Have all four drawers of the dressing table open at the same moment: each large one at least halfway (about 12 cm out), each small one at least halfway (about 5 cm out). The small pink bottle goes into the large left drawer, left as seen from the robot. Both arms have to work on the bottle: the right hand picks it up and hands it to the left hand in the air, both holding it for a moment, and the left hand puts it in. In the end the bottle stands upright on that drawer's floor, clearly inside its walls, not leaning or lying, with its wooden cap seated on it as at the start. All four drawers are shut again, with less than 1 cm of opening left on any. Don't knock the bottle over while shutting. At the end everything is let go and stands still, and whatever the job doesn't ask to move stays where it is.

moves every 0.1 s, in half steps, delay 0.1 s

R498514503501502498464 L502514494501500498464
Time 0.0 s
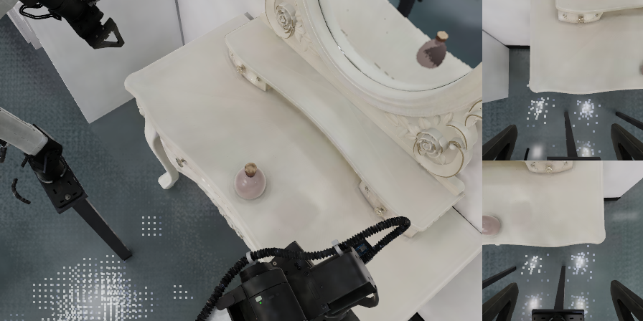C562 R528676279535589529559504419094 L427673417540587529560499420094

R492528507502502497464 L506526489501498498464
R486550512503506492480 L511548476505496496481
R481554521508508483500 L518552471510494490500
R484546523510510477500 L516548472514492485500
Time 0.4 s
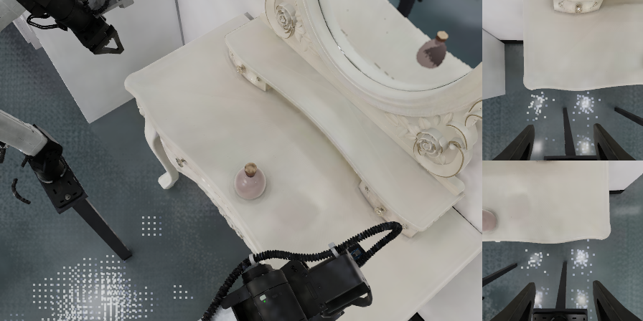C562 R526685280531591527558505419058 L428681414538589525559498419059

R493544525511512476500 L519544482516488482500
R502546527512514474500 L525546487519486482500
R501554528514516475500 L528552486516486482500
R506534522513514477500 L524532496515486484500
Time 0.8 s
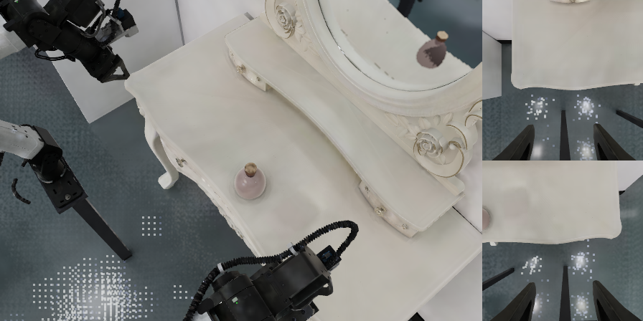C562 R520698282536589527557502418058 L429694406539588528559499419059

R507528523514516475500 L524528498516484482500
R509532527515516474500 L525534494517484481500
R499552527514516475500 L525550484515486481500
R504534521513514480500 L519534495513486483500
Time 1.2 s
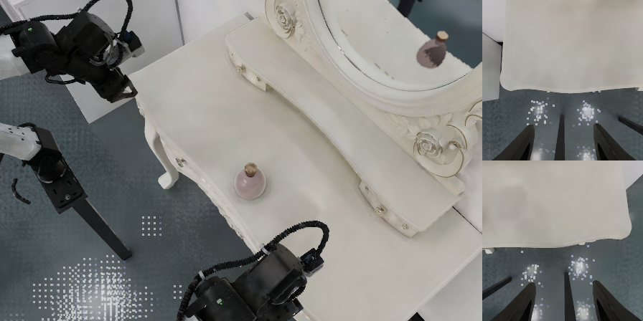C562 R517708285542586527554500416058 L432704402541585532561501421059

R507530523516516477500 L522530497515484481500
R509530527517516475500 L526534495516484479500
R498550529517516475500 L527548485515486481500
R504534524514516478500 L522532494512484481500
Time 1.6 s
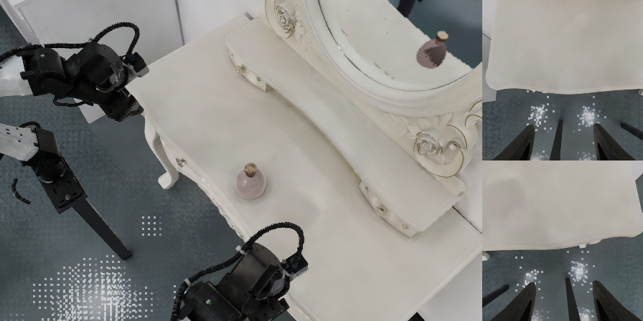C562 R514720288548584527551499414058 L433715397542583536562502422059

R508530526517518478500 L525528497513484480500
R510528530520518475500 L528532494513482477500
R501548531518518476500 L528550484514484478500
R504536524515516481500 L523536493512484481500
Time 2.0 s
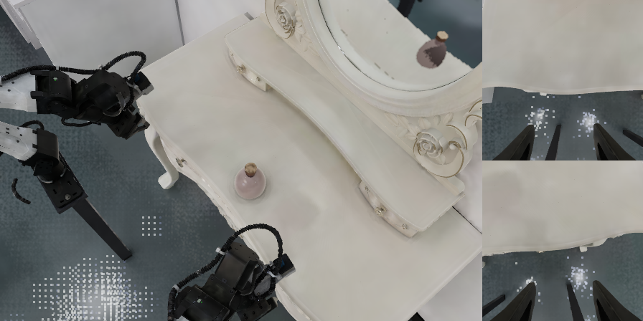C562 R511730290554580527548497412058 L435724393544581540564503423059

R509532525517518481500 L526536495512482479500
R512530530520516478500 L531540493512482479500
R505546529520514478500 L531558483513484480500
R505548526518512476500 L528564486514486478500
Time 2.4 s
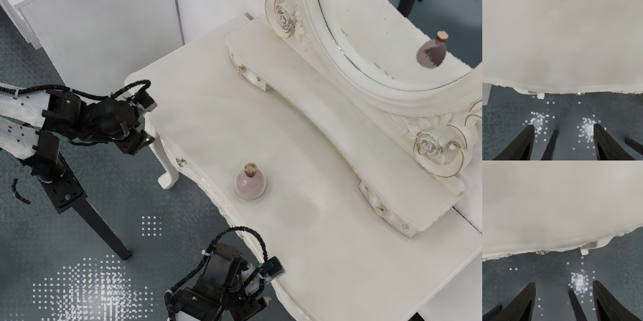C562 R509741292558577526545496411058 L437735388545578544566504425059

R511540531522512474500 L532560492516484472500
R517514533526510477500 L532534502513486470500
R519510535527508475500 L536526505513486467500
R517510536530508475500 L539522505514488465500
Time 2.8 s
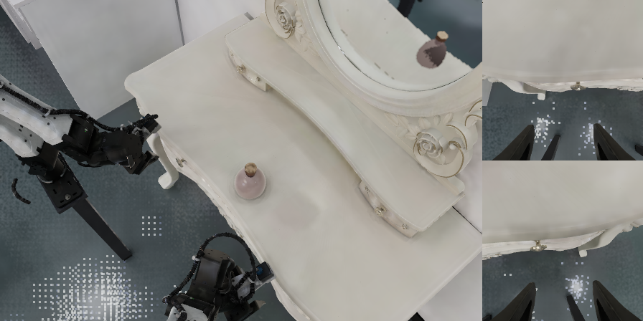C562 R507752293563573525544493410058 L438748385546575549567507426059

R511524534524506476500 L534536501514492468500
R511524531526506477500 L530538500514492468500
R512514540530506475500 L536530503514492465500
R514504541531506476500 L541518499513492464500
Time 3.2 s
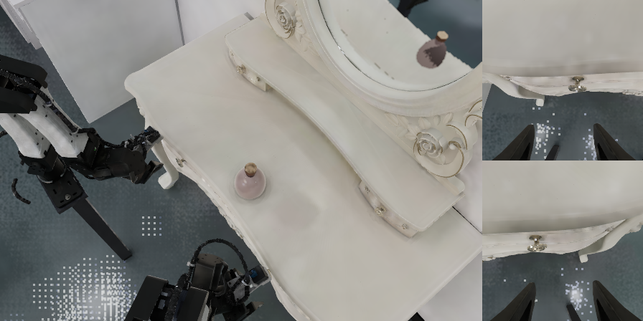C562 R506762293568569526544491410058 L439759384548570553568509427059

R514492541532504479500 L540502501510492465500
R515486537530506480500 L536496503509492466500
R512488530526506482500 L529496505508494471500
R510494523519504485500 L519500505507494478500
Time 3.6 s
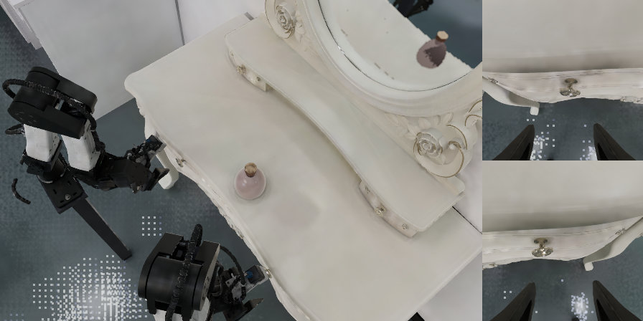C562 R507766296572563531543494410058 L442765383554563556568506427059

R508494522518504486500 L518498503507494481500
R508492522517504488500 L516496502507494481500
R507488523516504489500 L514494505507494485500
R508490522515504491500 L514496505505494486500
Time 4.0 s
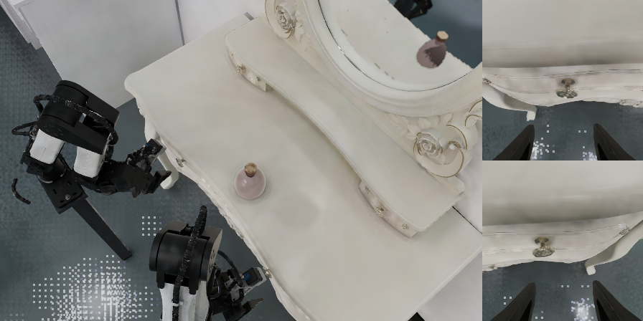C562 R507768297574559532543495410058 L443767382557560557568504427059

R508494519513504490500 L515496504507494485500
R505500514510504490500 L512502504507494488500
R506496512509504492500 L506500505507494491500
R507490513511504493500 L508492506506494489500
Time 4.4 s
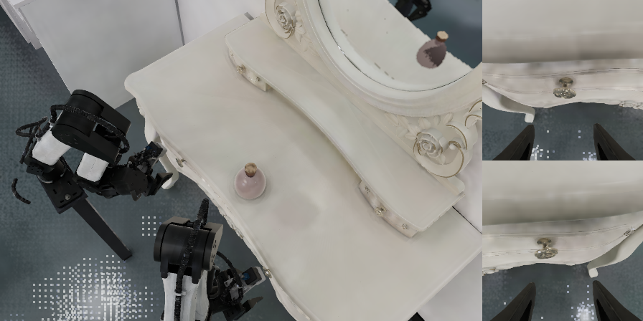C562 R507770298574558534544497410058 L444769382558558557568503427059

R507486511511504493500 L508488506505494491500
R507490508508504493500 L505490506503494492500
R506492505505506494500 L502492507505494494500
R506492505505506494500 L502492507504494495500
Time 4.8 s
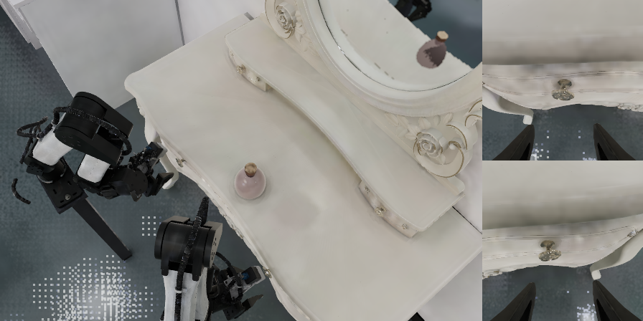C562 R507769299575556535543499410058 L445769382559556558569502427059

R505494504504504495500 L502494507504496495500
R503496500 L499498504
hold
hold
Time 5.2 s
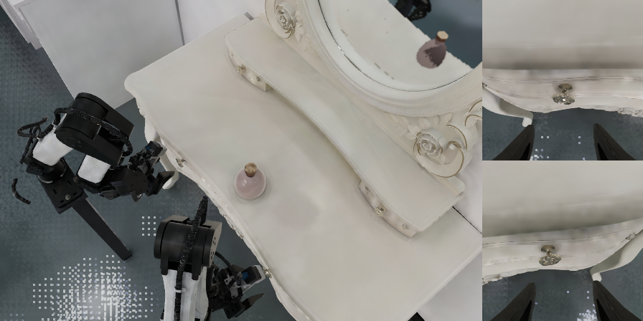C562 R508768300577554535542499409058 L445768383559554560570502429059

hold
hold
hold
R499508507500502497500 L503508502503498500500
R500516513502506494500 L506514505505494496500
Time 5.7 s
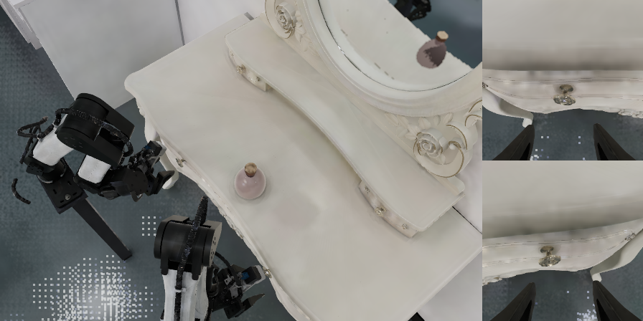C562 R508768300577553535541499409058 L445768383559553560571502429059

R505534526505514486500 L517528511512486491500
R511540531507518481500 L523534516514480485500
R512530524506518482500 L521524516512482484500
R519520515507518485500 L518514522511482486500
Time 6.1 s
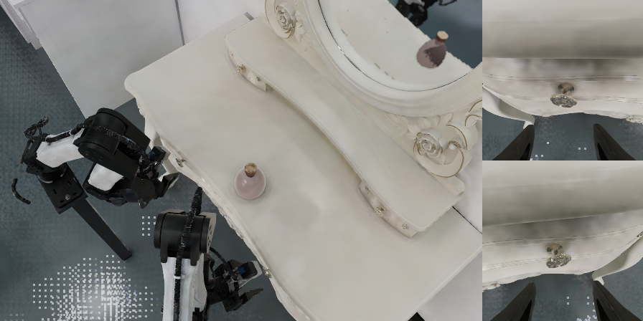C562 R508775305582548533538499407058 L448774384557549566574504433059

R523512510505516486500 L517506523510484487500
R524518506501514488500 L519510525509486489500
R519512502500510490500 L510508520508490493500
R519502502501508493500 L504502524505492496500
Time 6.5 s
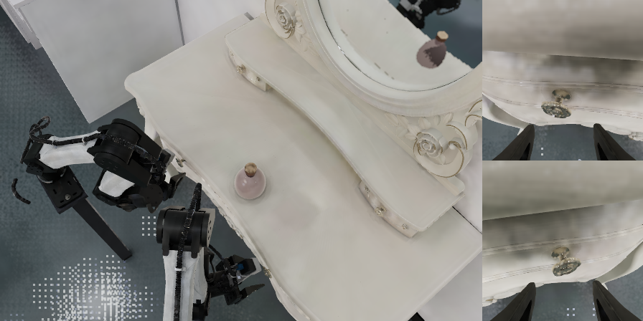C562 R510778308586542529532500405058 L452776386556542571578501438059

R521500499498506496500 L507498523506496499500
R524500498 L512498524
R527502498 L510502523
R521504499 L508502516
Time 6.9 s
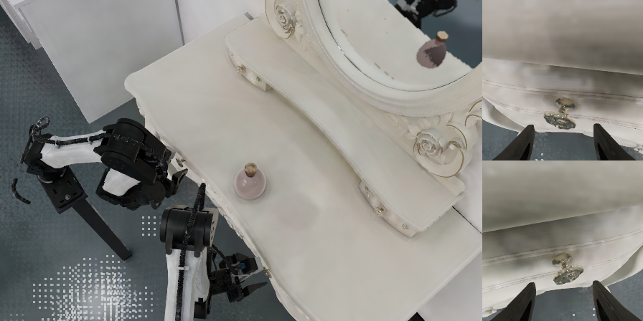C562 R512778309588539527529501404058 L453776389555539574581499441059

R519506502 L510504513
R518506503 L511504511
R512506504496496502500 L510506510499504504500
R509506505496496502500 L506508505498504506500
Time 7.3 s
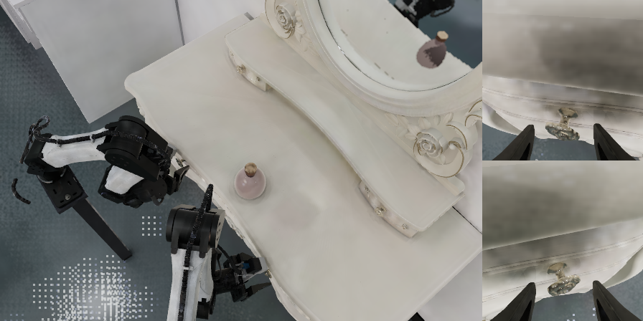C562 R515778309589538525527500404058 L454776391554538575581500442059

R505508504496494502500 L506510499498506506500
R503508502495496504500 L507510498498506506500
R503508502495496504500 L504510498498506506500
R502506504495496504500 L504510498496506505500
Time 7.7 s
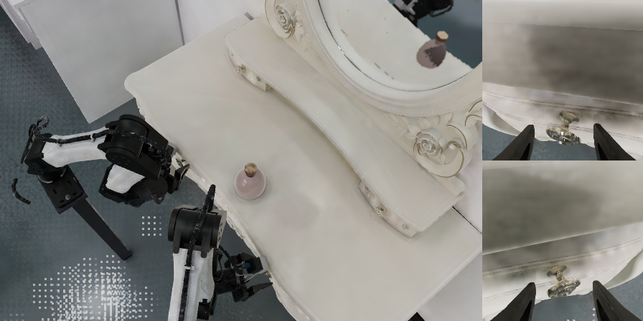C562 R515778309589538526528500404058 L454776392554537576582500442059

R503506502496496502460 L503508500496504505460
R500504503496498502460 L503506500498504503460
R499502502499498502460 L501504498499502502460
R499502504499498502470 L505502496497504500470
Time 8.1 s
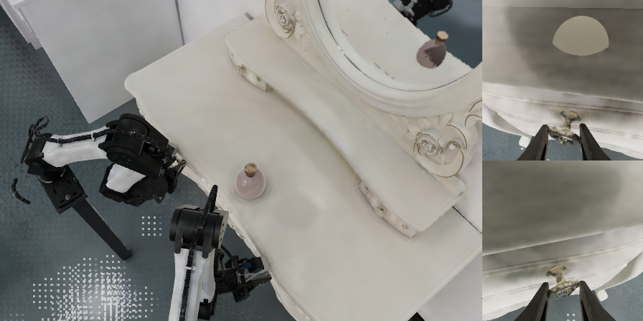C562 R516778309588539526529499404031 L454777392553539575581502442031

R500502503499498502469 L505502496497504500470
R499502504499498502469 L505502496497504500470
R499502504 L505502496
L505502496
R500502503 L505502496
L505502496
R499502504 L504502498
R499502504 L504502498
R499502504 L505502496
L505502496
L504502498
R499502504 L504502498
L505502496
R499502504 L505502496
L504502498
R493502499498496506490 L498502493495504504490
R486504495497496510490 L491502488491506505490
R472506484493492519490 L476504476483510512490
R460506474491488528490 L459506465474512520490
R448506462487486536490 L446508458469514524490
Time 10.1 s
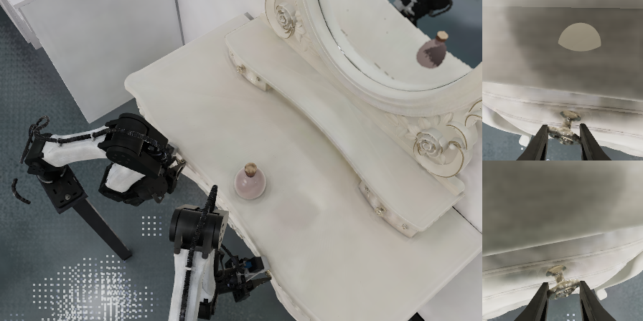C562 R515778309587541526529498404031 L453777391554541574580502440032

R440508456488486539490 L439508458469510527490
R437508457486488537490 L440508456472506524490
R439508455487490536490 L441508459474504523490
R439508455487490536490 L441506459476502522490
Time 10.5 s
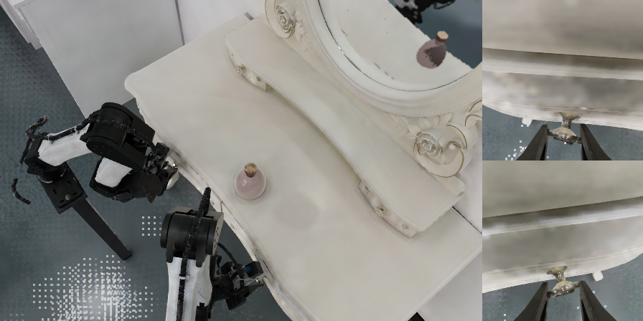C562 R509778304579555528534498406032 L447777387552556564577501437032

R436508455487492536490 L442506460476502522490
R434508454487492536490 L439506458476502522490
R434508454485492536490 L439506458476500522490
R433508453486492537490 L436506455474500523490
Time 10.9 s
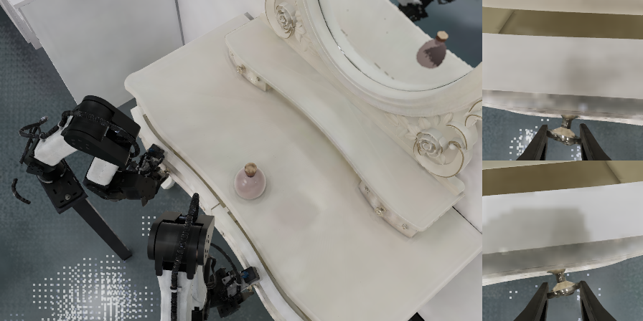C562 R502778299569567526537498407032 L441777382548566558577501436032

R431508452485492539490 L434506454473500525490
R430508451485492539490 L431504452472500526490
R430508451485492539490 L428504449469500527490
R439508458486492535490 L423504446468500528490
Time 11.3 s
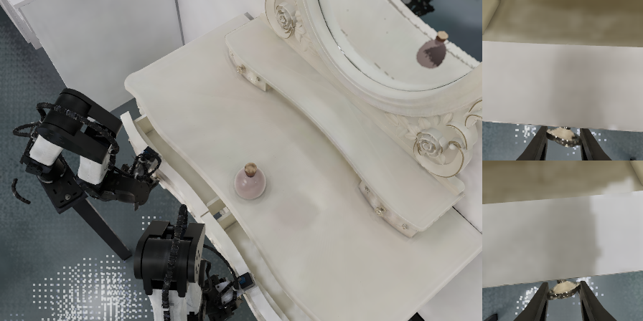C562 R495779294558578523540498408032 L434778377542576550576501435032

R449506465490494530490 L423504446468498528490
R460506474493494522490 L437502457474498523490
R466506479494494518490 L443502463476498522490
R471506482495494514490 L444502467478498521490
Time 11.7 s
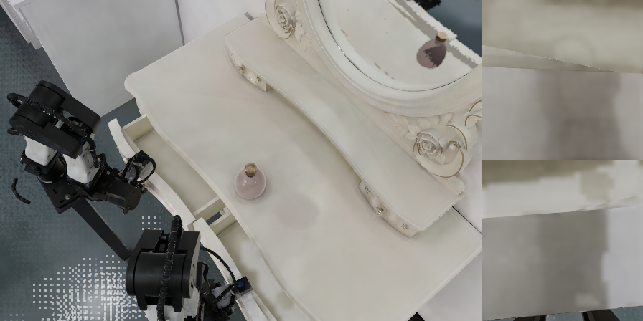C562 R491779291551583521541498409032 L426778371534585540576501435032

R473504486497496513490 L447500467480498520490
R473504486497496513490 L452500468481498518490
R473504486497496513490 L454500472482498517490
R477504490499496512490 L460500477486498515490
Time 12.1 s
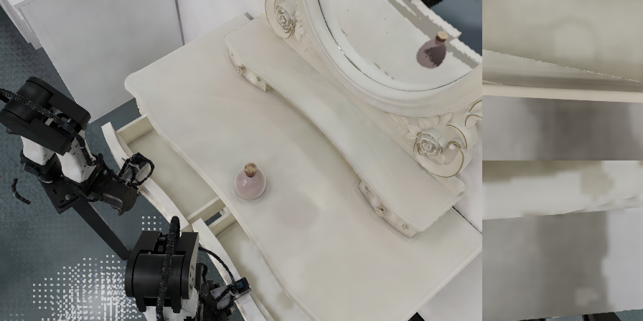C562 R490779290550584521541498409032 L422778368529590534576501435032

R484504495498496509490 L462500478487498513490
R488504499499498507490 L462500478487498513490
R492504501 L460500477485498513490
R493504502 L462500478485498513490
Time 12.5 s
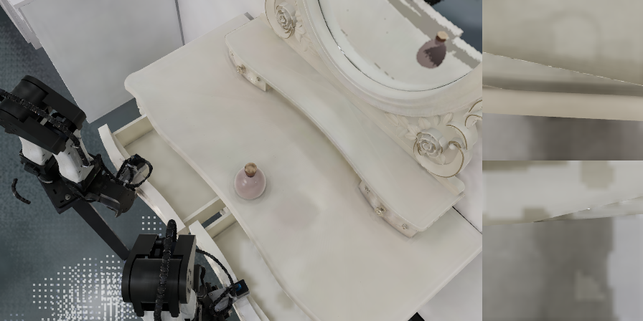C562 R489779289547586521542499409032 L420778366527591531576500435032

R493504502 L465500480487498513490
R493504502 L468500483489498511490
R494504501 L471500485490498510490
R494504501 L473500486491498511490
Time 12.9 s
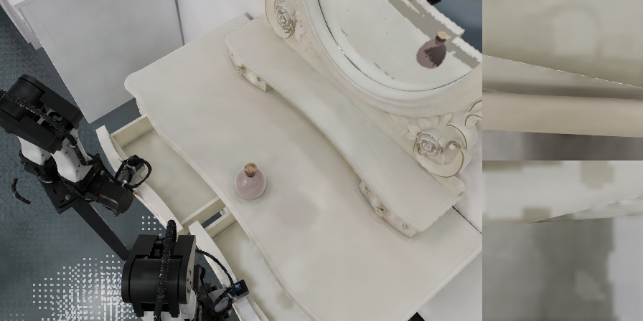C562 R488779288547586521542499409032 L419778365525592529576500435032

R496504499 L473500486491498511490
R496504499 L473500486491498511490
R496504499 L476500489493498509490
R496504499 L482498494495498506490
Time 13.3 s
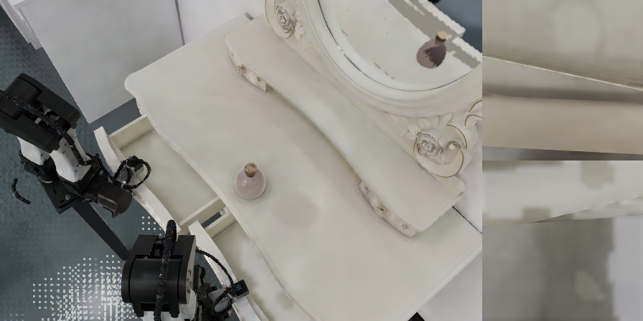C562 R488779288547586521542499409032 L417778364523594527576500435032

R496504499 L490498500
R496504499 L496498505
R496504499 L499498507
R496504499 L501498508
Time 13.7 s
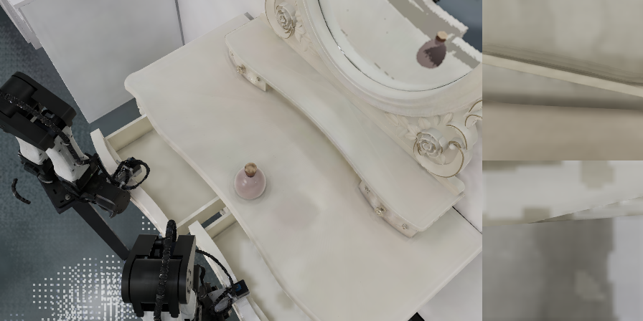C562 R488779288547586521542499409032 L415779362520595524576500435032

R496504499 L501498508
R494504498 L501498508
R494504498 L501498508
R496504499 L501498508
R496504499 L501498508
R496504499 L502498507
R496504499 L502498507
R496504499498498503521 L502498507504500498522
R496504499498498503521 L501498506504500498522
R494504498498498503518 L504498505504500498519
R521492496498504486500 L504500505
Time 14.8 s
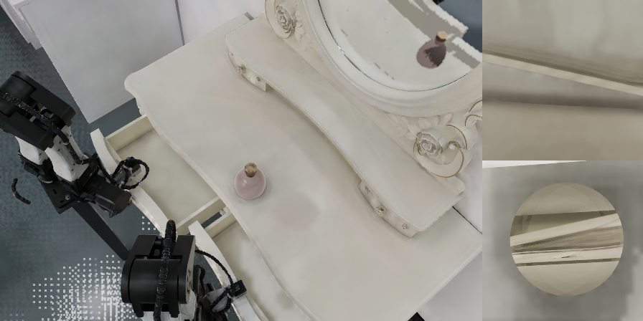C562 R484781289538590522544503410051 L415778362520595523576500435052

R534488496499506479500 L504500505
R534488496500506477500 L504500505
R532484494499506479500 L502496504502502501500
R531482493499506482500 L502492504
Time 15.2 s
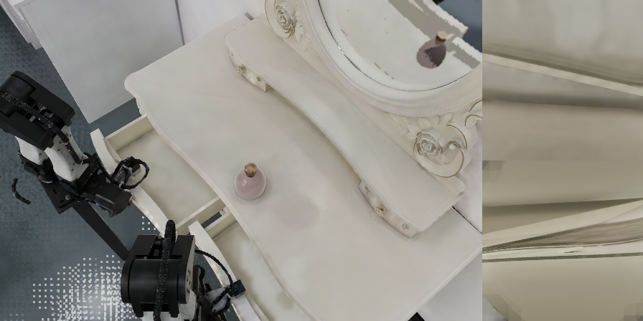C562 R483781289537590522545503411051 L415778362520595523576500435052

R526476492497506488500 L499484502496502505500
R522470492495504494500 L498476499493502509500
R517468488492504497500 L496466499489502511500
R510470480487504500500 L494462495487502513500
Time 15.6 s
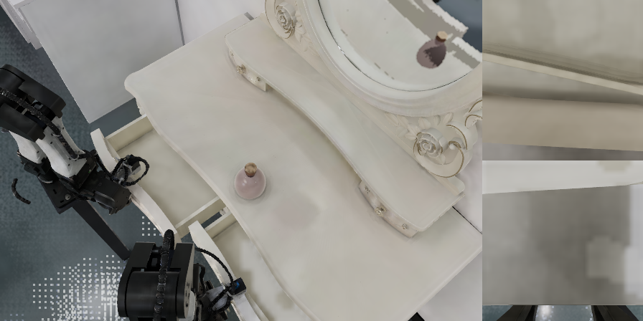C562 R484778290537590523545504411051 L415776363519596522576499436052

R510468477486504502500 L495452494487502513500
R510462480486504502500 L495446494489504514500
R513452487487504500500 L494438495491504515500
R511446489487502500500 L492434497492506514500
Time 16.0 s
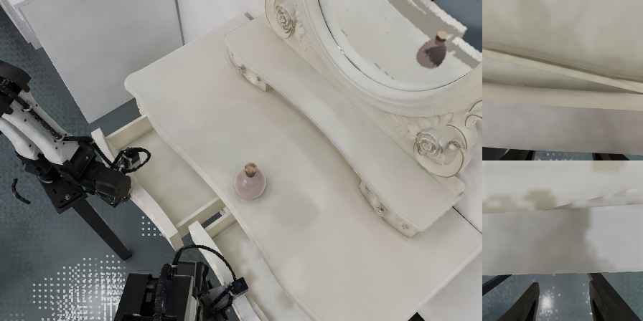C562 R484772289533592521544505410051 L416768363518597517577497436052

R514440485486502499500 L501428511497510510500
R516438482486502499500 L509426527501512508500
R531428486485498496500 L531422552510520500500
R547418491488494493500 L551418568516526492500
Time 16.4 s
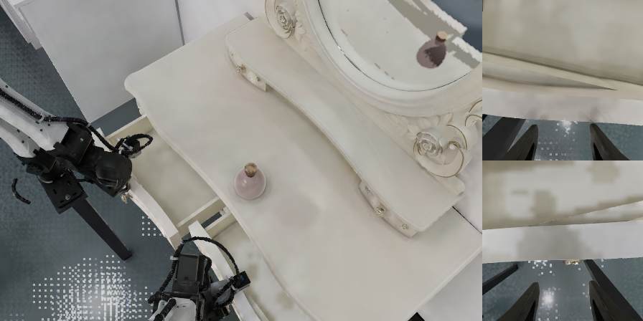C562 R484763290531593521545506411051 L419757365518597516577497436052

R572404502491486485500 L563418579523534487500
R585396511495476481500 L574416585528538484500
R585406515495474481500 L574426578525538484500
R579418518498472480500 L575436570523534483500
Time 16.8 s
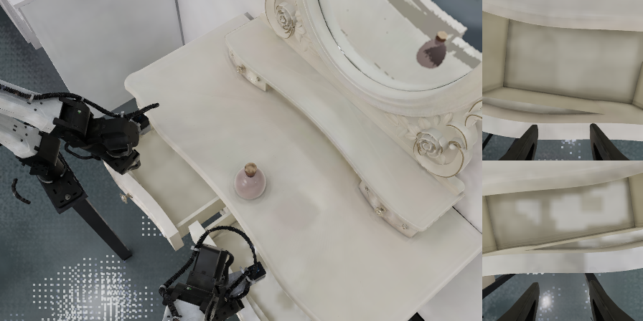C562 R494749292533591523548505412051 L427745378526594523571498430052

R572428521496474482500 L575444563521532483500
R579442528502480481500 L587454565519526479500
R589448539506484479500 L599460569517520475500
R595460543509488479500 L603466570515518474500
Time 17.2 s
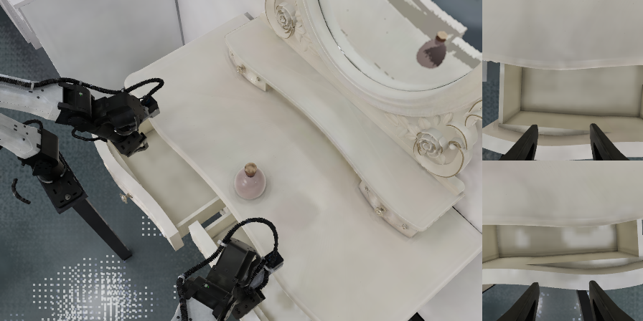C562 R504741294535590526556502417051 L433740389530591529565504424052

R604464555513492477500 L609468569513516470500
R611460566519494472500 L613466570513516467500
R619458572522496469500 L616464569511514466500
R597458560519498472500 L599464552510514467500
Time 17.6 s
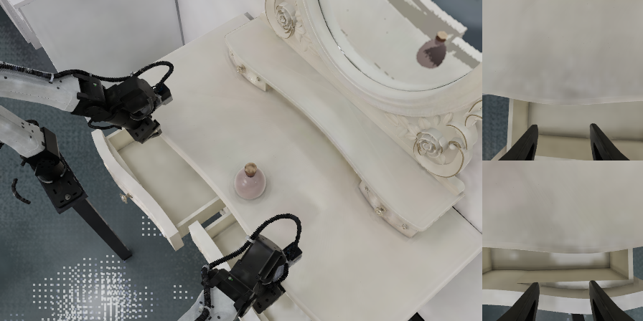C562 R515741297537589527559500420051 L441740399533588534564506423052

R602456558519500472500 L601462553510514467500
R607456560520502470500 L602464558510512467500
R623458563522504469500 L609466572511510466500
R602460554519502472500 L596466556510512470500
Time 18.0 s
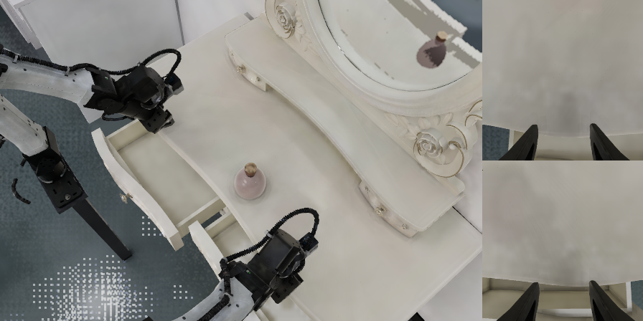C562 R525741303541586531561500420051 L449739407538585537563505423052

R604456555519502472500 L596466556512512469500
R608456556520502470500 L600466560513512467500
R623460560520504470500 L608470573513510467500
R603462550519504472500 L592468558512510469500
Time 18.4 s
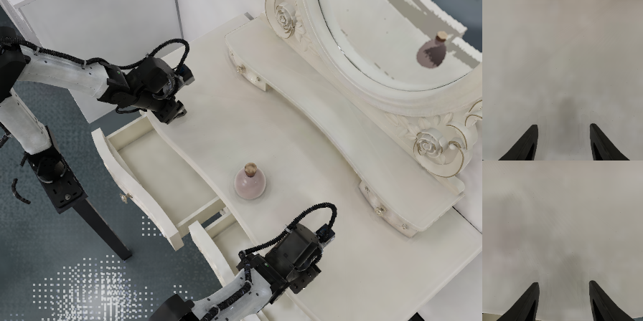C562 R536741308545582535561500421051 L457740415543581540563505422052

R602466551519504472500 L596470559513512467500
R606470556520504470500 L599474562514512468500
R619478562520504470500 L609484572516512467500
R603474550519504472500 L593480557513510470500
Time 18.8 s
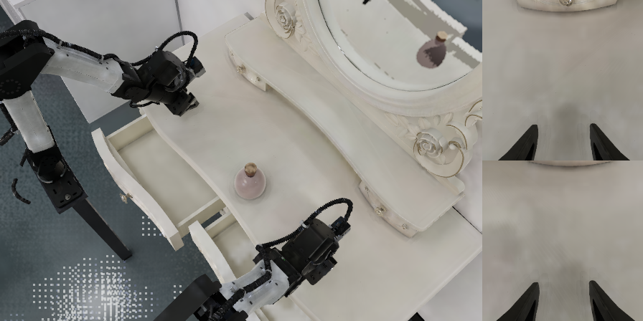C562 R546742314549578539561501421051 L465741423547577542563504422052

R599470546519504472500 L588476553514510468500
R594468545519504472500 L588472550513512470500
R596472546518506473500 L588476553513510470500
R588474540517506475500 L580478550512510471500
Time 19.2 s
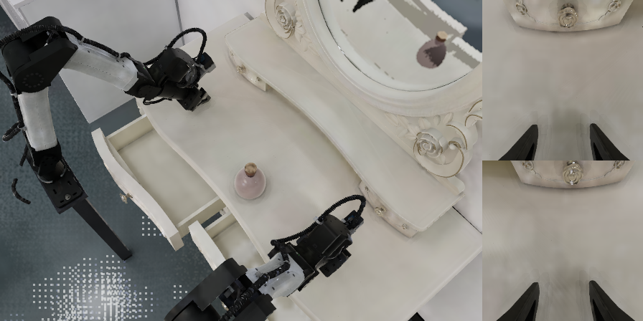C562 R555745320553574542562501421051 L473743430551573545563504422052

R580472534516506477500 L571478539511510473500
R571470529514506475500 L564474535511510476500
R566470526513506477500 L560472531511510476500
R562470521512506479500 L558474530510510477500
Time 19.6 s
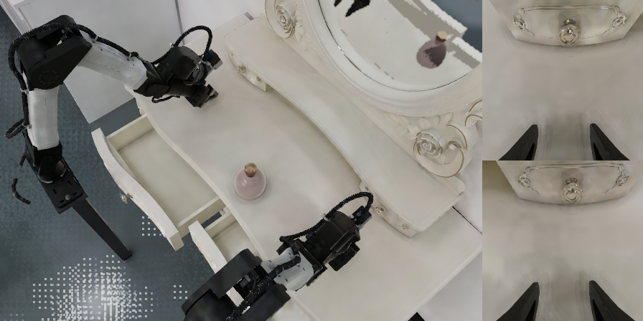C562 R560746323555570545562501421051 L477745434553571546563504422052

R562470521513506480500 L555476527510510477500
R561470519512506481500 L554478529509510479500
R561472519512506481500 L552478528509510479500
R558472517510506480500 L552476525509510479500
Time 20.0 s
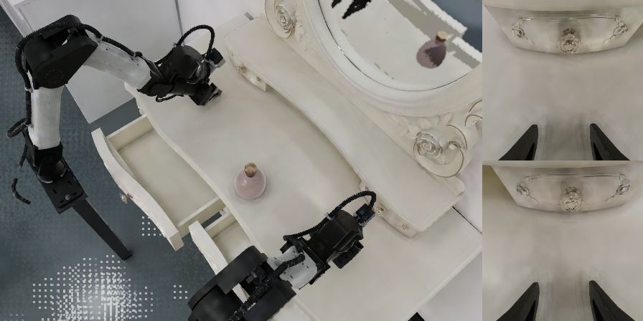C562 R563746325556569546562501422051 L480745436555569547563504422052

R552472515509506482500 L547476521509510479500
R547472511511508483500 L543474516507510481500
R547470508511508483500 L542474515507510481500
R547470508509508485500 L541474516507510481500
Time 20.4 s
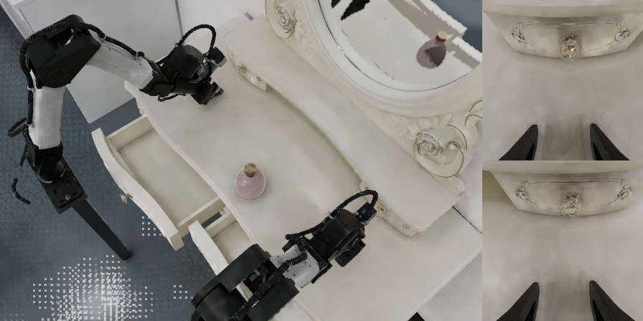C562 R564746326557568546562501422051 L481745437555568548563504422052

R544472509509508485500 L541474516506510482500
R538474507508506486500 L535476514506508482500
R528480504506506489500 L525478510505506486500
R516486502503504492500 L518484503505504491500
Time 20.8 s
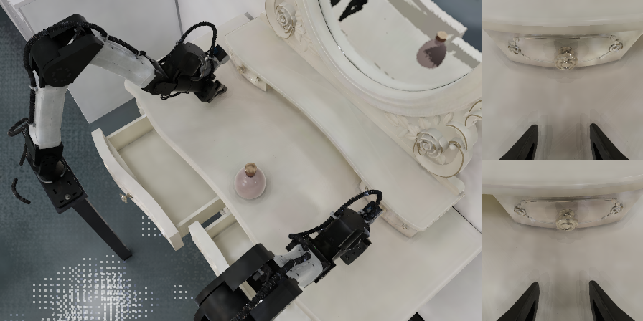C562 R568744327560564548561501421051 L484744438560565547561501421052

R510494500 L510490503502502494500
R504498498 L506494502
hold
hold
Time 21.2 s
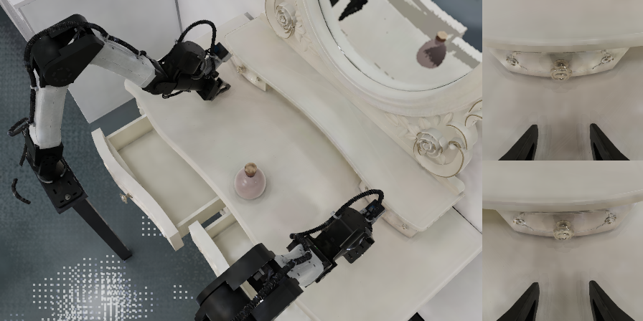C562 R570743328563561548560501420051 L486742439563562547559500419052

hold
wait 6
L497502500
R504504505 L504504505
R511506511498500503500 L510506513498500503500
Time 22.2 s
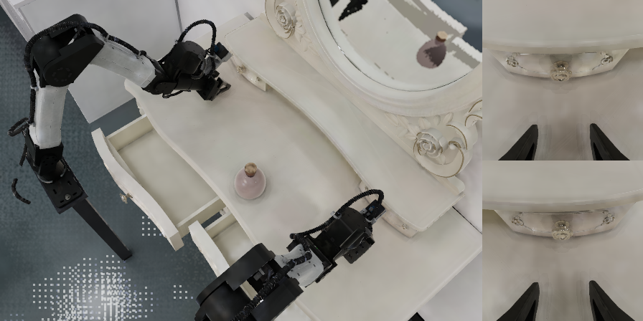C562 R570743328563561548560500420051 L486742439563562547559500419052

R529510525495498506500 L525510527498498506500
R536514533494498508500 L533514533495498509500
R524520524493498509500 L521518522494500511500
R515526514491498511500 L512524517492500514500
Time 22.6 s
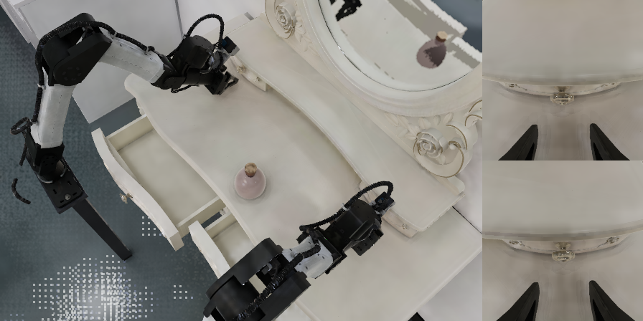C562 R576742333564560548560500420051 L493741444564560548560500420052

R510530510490498513500 L506528512492500514500
R511528511490498513500 L510526513493500512500
R507522508491498511500 L504526505491500511500
R502520504493498509500 L500524503493500509500
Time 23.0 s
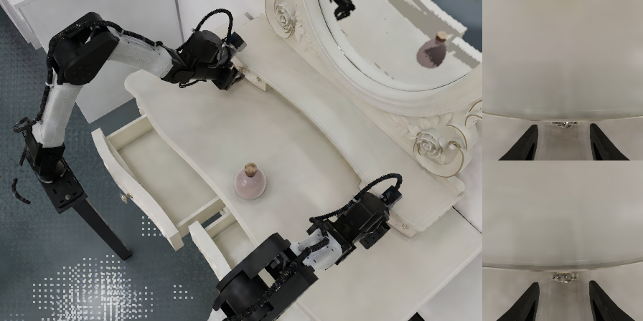C562 R580743336563562547560500420051 L496742448563562547560500420052

R500520503494498508500 L500522503493500509500
R504520505495498509500 L502520504494500508500
R504520505495498509500 L503518502494500508500
R500516503497498508500 L498518499494502508500
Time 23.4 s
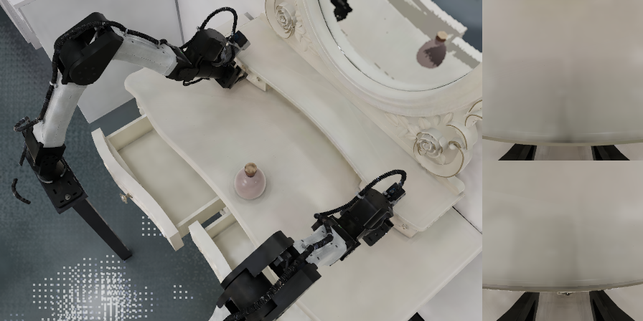C562 R582744338562563547560500420051 L498742449562563547560500420052

R499516502495498506500 L498518499494502508500
R499516502497498508500 L498518499495502506500
R499516502497498508500 L497518498495500506500
R496516499495498506500 L495518496495500506500
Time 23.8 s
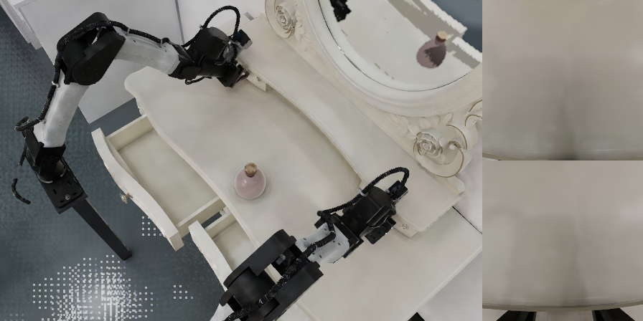C562 R584744339562564546560500420051 L499743450561564547560500420052

R494514498497498508500 L495514496496500505500
R494512498498498506500 L495512496496500505500
R494512498498498506500 L495512496
R494512498498498506500 L495512496
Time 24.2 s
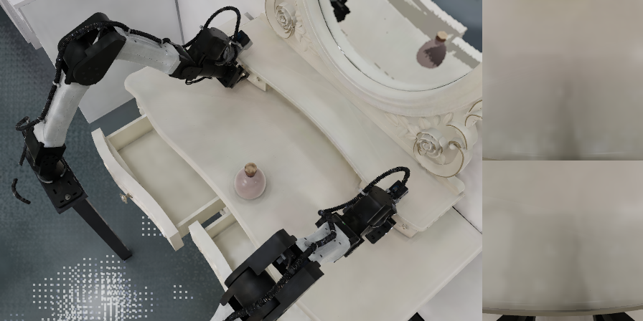C562 R584745339561564546560500420051 L500743450561564546560500420052

R495512496496498505460 L495510496498502506460
R495510496498498503460 L495508496499502504460
R497506498499498502467 L497506498498500503467
R496504499500498503476 L496504499500500503478
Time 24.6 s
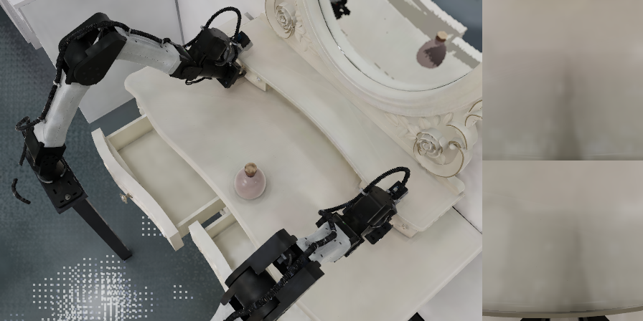C562 R584745338561565545560500420024 L499744450560565545560500420024

R496504499500498503476 L496504499500500503478
R496504499500498503476 L496504499500500503478
R496504499 L496504499
R496504499 L496504499
R496504499 L496504499
R496504499 L496504499
R496504499 L497504498
R496504499 L497504498
R496504499 L497504498
R496504499 L497504498
R496504499 L497504498
R496504499 L497504498
R496504499 L496504499
R496504499 L497504498
R496504499 L497504498
R489504494 L491504493
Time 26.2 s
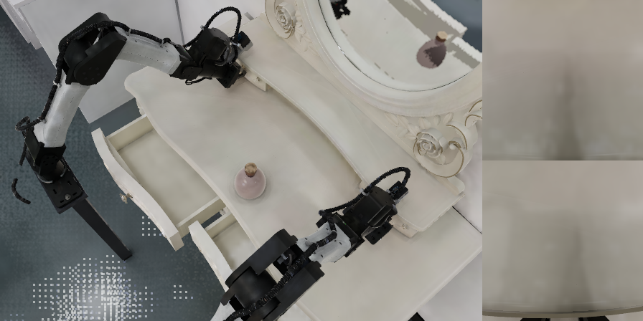C562 R584745338561565545560500420024 L499744450560565545560500420024

R481504488 L483504489
R464504475 L464504475
R451504465 L451504465
R454504467 L453504466
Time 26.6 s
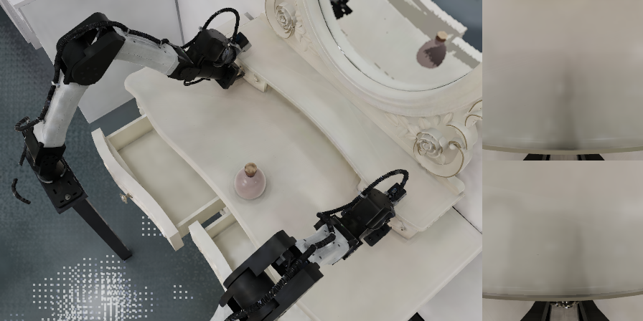C562 R581745337560565546560500420024 L497744448561565545560500420024

R459502471 L459502471
R464502475 L464502475
R465502473 L466502476
R469502478 L469502478
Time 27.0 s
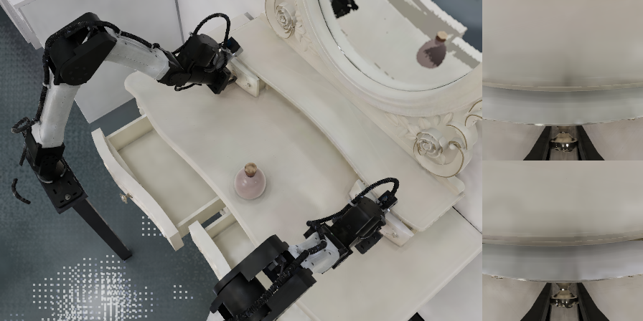C562 R576745333560565546561501420024 L492744444561565545560500420024

R473502479 L470502480
R476502482 L475500483
R476502482 L475500483
R476502482 L475500483
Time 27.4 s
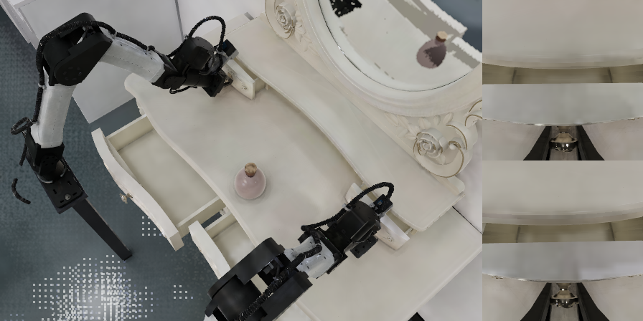C562 R574745331560565547561501421024 L489744442561565545560500420024

R476502482 L473500482
R479502484 L478500486
R484500488 L483500489
R487500490 L486500492
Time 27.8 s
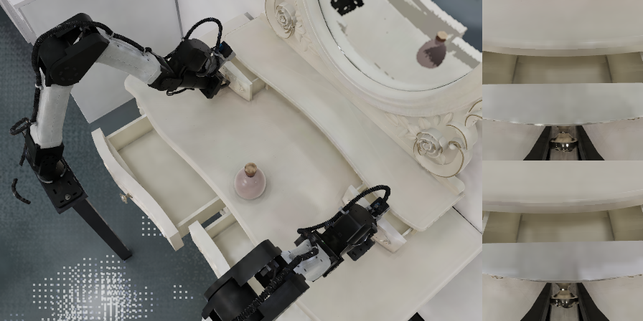C562 R572745329560565547561501421024 L488744441561565545560500420024

R489500491 L488500493
R489500491 L489500494
R489502491 L492500497
R491500493 L494500498
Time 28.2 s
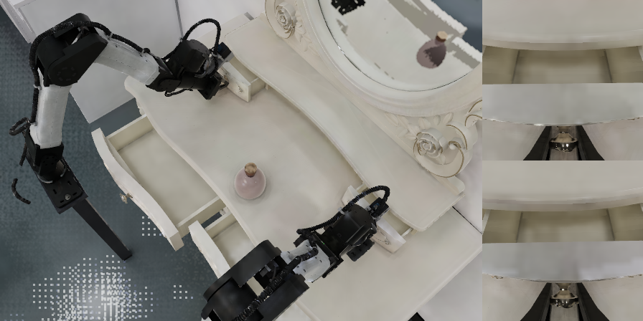C562 R571745329560565547561501421024 L487744440561565545560500420024

R494500495
R495500496
hold
hold
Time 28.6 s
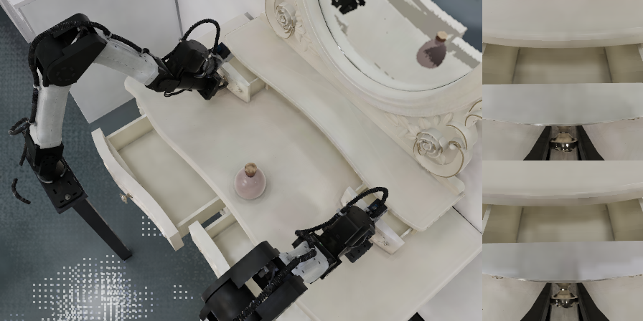C562 R570745328560565547561501421024 L486744440561566545560500420024

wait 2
R506500505 L507498508
R514500508 L513498513
R533498523 L530498526
R549498535 L546498538
R546500536 L546500538
R549500535 L548500540
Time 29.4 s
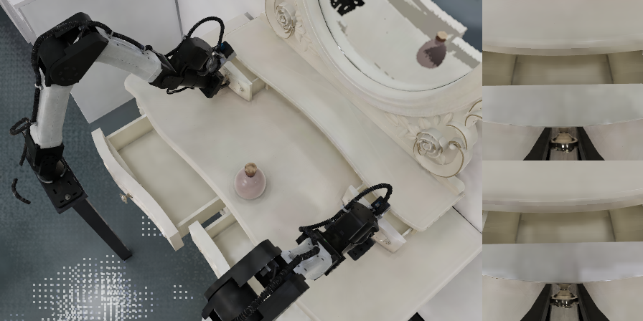C562 R573745330558567546561501421024 L488744441559568544560501420024

R546500533 L546500536
R549500535 L547500537502500494490
R544500534 L544500534502500494490
R540500531 L540500531502500494490
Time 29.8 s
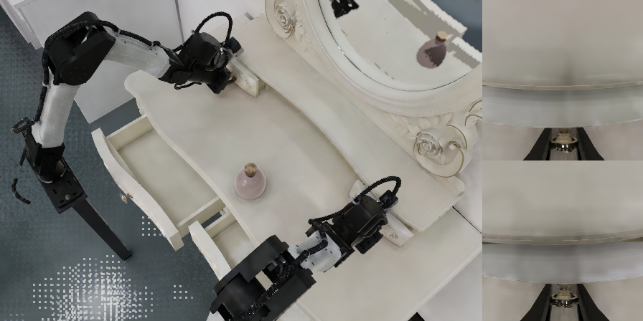C562 R577745333558567545561501421024 L493744445558568544559501420024

R538500527 L538500529503498492490
R536502525 L536500528503498492490
R536502525 L536502528503500492490
R532502524502500494490 L533502526503498492490
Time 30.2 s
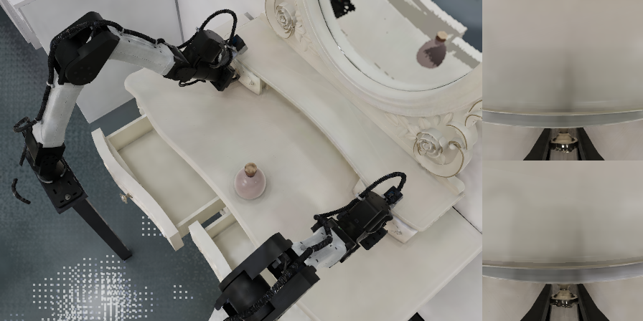C562 R579745335558568545561501421024 L495744446558569544559501420024

R530502523502500494490 L532502524503498492490
R528502522502500494490 L530502523503498492490
R527502521502500494490 L528502522503498492490
R524502518502500494490 L527502521503498492490
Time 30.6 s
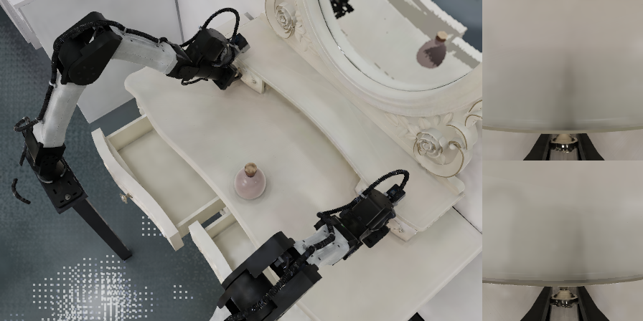C562 R581745336558568545561501421024 L496744448558569544559501420024

R522502517502500494490 L524502518503498492490
R522502517502500494490 L524502518503500492490
R522502517502500494526 L524502518503498492528
R519502512502502494526 L524502518503498492528
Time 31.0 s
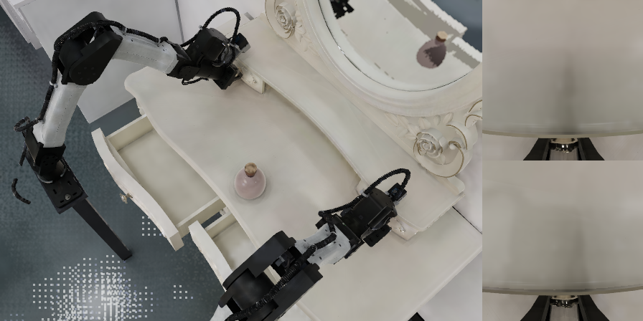C562 R582745337558568545561501421025 L497744448558569544559501419025

R514502508502502494523 L521500516503498492523
R515486507503502492500 L519488512503498490500
R518470506506502489500 L521474509503498487500
R518468506506502489500 L519470507503498487500
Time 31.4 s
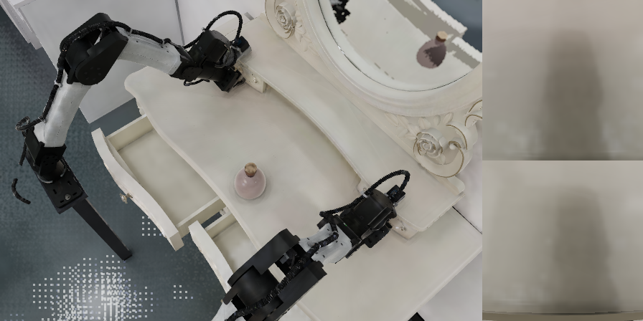C562 R582750337556570544561501421049 L497748449557570543559502419050

R515472507505502491500 L518474506504498488500
R512474507505502491500 L516478505503498490500
R511476506503502492500 L513480503503498490500
R509478505503502492500 L510484503503500492500
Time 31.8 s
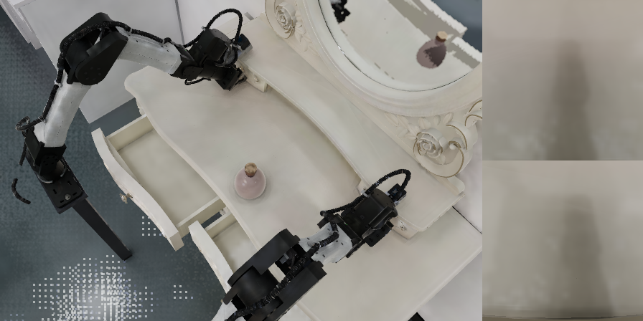C562 R582749338557569545561501421049 L498747450558568544559502420050

R510480503503502492500 L507488501
R509482502504502495500 L504494498
R507484501 L502496497
R503488502
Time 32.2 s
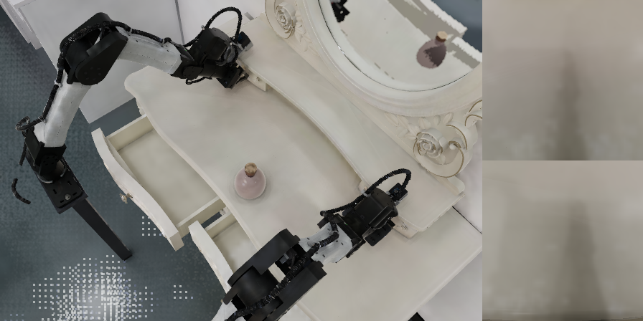C562 R583748338559567545561501420049 L499745451560566545560501420050

R502488501
R502490501
R500490500
R500492500
R500492500
R500492500
R499492502
R499492502
R500492500
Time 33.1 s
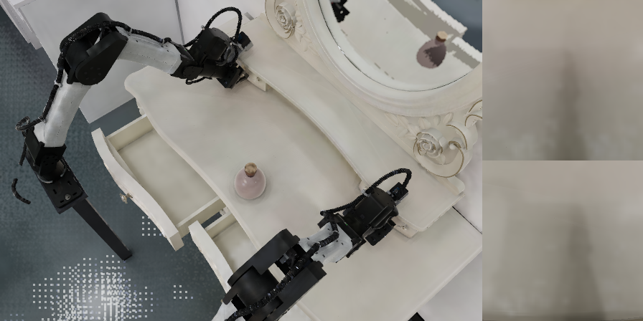C562 R584747338559567545560501420049 L499745451560566545560501420050

hold
hold
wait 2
R491498493 L487494490
R481494485 L476488482
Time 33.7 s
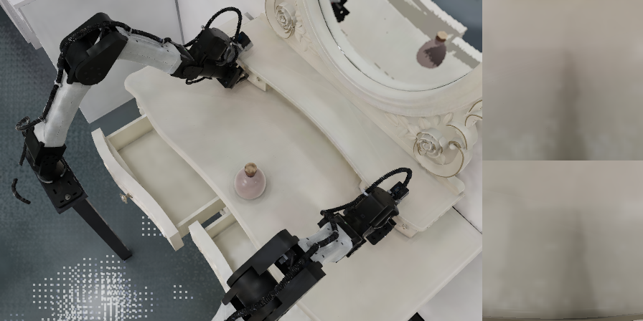C562 R584746338559566546560501420049 L499745451560566545560501420050

R460486474500498500500 L457478464499504502540
R441490462499494502500 L444466449499506502540
R444508464496494505500 L455462457500506500526
R437522474499486504540 L466464446501522498506
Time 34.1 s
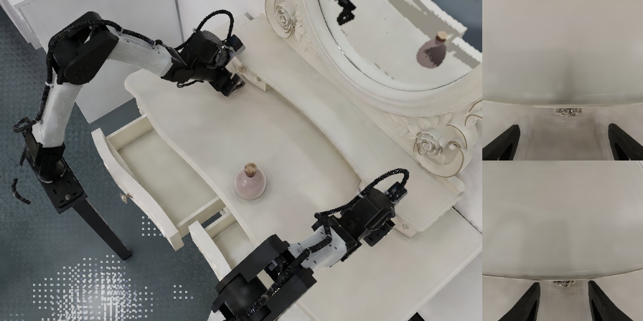C562 R580739335561563547560501420049 L493743446559567545560501420090

R425528485502476504540 L474472432500536500500
R409532493505462506526 L470482411496550505500
R407524506509454505505 L475480405498558506500
R407516519514448501500 L479476400498562506500
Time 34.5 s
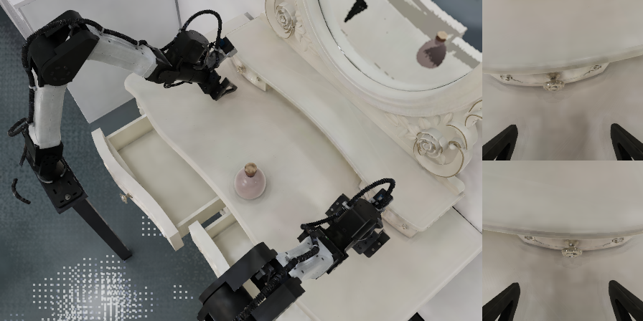C562 R571738333557562554567503426091 L489737438566565538548501412093

R403516521516444499500 L475484395497564508500
R400518521516444499500 L469494390494566511500
R398518520514442501500 L463502385492566514500
R398514517516442499500 L458504381491568515500
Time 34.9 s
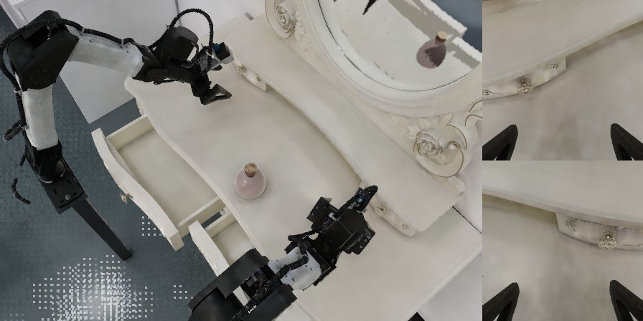C562 R560737336544556570582507443092 L488730427576562521523505403093

R397512516516442499500 L455506379489568517500
R393514514516442499500 L453504378489568517500
R392514512516442502500 L450506375488568519500
R389520513516442502500 L448506374488568519500
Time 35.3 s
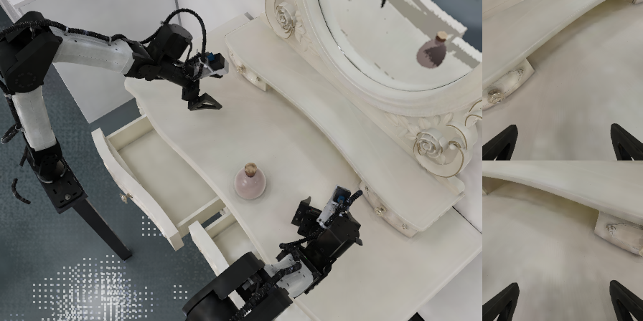C562 R548736339527549583593509465092 L485726415577564500495507400093

R387524511516442502500 L450500372487568517500
R387534509516442502500 L451492374488568516500
R383544508515440504500 L453482378487568513500
R380558508512440504500 L453476380489566511500
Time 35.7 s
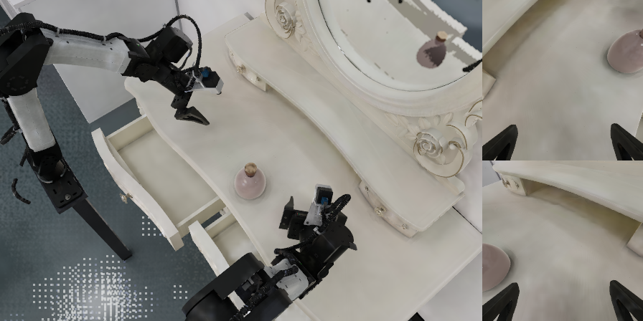C562 R538733341509539592599507487092 L481726401571568479466506406093

R382572505509442507500 L451478386486562512500
R396580498504452511500 L451484404486552512500
R406576491500460513500 L451486414485544513500
R416568488500464513500 L453488423485538513500
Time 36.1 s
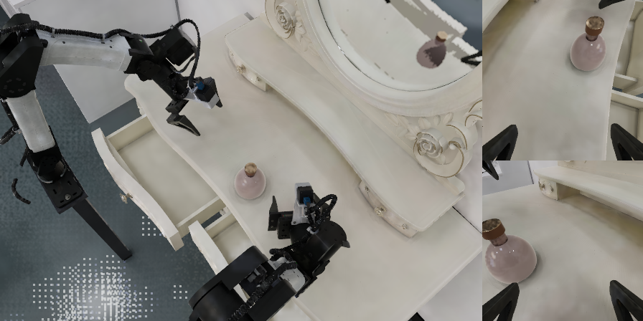C562 R528734345490532594600503509092 L479722390562569463443508418093

R421568487497468513500 L458486427485534513500
R425570485496470515500 L460486434485530513500
R431570485493474515500 L461490439485526513500
R437566484493478515500 L462494448482520514500
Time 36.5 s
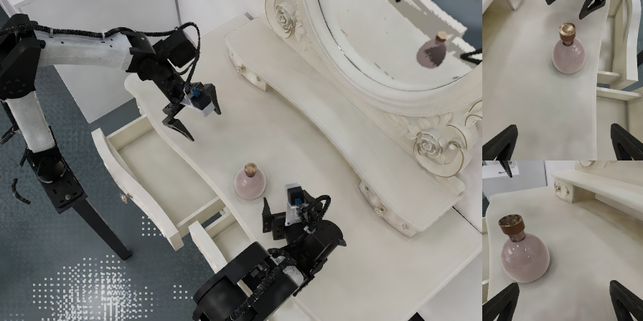C562 R523736346481528594598500520092 L477720384557570456433508427093

R439564483492480517500 L461494449482518514500
R439566483492480517500 L464494449482518514500
R438568482492480517500 L465492447482520514500
R441568482491480518500 L467490451482518514500
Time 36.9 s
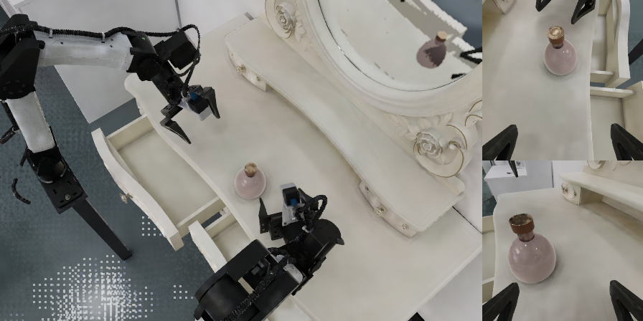C562 R521736346477527593597499525092 L476720381554570453428509431093

R446564481491484518500 L467494457482514514500
R452562480489486517500 L467498461481510515500
R455562480489488517500 L468500463482508517500
R455562480488488519500 L470500464481508515500
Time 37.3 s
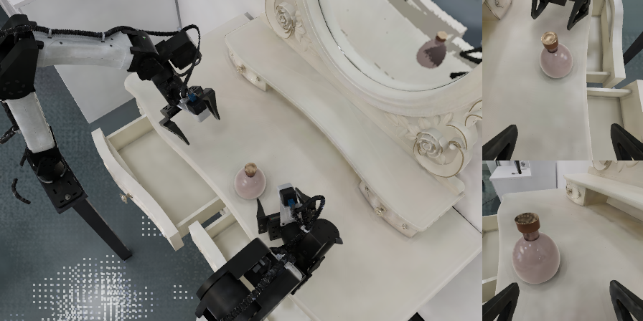C562 R520736346474526593596498527092 L476719380552570451426509434093

R455562480488488519500 L470500467481508515500
R459558481488490519500 L470500467482506514500
R472538484490494513500 L472502471483506515500
R486518492495496506500 L473506476486504515500
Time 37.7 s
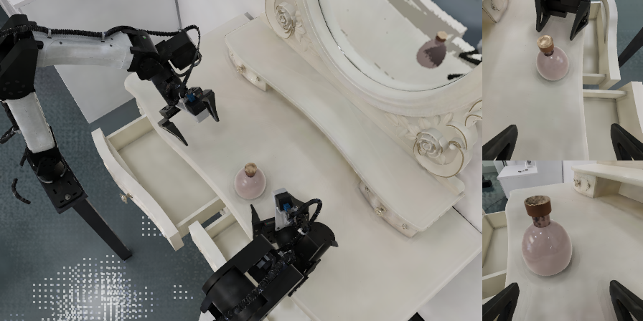C562 R515743345469528591595504531092 L475718378551569448424507435093

R494506495 L478506483490502513500
R497506498 L483508489494500511500
R498506496 L489508494497500508500
R500504497 L494506498
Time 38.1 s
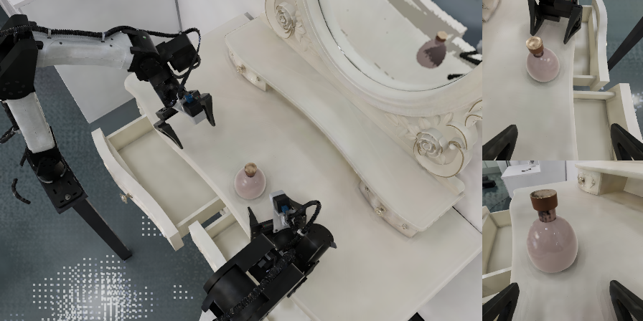C562 R514744344467528590594506533092 L472718376547568444423501436093

L497504500
L500504503
L502504501
L503502502
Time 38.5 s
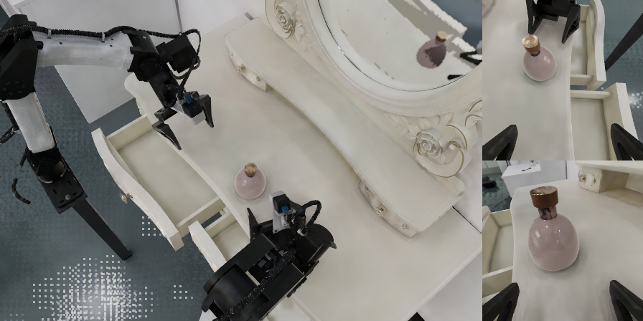C562 R513744344467528590594507533092 L472718375546569444423499436093

L503504502
L503502502
L503502502
L503502502
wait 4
R497500510500498500500
R491502518500496500500
R479506537501490498500
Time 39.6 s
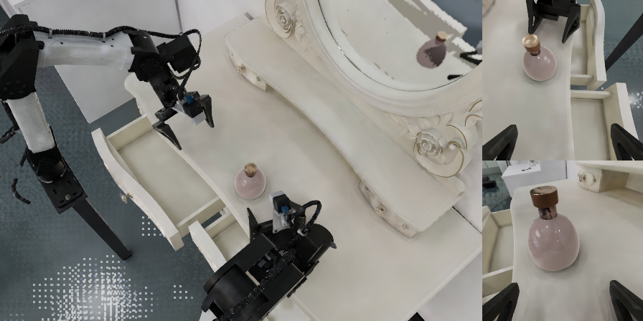C562 R513744344467528590594507533092 L472719375546569444423499436093

R471508554502486497500
R479506550502488497500
R484504546504490498500
R490504543504492498500
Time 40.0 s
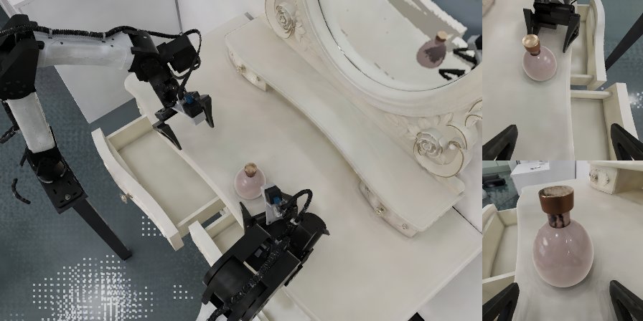C562 R508746350460528587592506540092 L472719375546569444423499436093

R489504540504492498500
R488500539504492498500
R491498534504494498500
R494498531504496498500
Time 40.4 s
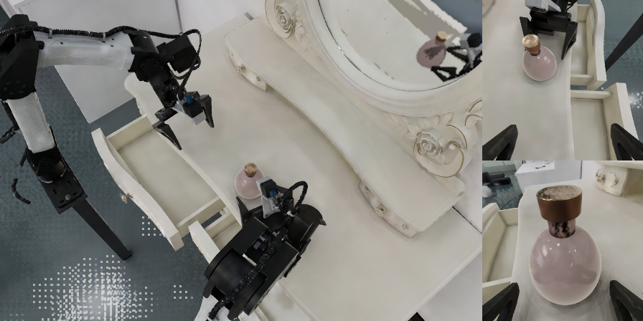C562 R506747354457528586590505544092 L472719375546569444423499436093

R494500528504496498500
R494500528
R495498529504496498500
R497496530505496496500
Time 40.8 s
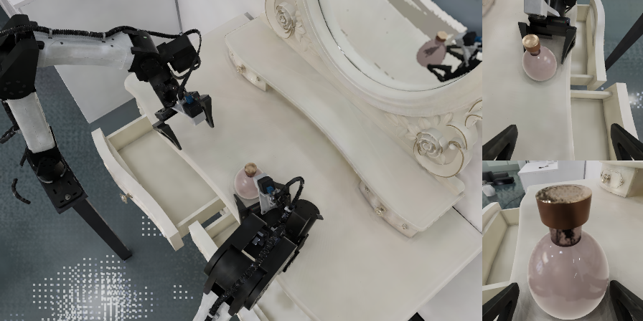C562 R504748356454527585589505546092 L472719375546569444423499436093

R499494527505496496500
R501496521
R501496516
R500498513
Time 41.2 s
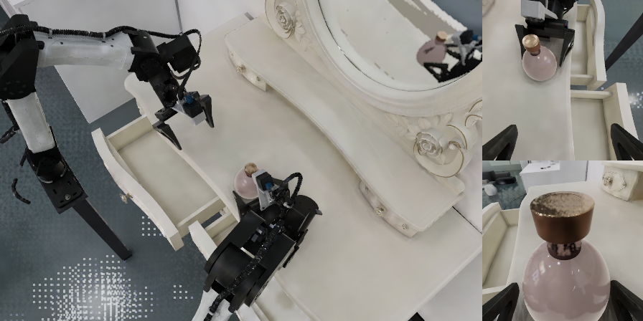C562 R504748358453527584588504547093 L472719375546569444423499436093

R501498511
R501498511
R501498511
R499498507
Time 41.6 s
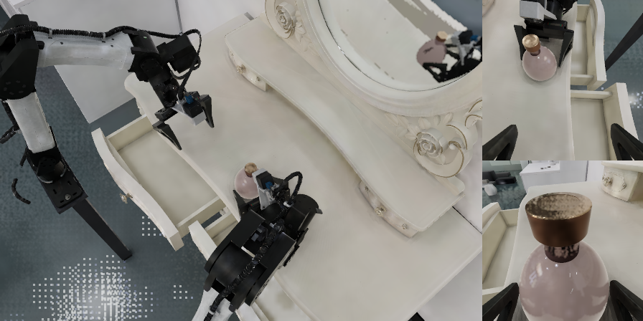C562 R504748359453527584588503548093 L472719375546569444423499436093

R500498503
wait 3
R499498504
R498498509
R498498509
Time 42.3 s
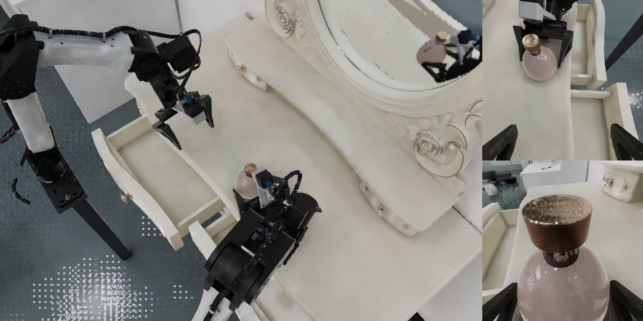C562 R504748360453526584588503548093 L472719376546569444423499436093

R499498507
R502498504501502498493
R503498502501502498493
R503498502501502498486
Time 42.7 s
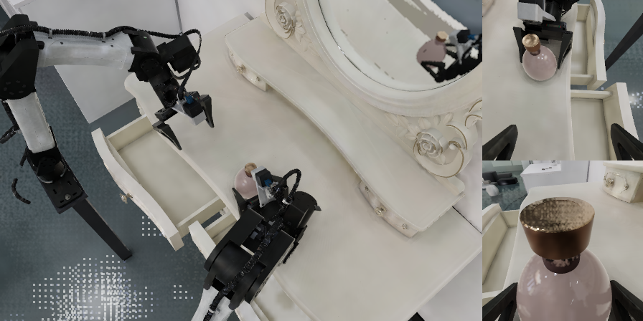C562 R503747361452526584587504548088 L472719376546569444423499436093

R502500501500502497486
R502500501498502499486
R502500501498502499486
R502500501498502499486
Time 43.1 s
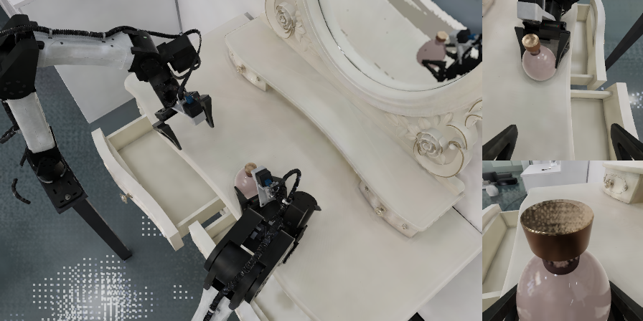C562 R503747361453526584587503548080 L472719376546569444423499436093

R502500501498502499493
R502500501498502499493
R502490501498502499493
R502478501
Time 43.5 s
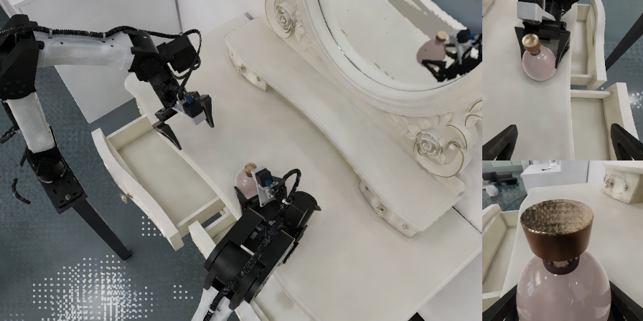C562 R503747361453526584587503548080 L472719376546569444423499436093

R492458501498498499490
R480438502500496500490
R452432506500488500490
R434430507504482498490
R436444501504480501490
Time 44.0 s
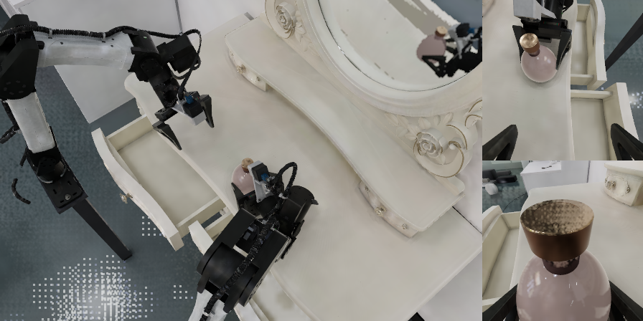C562 R500743362452528583587504549080 L472719376546569444423499436093

R442456496503482502490
R453464492503484502490
R456462491504484501490
R455458493506484499490
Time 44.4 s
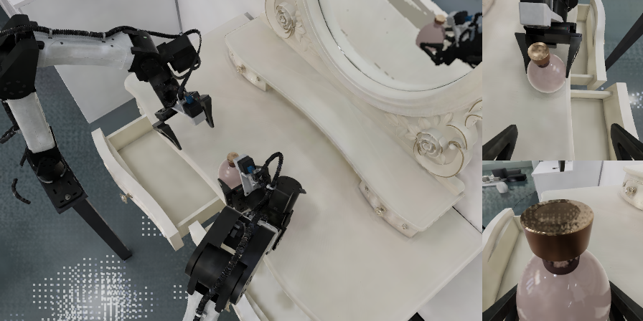C562 R492741364446529579583505555080 L472719376546569444423499436093

R461456492507486501490
R469456491508488499490
R475460490507488501490
R476460489507488501490
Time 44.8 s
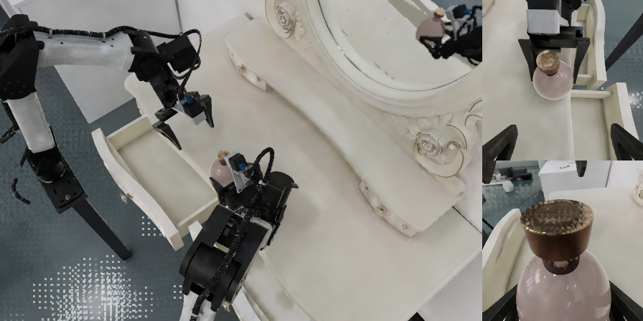C562 R487740365443529577581505558080 L472719376546569444423499436093

R473460489507488501490
R472458491508488499490
R476456492510488500490
R483458489510490500490
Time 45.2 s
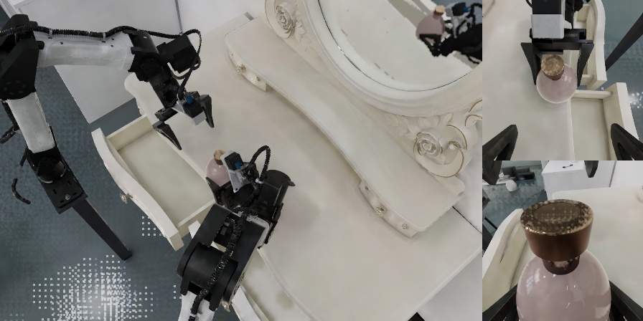C562 R484740365441530575580506560080 L472719376546569444423499436093

R489460489508492499490
R491460488508492499490
R491460488508492499490
R491462488510492500490
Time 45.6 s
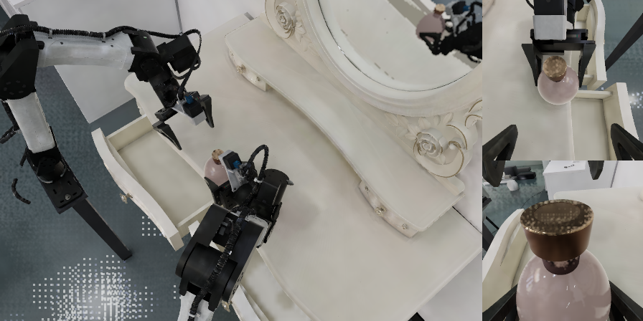C562 R484740365441530575579505561079 L472719376546569444423499436093

R490466490509492502490
R492480491506494502490
R496494492
R499500494
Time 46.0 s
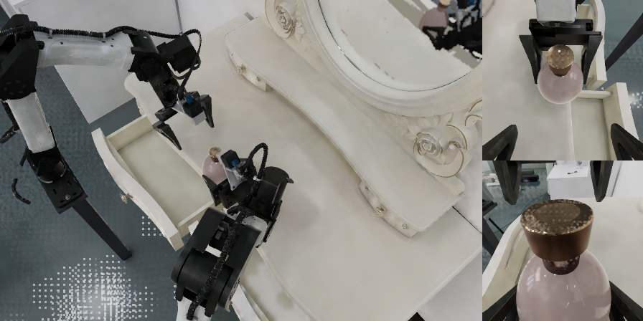C562 R483735364439527574578503563079 L472719376546569444423499436093

hold
hold
hold
hold
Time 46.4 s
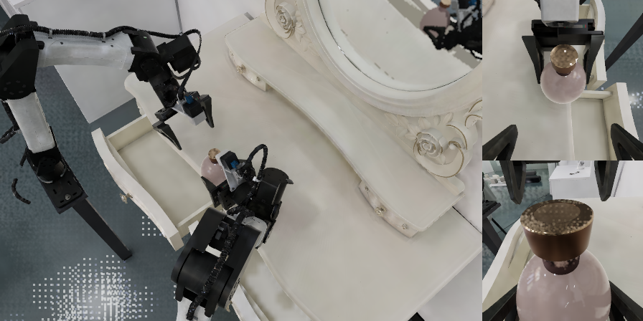C562 R482735364438527574577504564079 L472719375546569444423499436093

L506504492
L513508483
L530518465
L543526457
L537524468
L534528476
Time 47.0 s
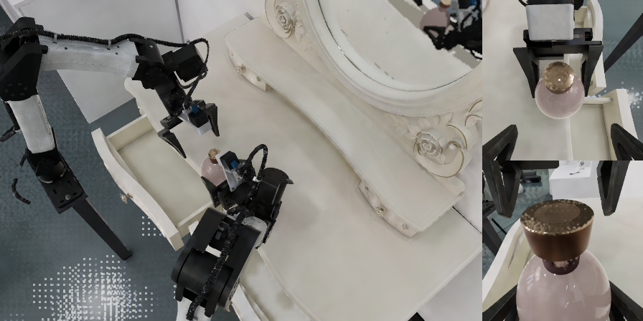C562 R482735364438527574577504564079 L476720369544569442421499438093

L529528482500492500500
L527530481500494500500
L522534479
L517532485
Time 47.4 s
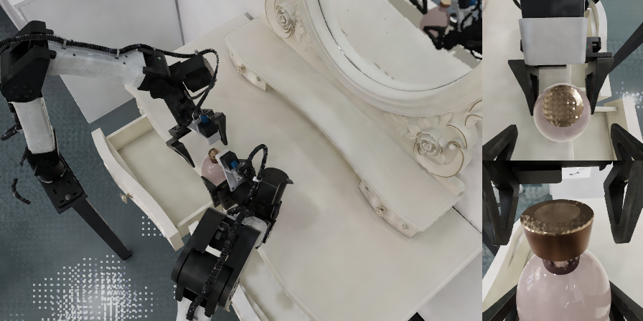C562 R482735364438526574577503564079 L480723365544569443422499438093

L513528490
L511526493
L511524493
L509526492
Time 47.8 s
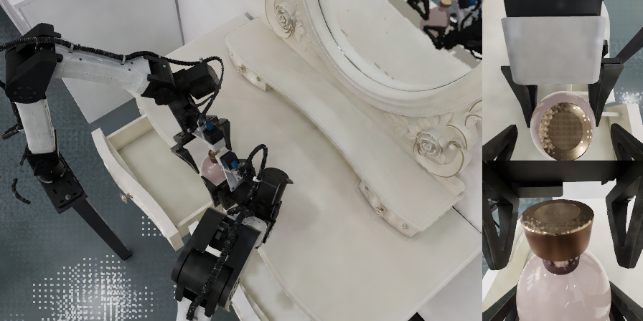C562 R482735364438526574577503564079 L483725363545569443422499437093

L507526491
L505522494
L502518497
L500516500
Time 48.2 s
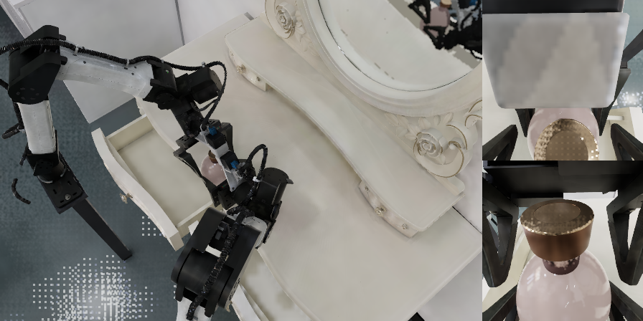C562 R482735364438526574577503564079 L484727361545569443422499437093

L499514502
L497516500
L497516500500498500493
L497512500500498500493
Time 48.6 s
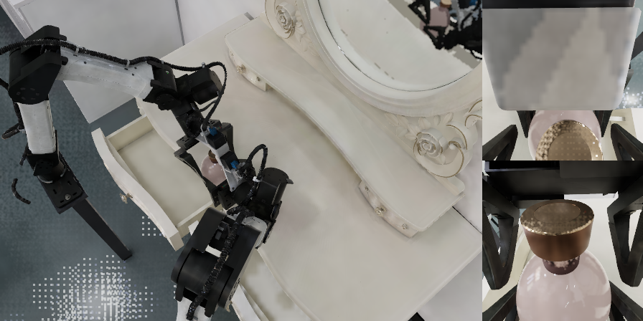C562 R482735364438526574577503564079 L484728361545569443423499437092

L500506500500498500486
L502500501501500498486
L502500501500500500486
L500500500500500500486
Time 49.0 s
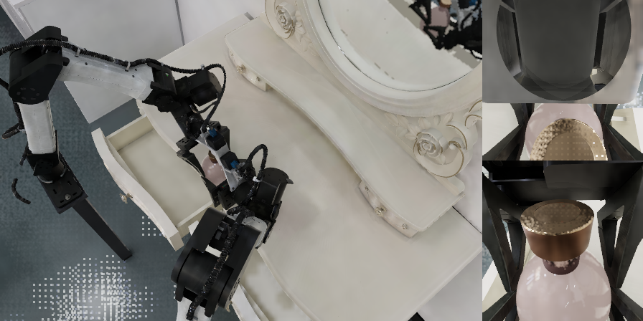C562 R482735364438526574577503564079 L484729361546569444423499436077

L500500500500500500486
L500500500500500500486
L500500500500500500493
L500500500500500500493
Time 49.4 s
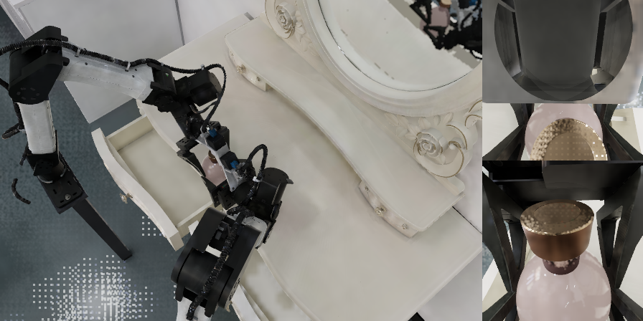C562 R482735364438526574577502564079 L484729361546569444423499436075

L500500500500500500493
hold
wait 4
R500500500499500502515
R500500500499500502515
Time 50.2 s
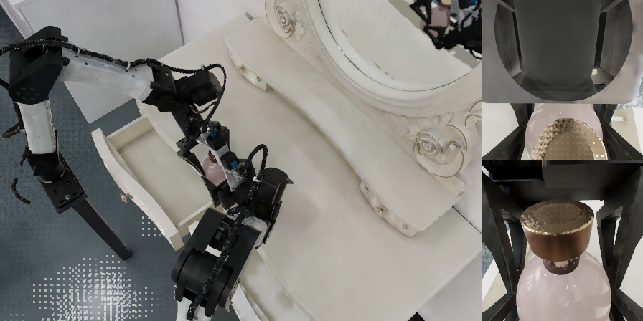C562 R482735364438526574577502564081 L484729361546569444423499436075

R500500500499500502511
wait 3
R507500491497504500500
R516500479496506502500
R535498459493514502500
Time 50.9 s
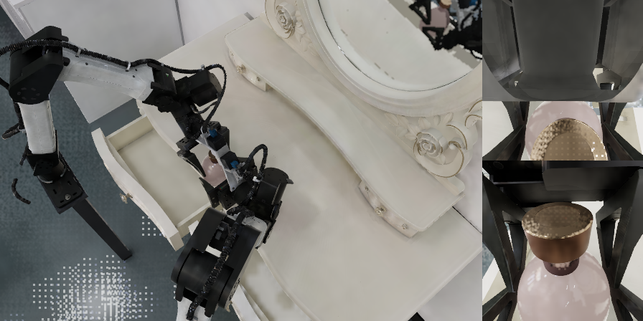C562 R482735364438526574577503563093 L484729361545569444423499436075

R552500436492522504500 L497498500500498500490
R544504443492520504500
R533512444487524500500 L492498501498486499490
R523514447484530498500 L489496504500476497490
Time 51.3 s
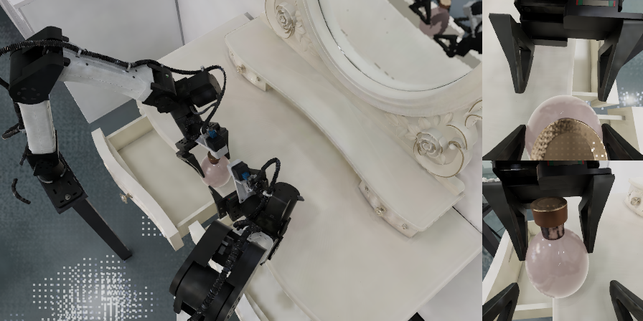C562 R490733356446527579583505555093 L483730361545570444424497435075

R512518441479538494500 L482492507501462496490
R510520445477544490500 L488472509504452488490
R515524448476550489500 L499456514506444482490
R517526452474552488500 L505456519507440481490
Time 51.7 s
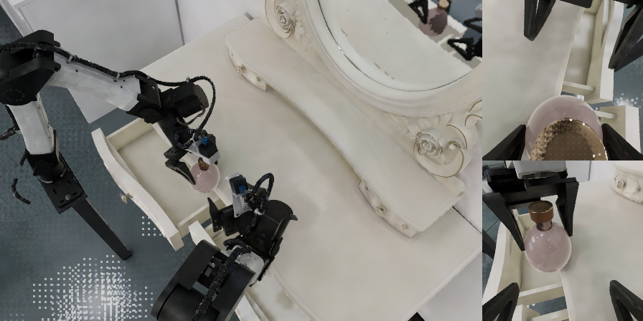C562 R490734346459536584591508541093 L475736360548573451436492424075

R515528451474552488500 L506460525506438482490
R511528453473552486500 L504466528505436484490
R509532449471554488500 L502466530505434484490
R510538445469554491500 L504464531506434482490
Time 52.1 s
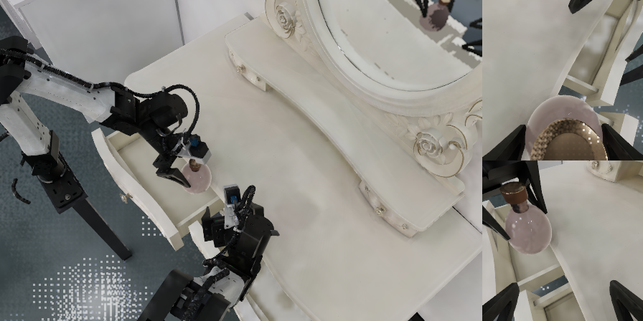C562 R490735339482546587598505518093 L470737360559574467457494410075

R505550438466556499493 L503462532507434481490
R501558433464556505493 L503460535507432481490
R497564429463558509486 L502460537507430481490
R495564425463558512486 L501460538507430481490
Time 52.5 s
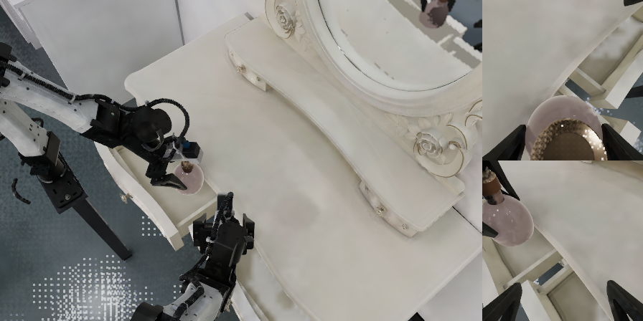C562 R488737332502555583600504495084 L466738360564576486482497402075

R495564425463560512486 L497462540507428481490
R494564422463560512486 L494464541507428481490
R495564418461562511486 L489464540507426481490
R496564414461562511486 L483468542506426482490
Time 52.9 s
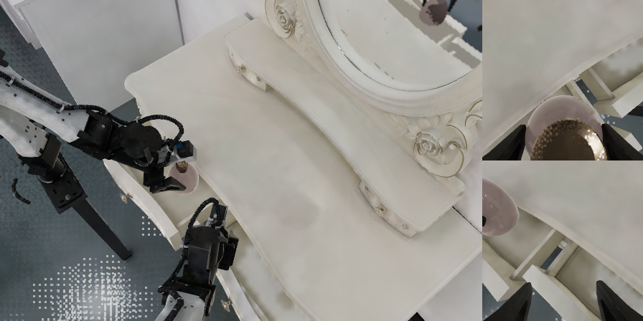C562 R483742325515565574596509473063 L463738361566575506509500400075

R499562410460564509486 L474472543507424485490
R501562407461564508486 L469476547508424486490
R500556409461562505486 L467482546509428489490
R501546414465562503486 L473486545510430487490
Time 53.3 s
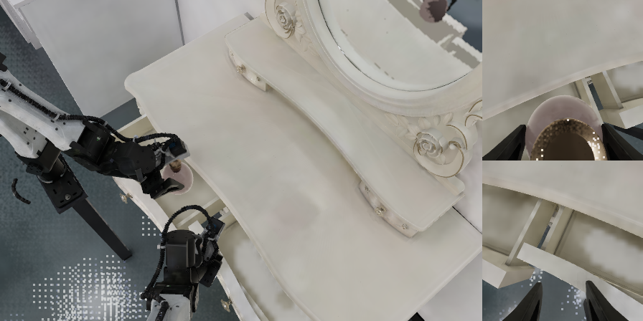C562 R478749315525577559586511450042 L458738362563574524536500407075

R503540421466560501486 L483508542510442490490
R504540422464560500486 L492528537511454489490
R509536429468550498486 L500546533511468489490
R511528437472540494486 L506556528511478486490
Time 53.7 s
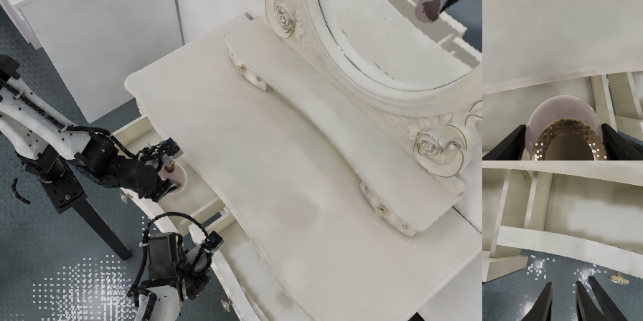C562 R474753308531585542570509430021 L454744364554575538556502417075

R516518449479528491489 L512538524509486485490
R519512462481518488492 L521534519509488482490
R522508469484510488494 L531536516507490478490
R521506473484506485500 L531544522509490479490
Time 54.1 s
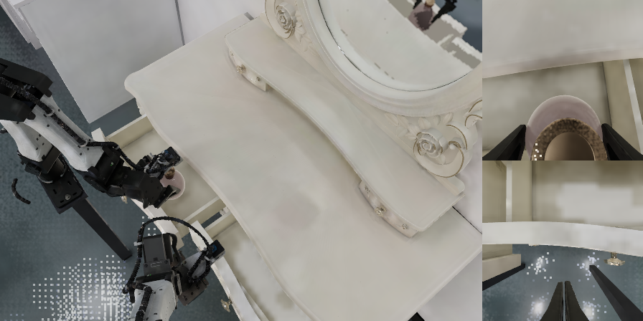C562 R473755304533588535561509421001 L452756365551575541559504419075

R520506475484504485500 L531544529509490482490
R520506478484502485500 L541528529509492479490
R516506479487500487500 L551520532509492479490
R511504483490500490500 L551518532507494481490
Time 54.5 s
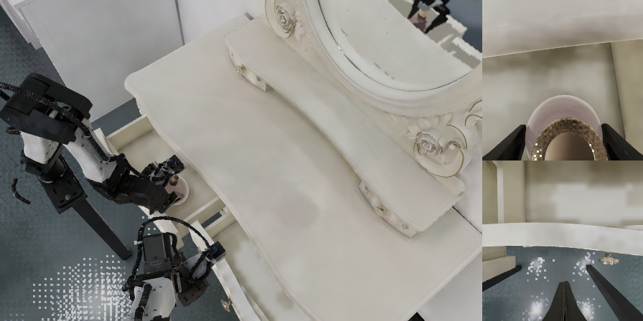C562 R475756303536588531559504419000 L453768367551575542560504420075

R507502488494498495500 L549516528508496483490
R505502494 L544508521509498485490
R501500498 L545502517507498485490
L543500516507498485490
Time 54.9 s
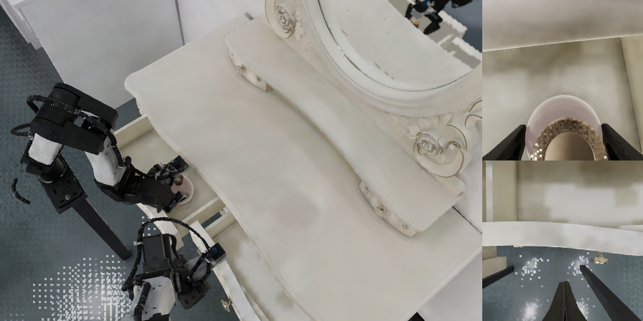C562 R476756301539588528559500419000 L455774370552574543561503421075

L539500518505496486490
L532496517506496489490
L528498516506498492490
L522504517506498495490
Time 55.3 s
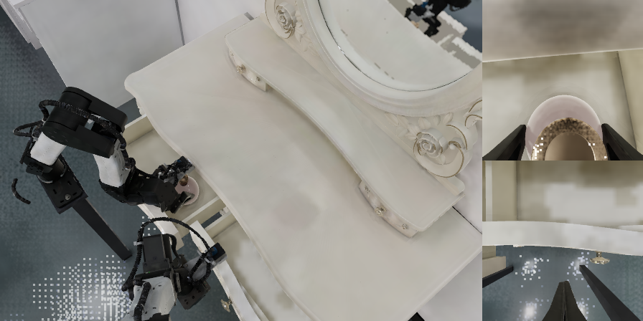C562 R476756301539588528559499420000 L459776370555572543561500421075

L521510519508498496490
L514512518507496498490
L508512516507498501490
L502512517508498503490
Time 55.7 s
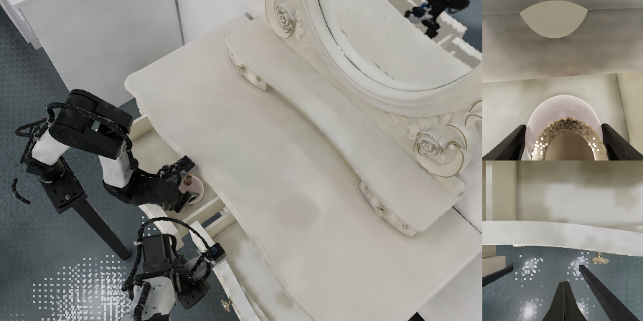C562 R476756301539588528560499420000 L462776371558569543561498421075

L498514516508498506490
L496514515507498508490
L496514515507498508490
L496514515507498508490
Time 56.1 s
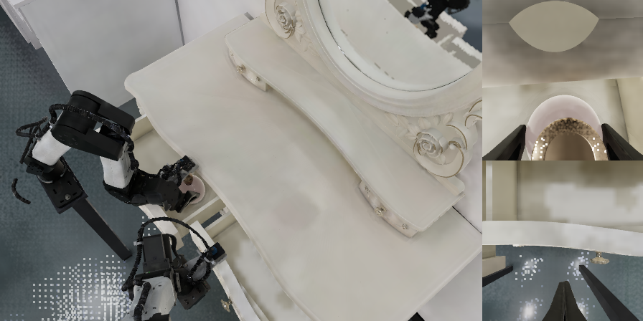C562 R476756301539588528560499420000 L463776371559568544561498421075

L496514515505498506490
L495514514504498508490
L495514514504498508490
L495514514505498509490
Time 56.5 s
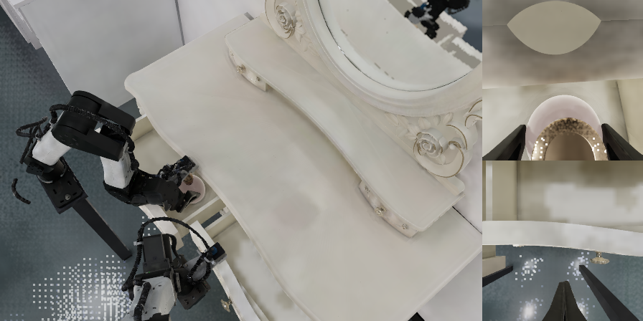C562 R476756301539588528560499420000 L463776371559568544562498421075

L496512512504498508490
L493512509504500508490
L491512508501500508490
L489512507501500508490
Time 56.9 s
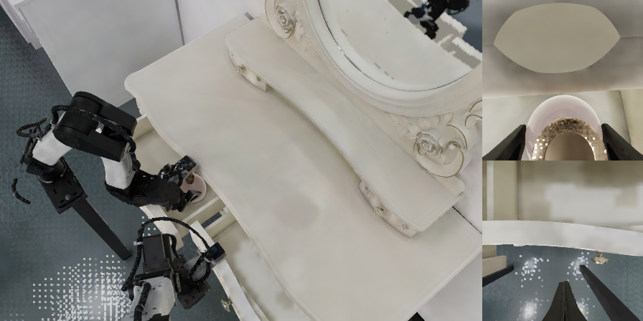C562 R476756301539588528560499420000 L463776372559567546562499422075

L489514507501500508490
L489514507501500508520
L489512507501500508520
L489512507501500508514
L489514507500500510500
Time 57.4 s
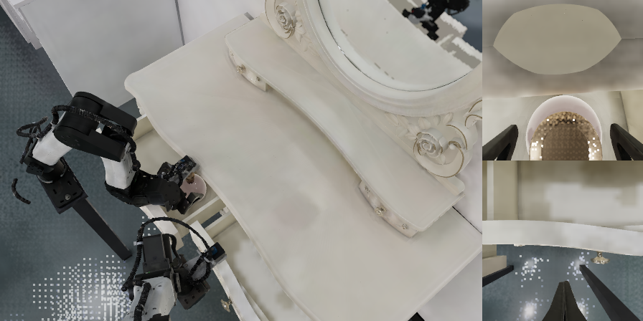C562 R476756301539588528560499420000 L463776372559566546562499422093

L489514507500500510500
L489512507498500509500
L489510504499500507500
L488506503499502507500
L484498501498500509500
L480490497500500510500
L478476493498500509500
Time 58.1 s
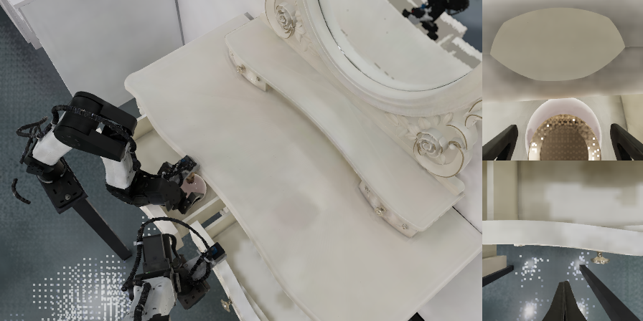C562 R476756301539588528560499420000 L464776372559566546562500422093

L474464488499500507500
L471448482499502504500
L471432482499500502500
L469418478497500500500
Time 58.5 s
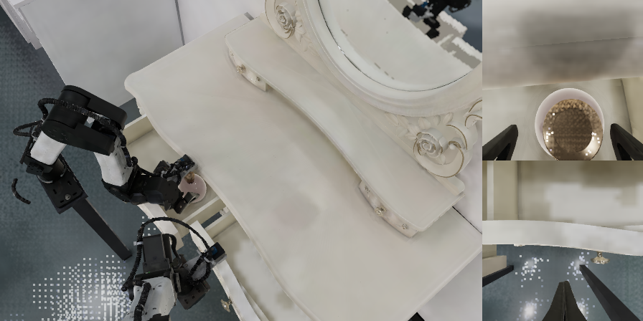C562 R476756301539588528560499420000 L460773371555570545561503421093

L464414477496500502500
L456420479495502506500
L446430481496502512500
L449448488497500513500
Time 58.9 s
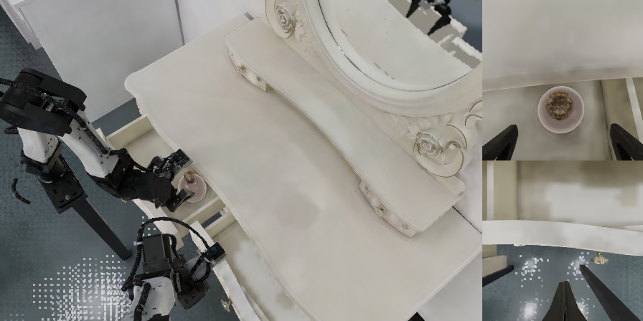C562 R476756301539588528560499420000 L459760367556572541560499420093

L453464492499500512500
L464480497499498507500
L478482498
L488482499
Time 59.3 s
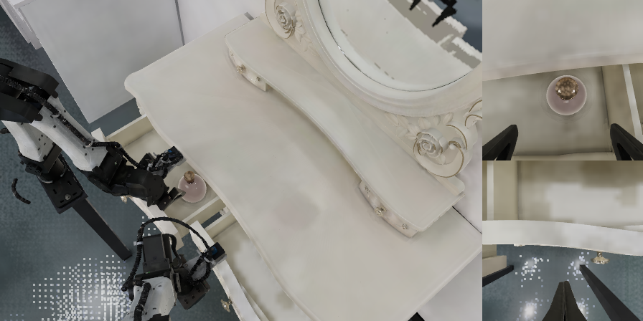C562 R476756301539588528560499420000 L453757366551576540559503419093

L495478496501498493500
L498476496501498493500
L501476496500500490500
L501480498502498491500
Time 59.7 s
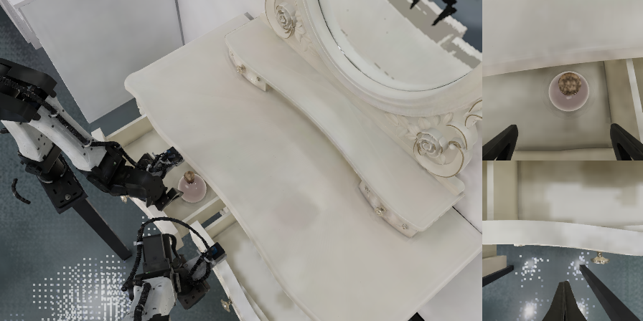C562 R476756301539588528560499420000 L452756365550577539559503419093

L498488503
L496496505
L495498509
L498498509
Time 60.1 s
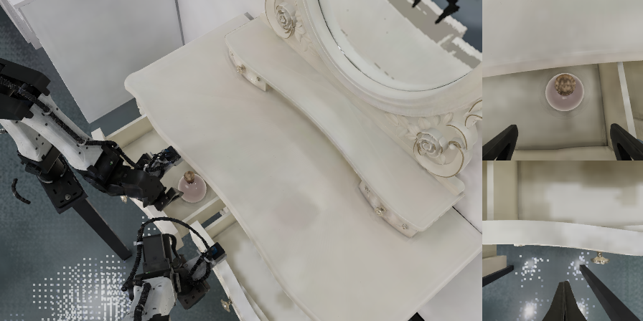C562 R476756301539588528560499420000 L452754365552576539559501419093

L501498506
L503496502
L502498501
hold
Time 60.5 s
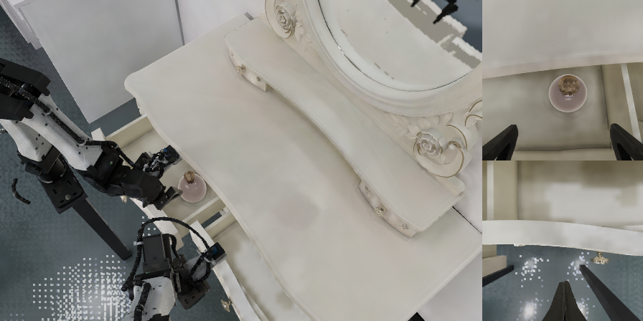C562 R476756301539588528560499420000 L452754366552575541560502420093

hold
R500506500 L489500491496502505493
R501510498 L478500483494502508493
R503518500500500497500 L452502468489502514486
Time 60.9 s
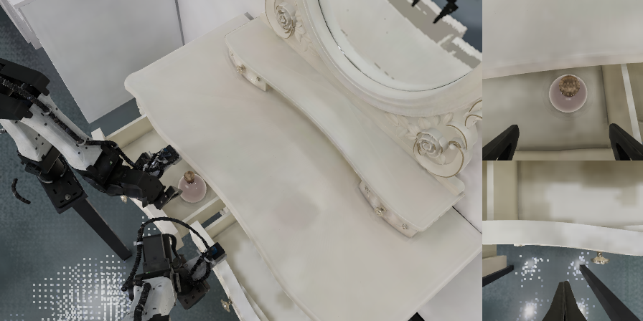C562 R476756301539588528560499420000 L452754365552575541560502420089

R502528501 L430508456483500522486
R502528504 L425514457482500524486
R504532505 L415522457480498530486
R503532510505500496500 L406524455479496534486
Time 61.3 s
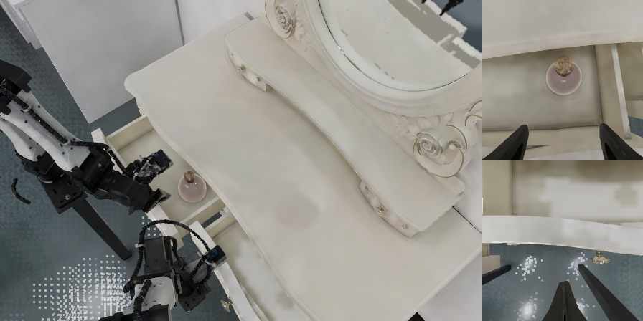C562 R476759300539588527560498420000 L445752359550579536558500419069

R504534508505500496500 L403524455480496535486
R505538509505502496500 L401528454479496534486
R505538514506500495500 L401532454479496534486
R503528515506500495500 L422528470482494529486
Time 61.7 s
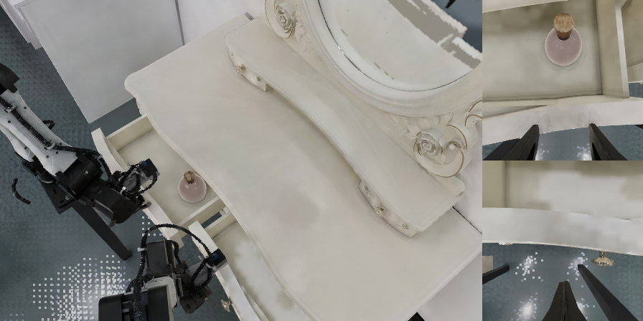C562 R476765299539588527560498420000 L434754351542586528557499418047

R506528515508500493500 L440544486489494524486
R508528519511502493500 L456558494493494519486
R512532517507502491500 L468574498496496515486
R515528519509500489500 L482584494495498509486
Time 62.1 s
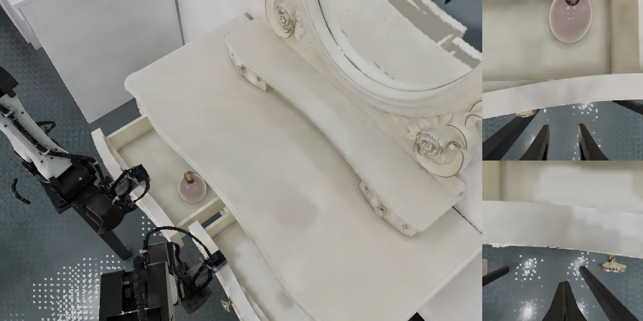C562 R476770300539588527560498420000 L427759350534590526559502419026

R521516529511500489500 L500576490494498501486
R526510532513500487500 L514564485492500497489
R528508532512500484500 L529546489495500491492
R528506532511498483500 L535532497499500489495
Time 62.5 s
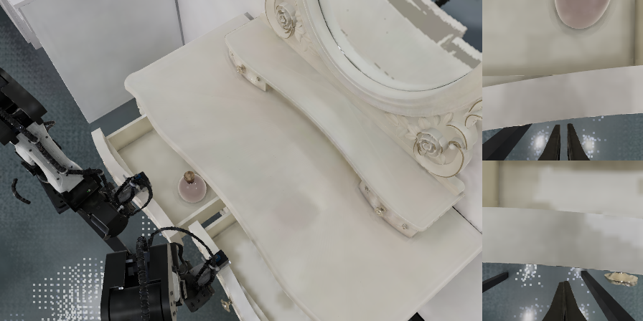C562 R478773303542586530559499419000 L426769351532591528559504420005

R535504537512500481500 L541524509503500487500
R540500543515500481500 L545518520508502486500
R548498552517502478500 L556516533515502484500
R553496562520502475500 L564512542517502481500
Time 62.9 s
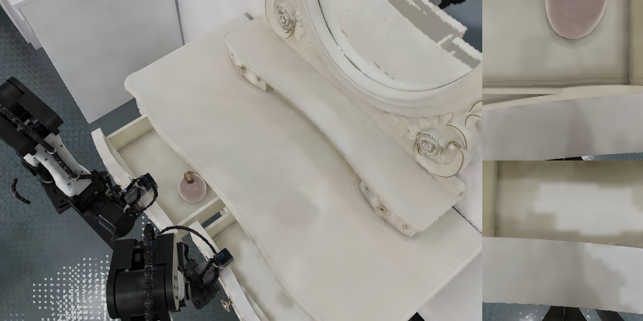C562 R482775305547583532559498419000 L431772352537588528560500420000

R562490571523504470500 L580506554523498477500
R568484578526506467500 L592498561525496471500
R556478571525506471500 L576496549524498476500
R556476571526506470500 L582494548525498474500
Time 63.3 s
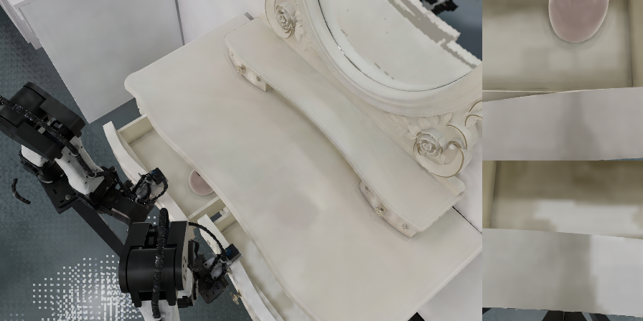C562 R489777309553577534557497418000 L439774358543583535562501422000

R561476572526506470500 L586492552526498472500
R554480564524506473500 L578494543521498476500
R556476568525506474500 L584490548522498472500
R557476567526506472500 L589488549523498470500
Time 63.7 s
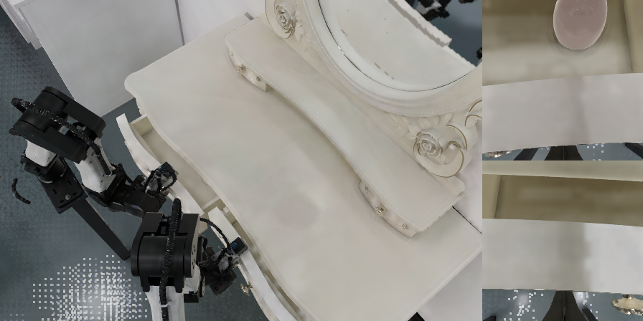C562 R496777315560571537556496417000 L447774365549576543563503423000

R547478560524506476500 L578490540518498473500
R546476558522506479500 L582488541519496472500
R541476552519504482500 L579486538516498472500
R537478547518504483500 L576488536515498474500
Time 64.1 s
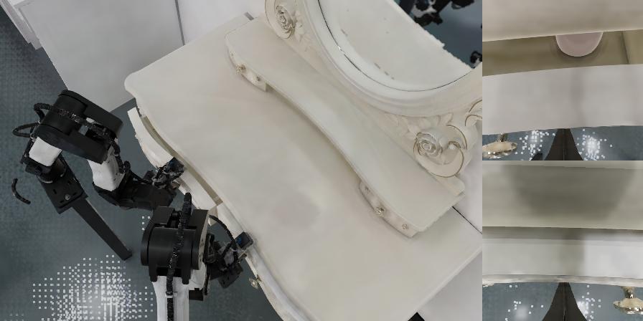C562 R501777320565565539554496416000 L455774371554568549564504424000

R536480545518504486500 L573486534513498477500
R533480543517504488500 L566486529510498480500
R531482542516504489500 L559486525507500481500
R526484538516504489500 L551488519506500482500
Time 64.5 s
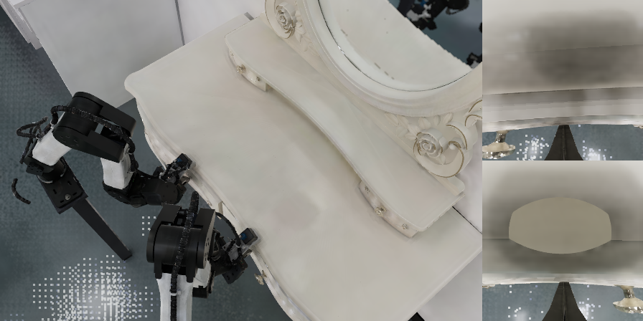C562 R504776322567562540554496416000 L461774376557563553565505424000

R523486536513502490500 L545490517505500484500
R521488532512502491500 L542494515503500487500
R521488532511502493500 L543494516501500488500
R521490532512502494500 L543494516501500488500
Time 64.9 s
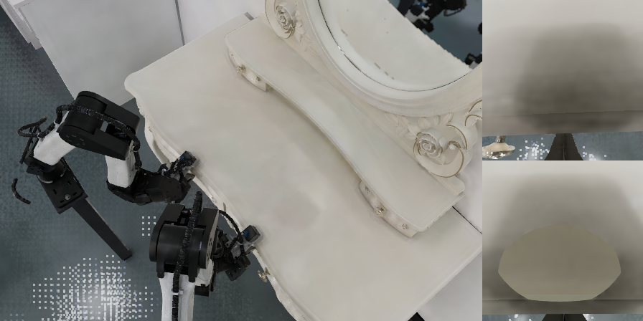C562 R506775324568561541554496416000 L464774378558560554565505425000

R521490532512502494500 L542496515501500488500
R520490530511502493500 L539498512500500490500
R516492528511502493500 L534500509499502489500
R515492527511502493500 L529500505497502490500
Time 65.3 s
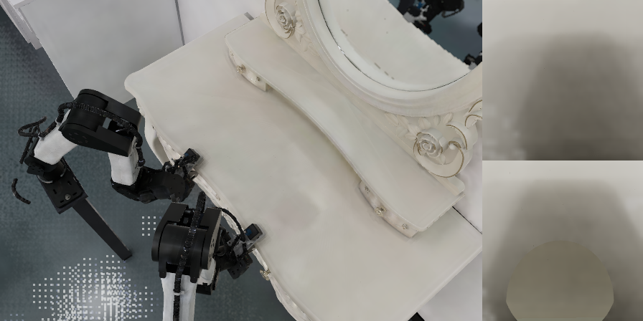C562 R507775325568560541553497415000 L467773379558559556566505425000

R512492524509502495500 L526502502497502490500
R512492524509502495500 L526502502497502490500
R512492524509502495500 L524502501497502490500
R511492521509502495500 L526502502497502490500
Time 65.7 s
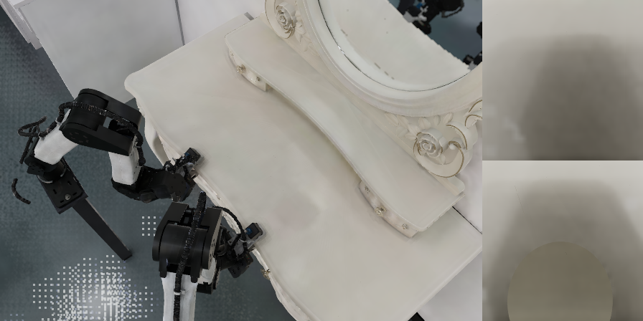C562 R508775326569560541553497415000 L468773380559559556566505425000

R509492515509502495500 L523502500496502492500
R504492508507500498500 L517500498498502493500
R504492505505500496500 L514496498496502495500
R505490506505502496500 L512494497
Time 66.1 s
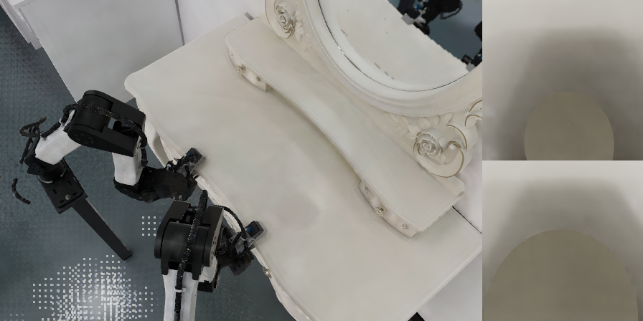C562 R508776327569559542553497415000 L469774380560558555566504425000

R504490505507502498500 L511494499
R504490505507502498500 L511494499
R504490505507502498500 L511494499
R504490505507502498500 L510494500
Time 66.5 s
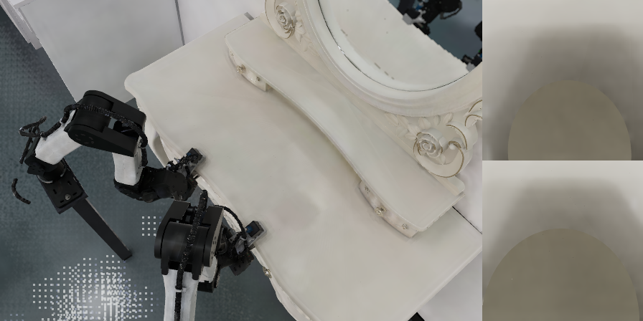C562 R508776327569559542553497416000 L469774380560558555565504424000

R504490505507502498500 L510494500
R504490505507502498500 L510494500
R504490505507502498500 L509494502
R504490505507502498500 L509492502
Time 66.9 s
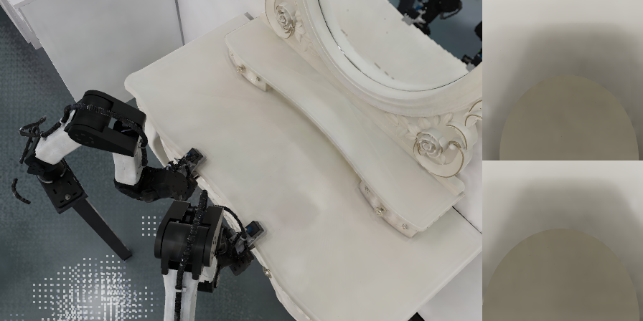C562 R508776327569559542553497416000 L469774380560559554565503424000

R504490505507502498500 L509492502
R504490505507502498500 L509492502
R504490505507502498500 L509492502
R496488499507502498500 L499490494
R487484490507502498500 L490488490
R466478469 L467480477
R449472448 L444474464
R450478451 L440474469
R452466448498502506500 L425466472502496504500
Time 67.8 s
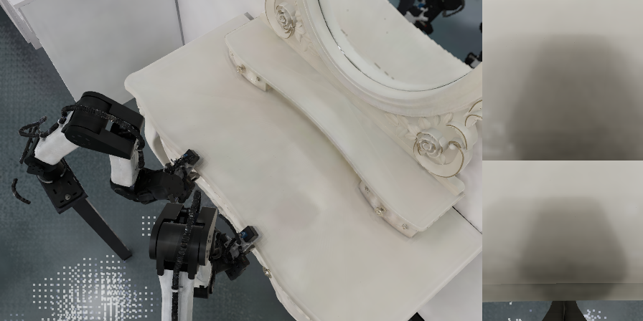C562 R505774324571556543553498415000 L467773377562558552564500423000

R460458441498504509500 L415460482501494508500
R465470440493502509500 L418470492501492511500
R468476430483502512540 L410472499502494520540
R471480420476502514540 L400474506502494527540
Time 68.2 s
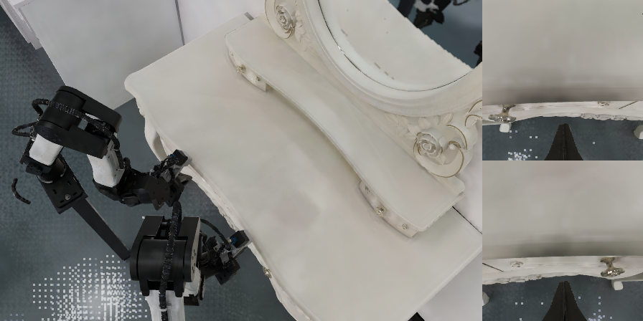C562 R500765321570554547553505415007 L463764372566556550564493423008

R469470413472500516540 L390466508501496531540
R468470414471496518540 L394462506500498533540
R469486410467494517540 L395476508502500537540
R467500406461494518528 L390492508503502542528
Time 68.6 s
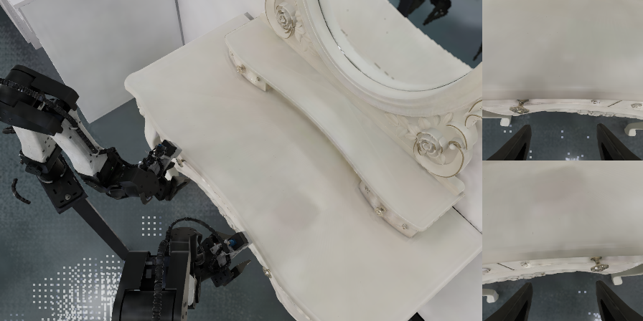C562 R498753317569556547551509415073 L458752371566558548565488425074

R467518411459492517512 L393512508504504544513
R471528420462494516505 L400524508505504542505
R478538430465494513500 L411536510508504539500
R480538441470494512500 L421540510507504536500
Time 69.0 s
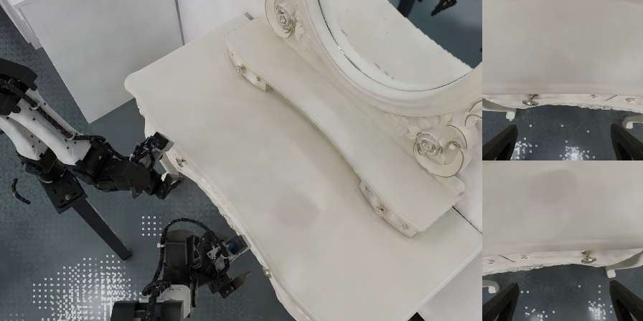C562 R496748312566561545552506415093 L453747371563562547565490425093

R481536450474494510500 L431538510507504531500
R481530455478496508500 L438534508506502525500
R483528459481496508500 L441530507506502522500
R483526459484496508500 L443528509506502522500
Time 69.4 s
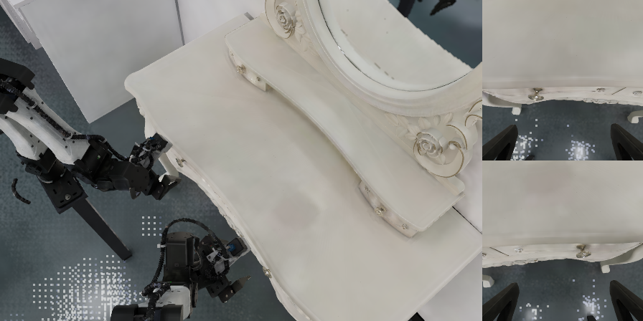C562 R496750310565564542552503415093 L451748371560565546565493424093

R485524463484496508500 L450526509507502521500
R490522467484498505500 L464518507505500516500
R494518478488500503500 L474514505505500514500
R497512485492500501500 L482510504503500510500
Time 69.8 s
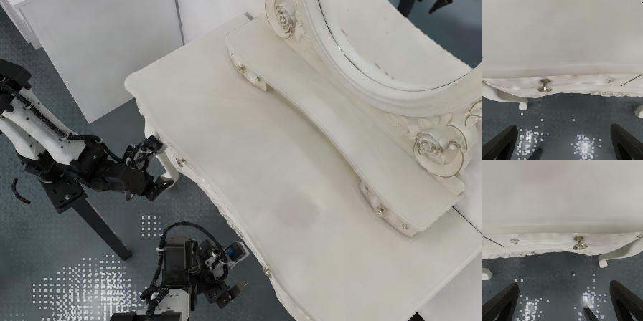C562 R494752306562567540554501416093 L446751371557568547565498424093

R499506492 L489506504504500505500
R502504494 L496502502
hold
hold
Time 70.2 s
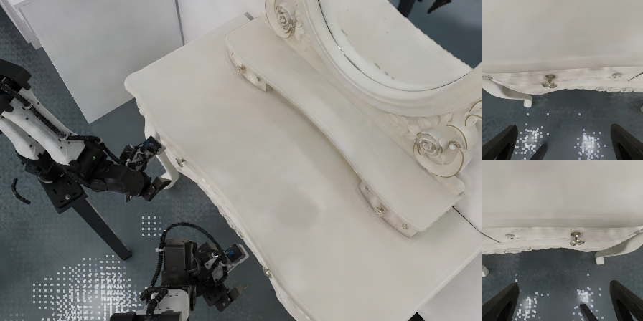C562 R494753305562569538554499416093 L444752372554569548565502424093

hold
hold
hold
hold
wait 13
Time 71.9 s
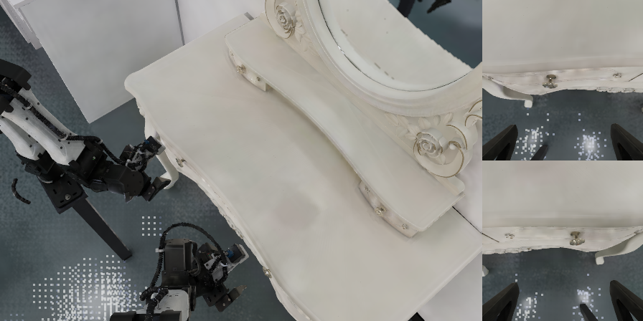C562 R494753305562569538554499416093 L444751372554569548565502424093

done
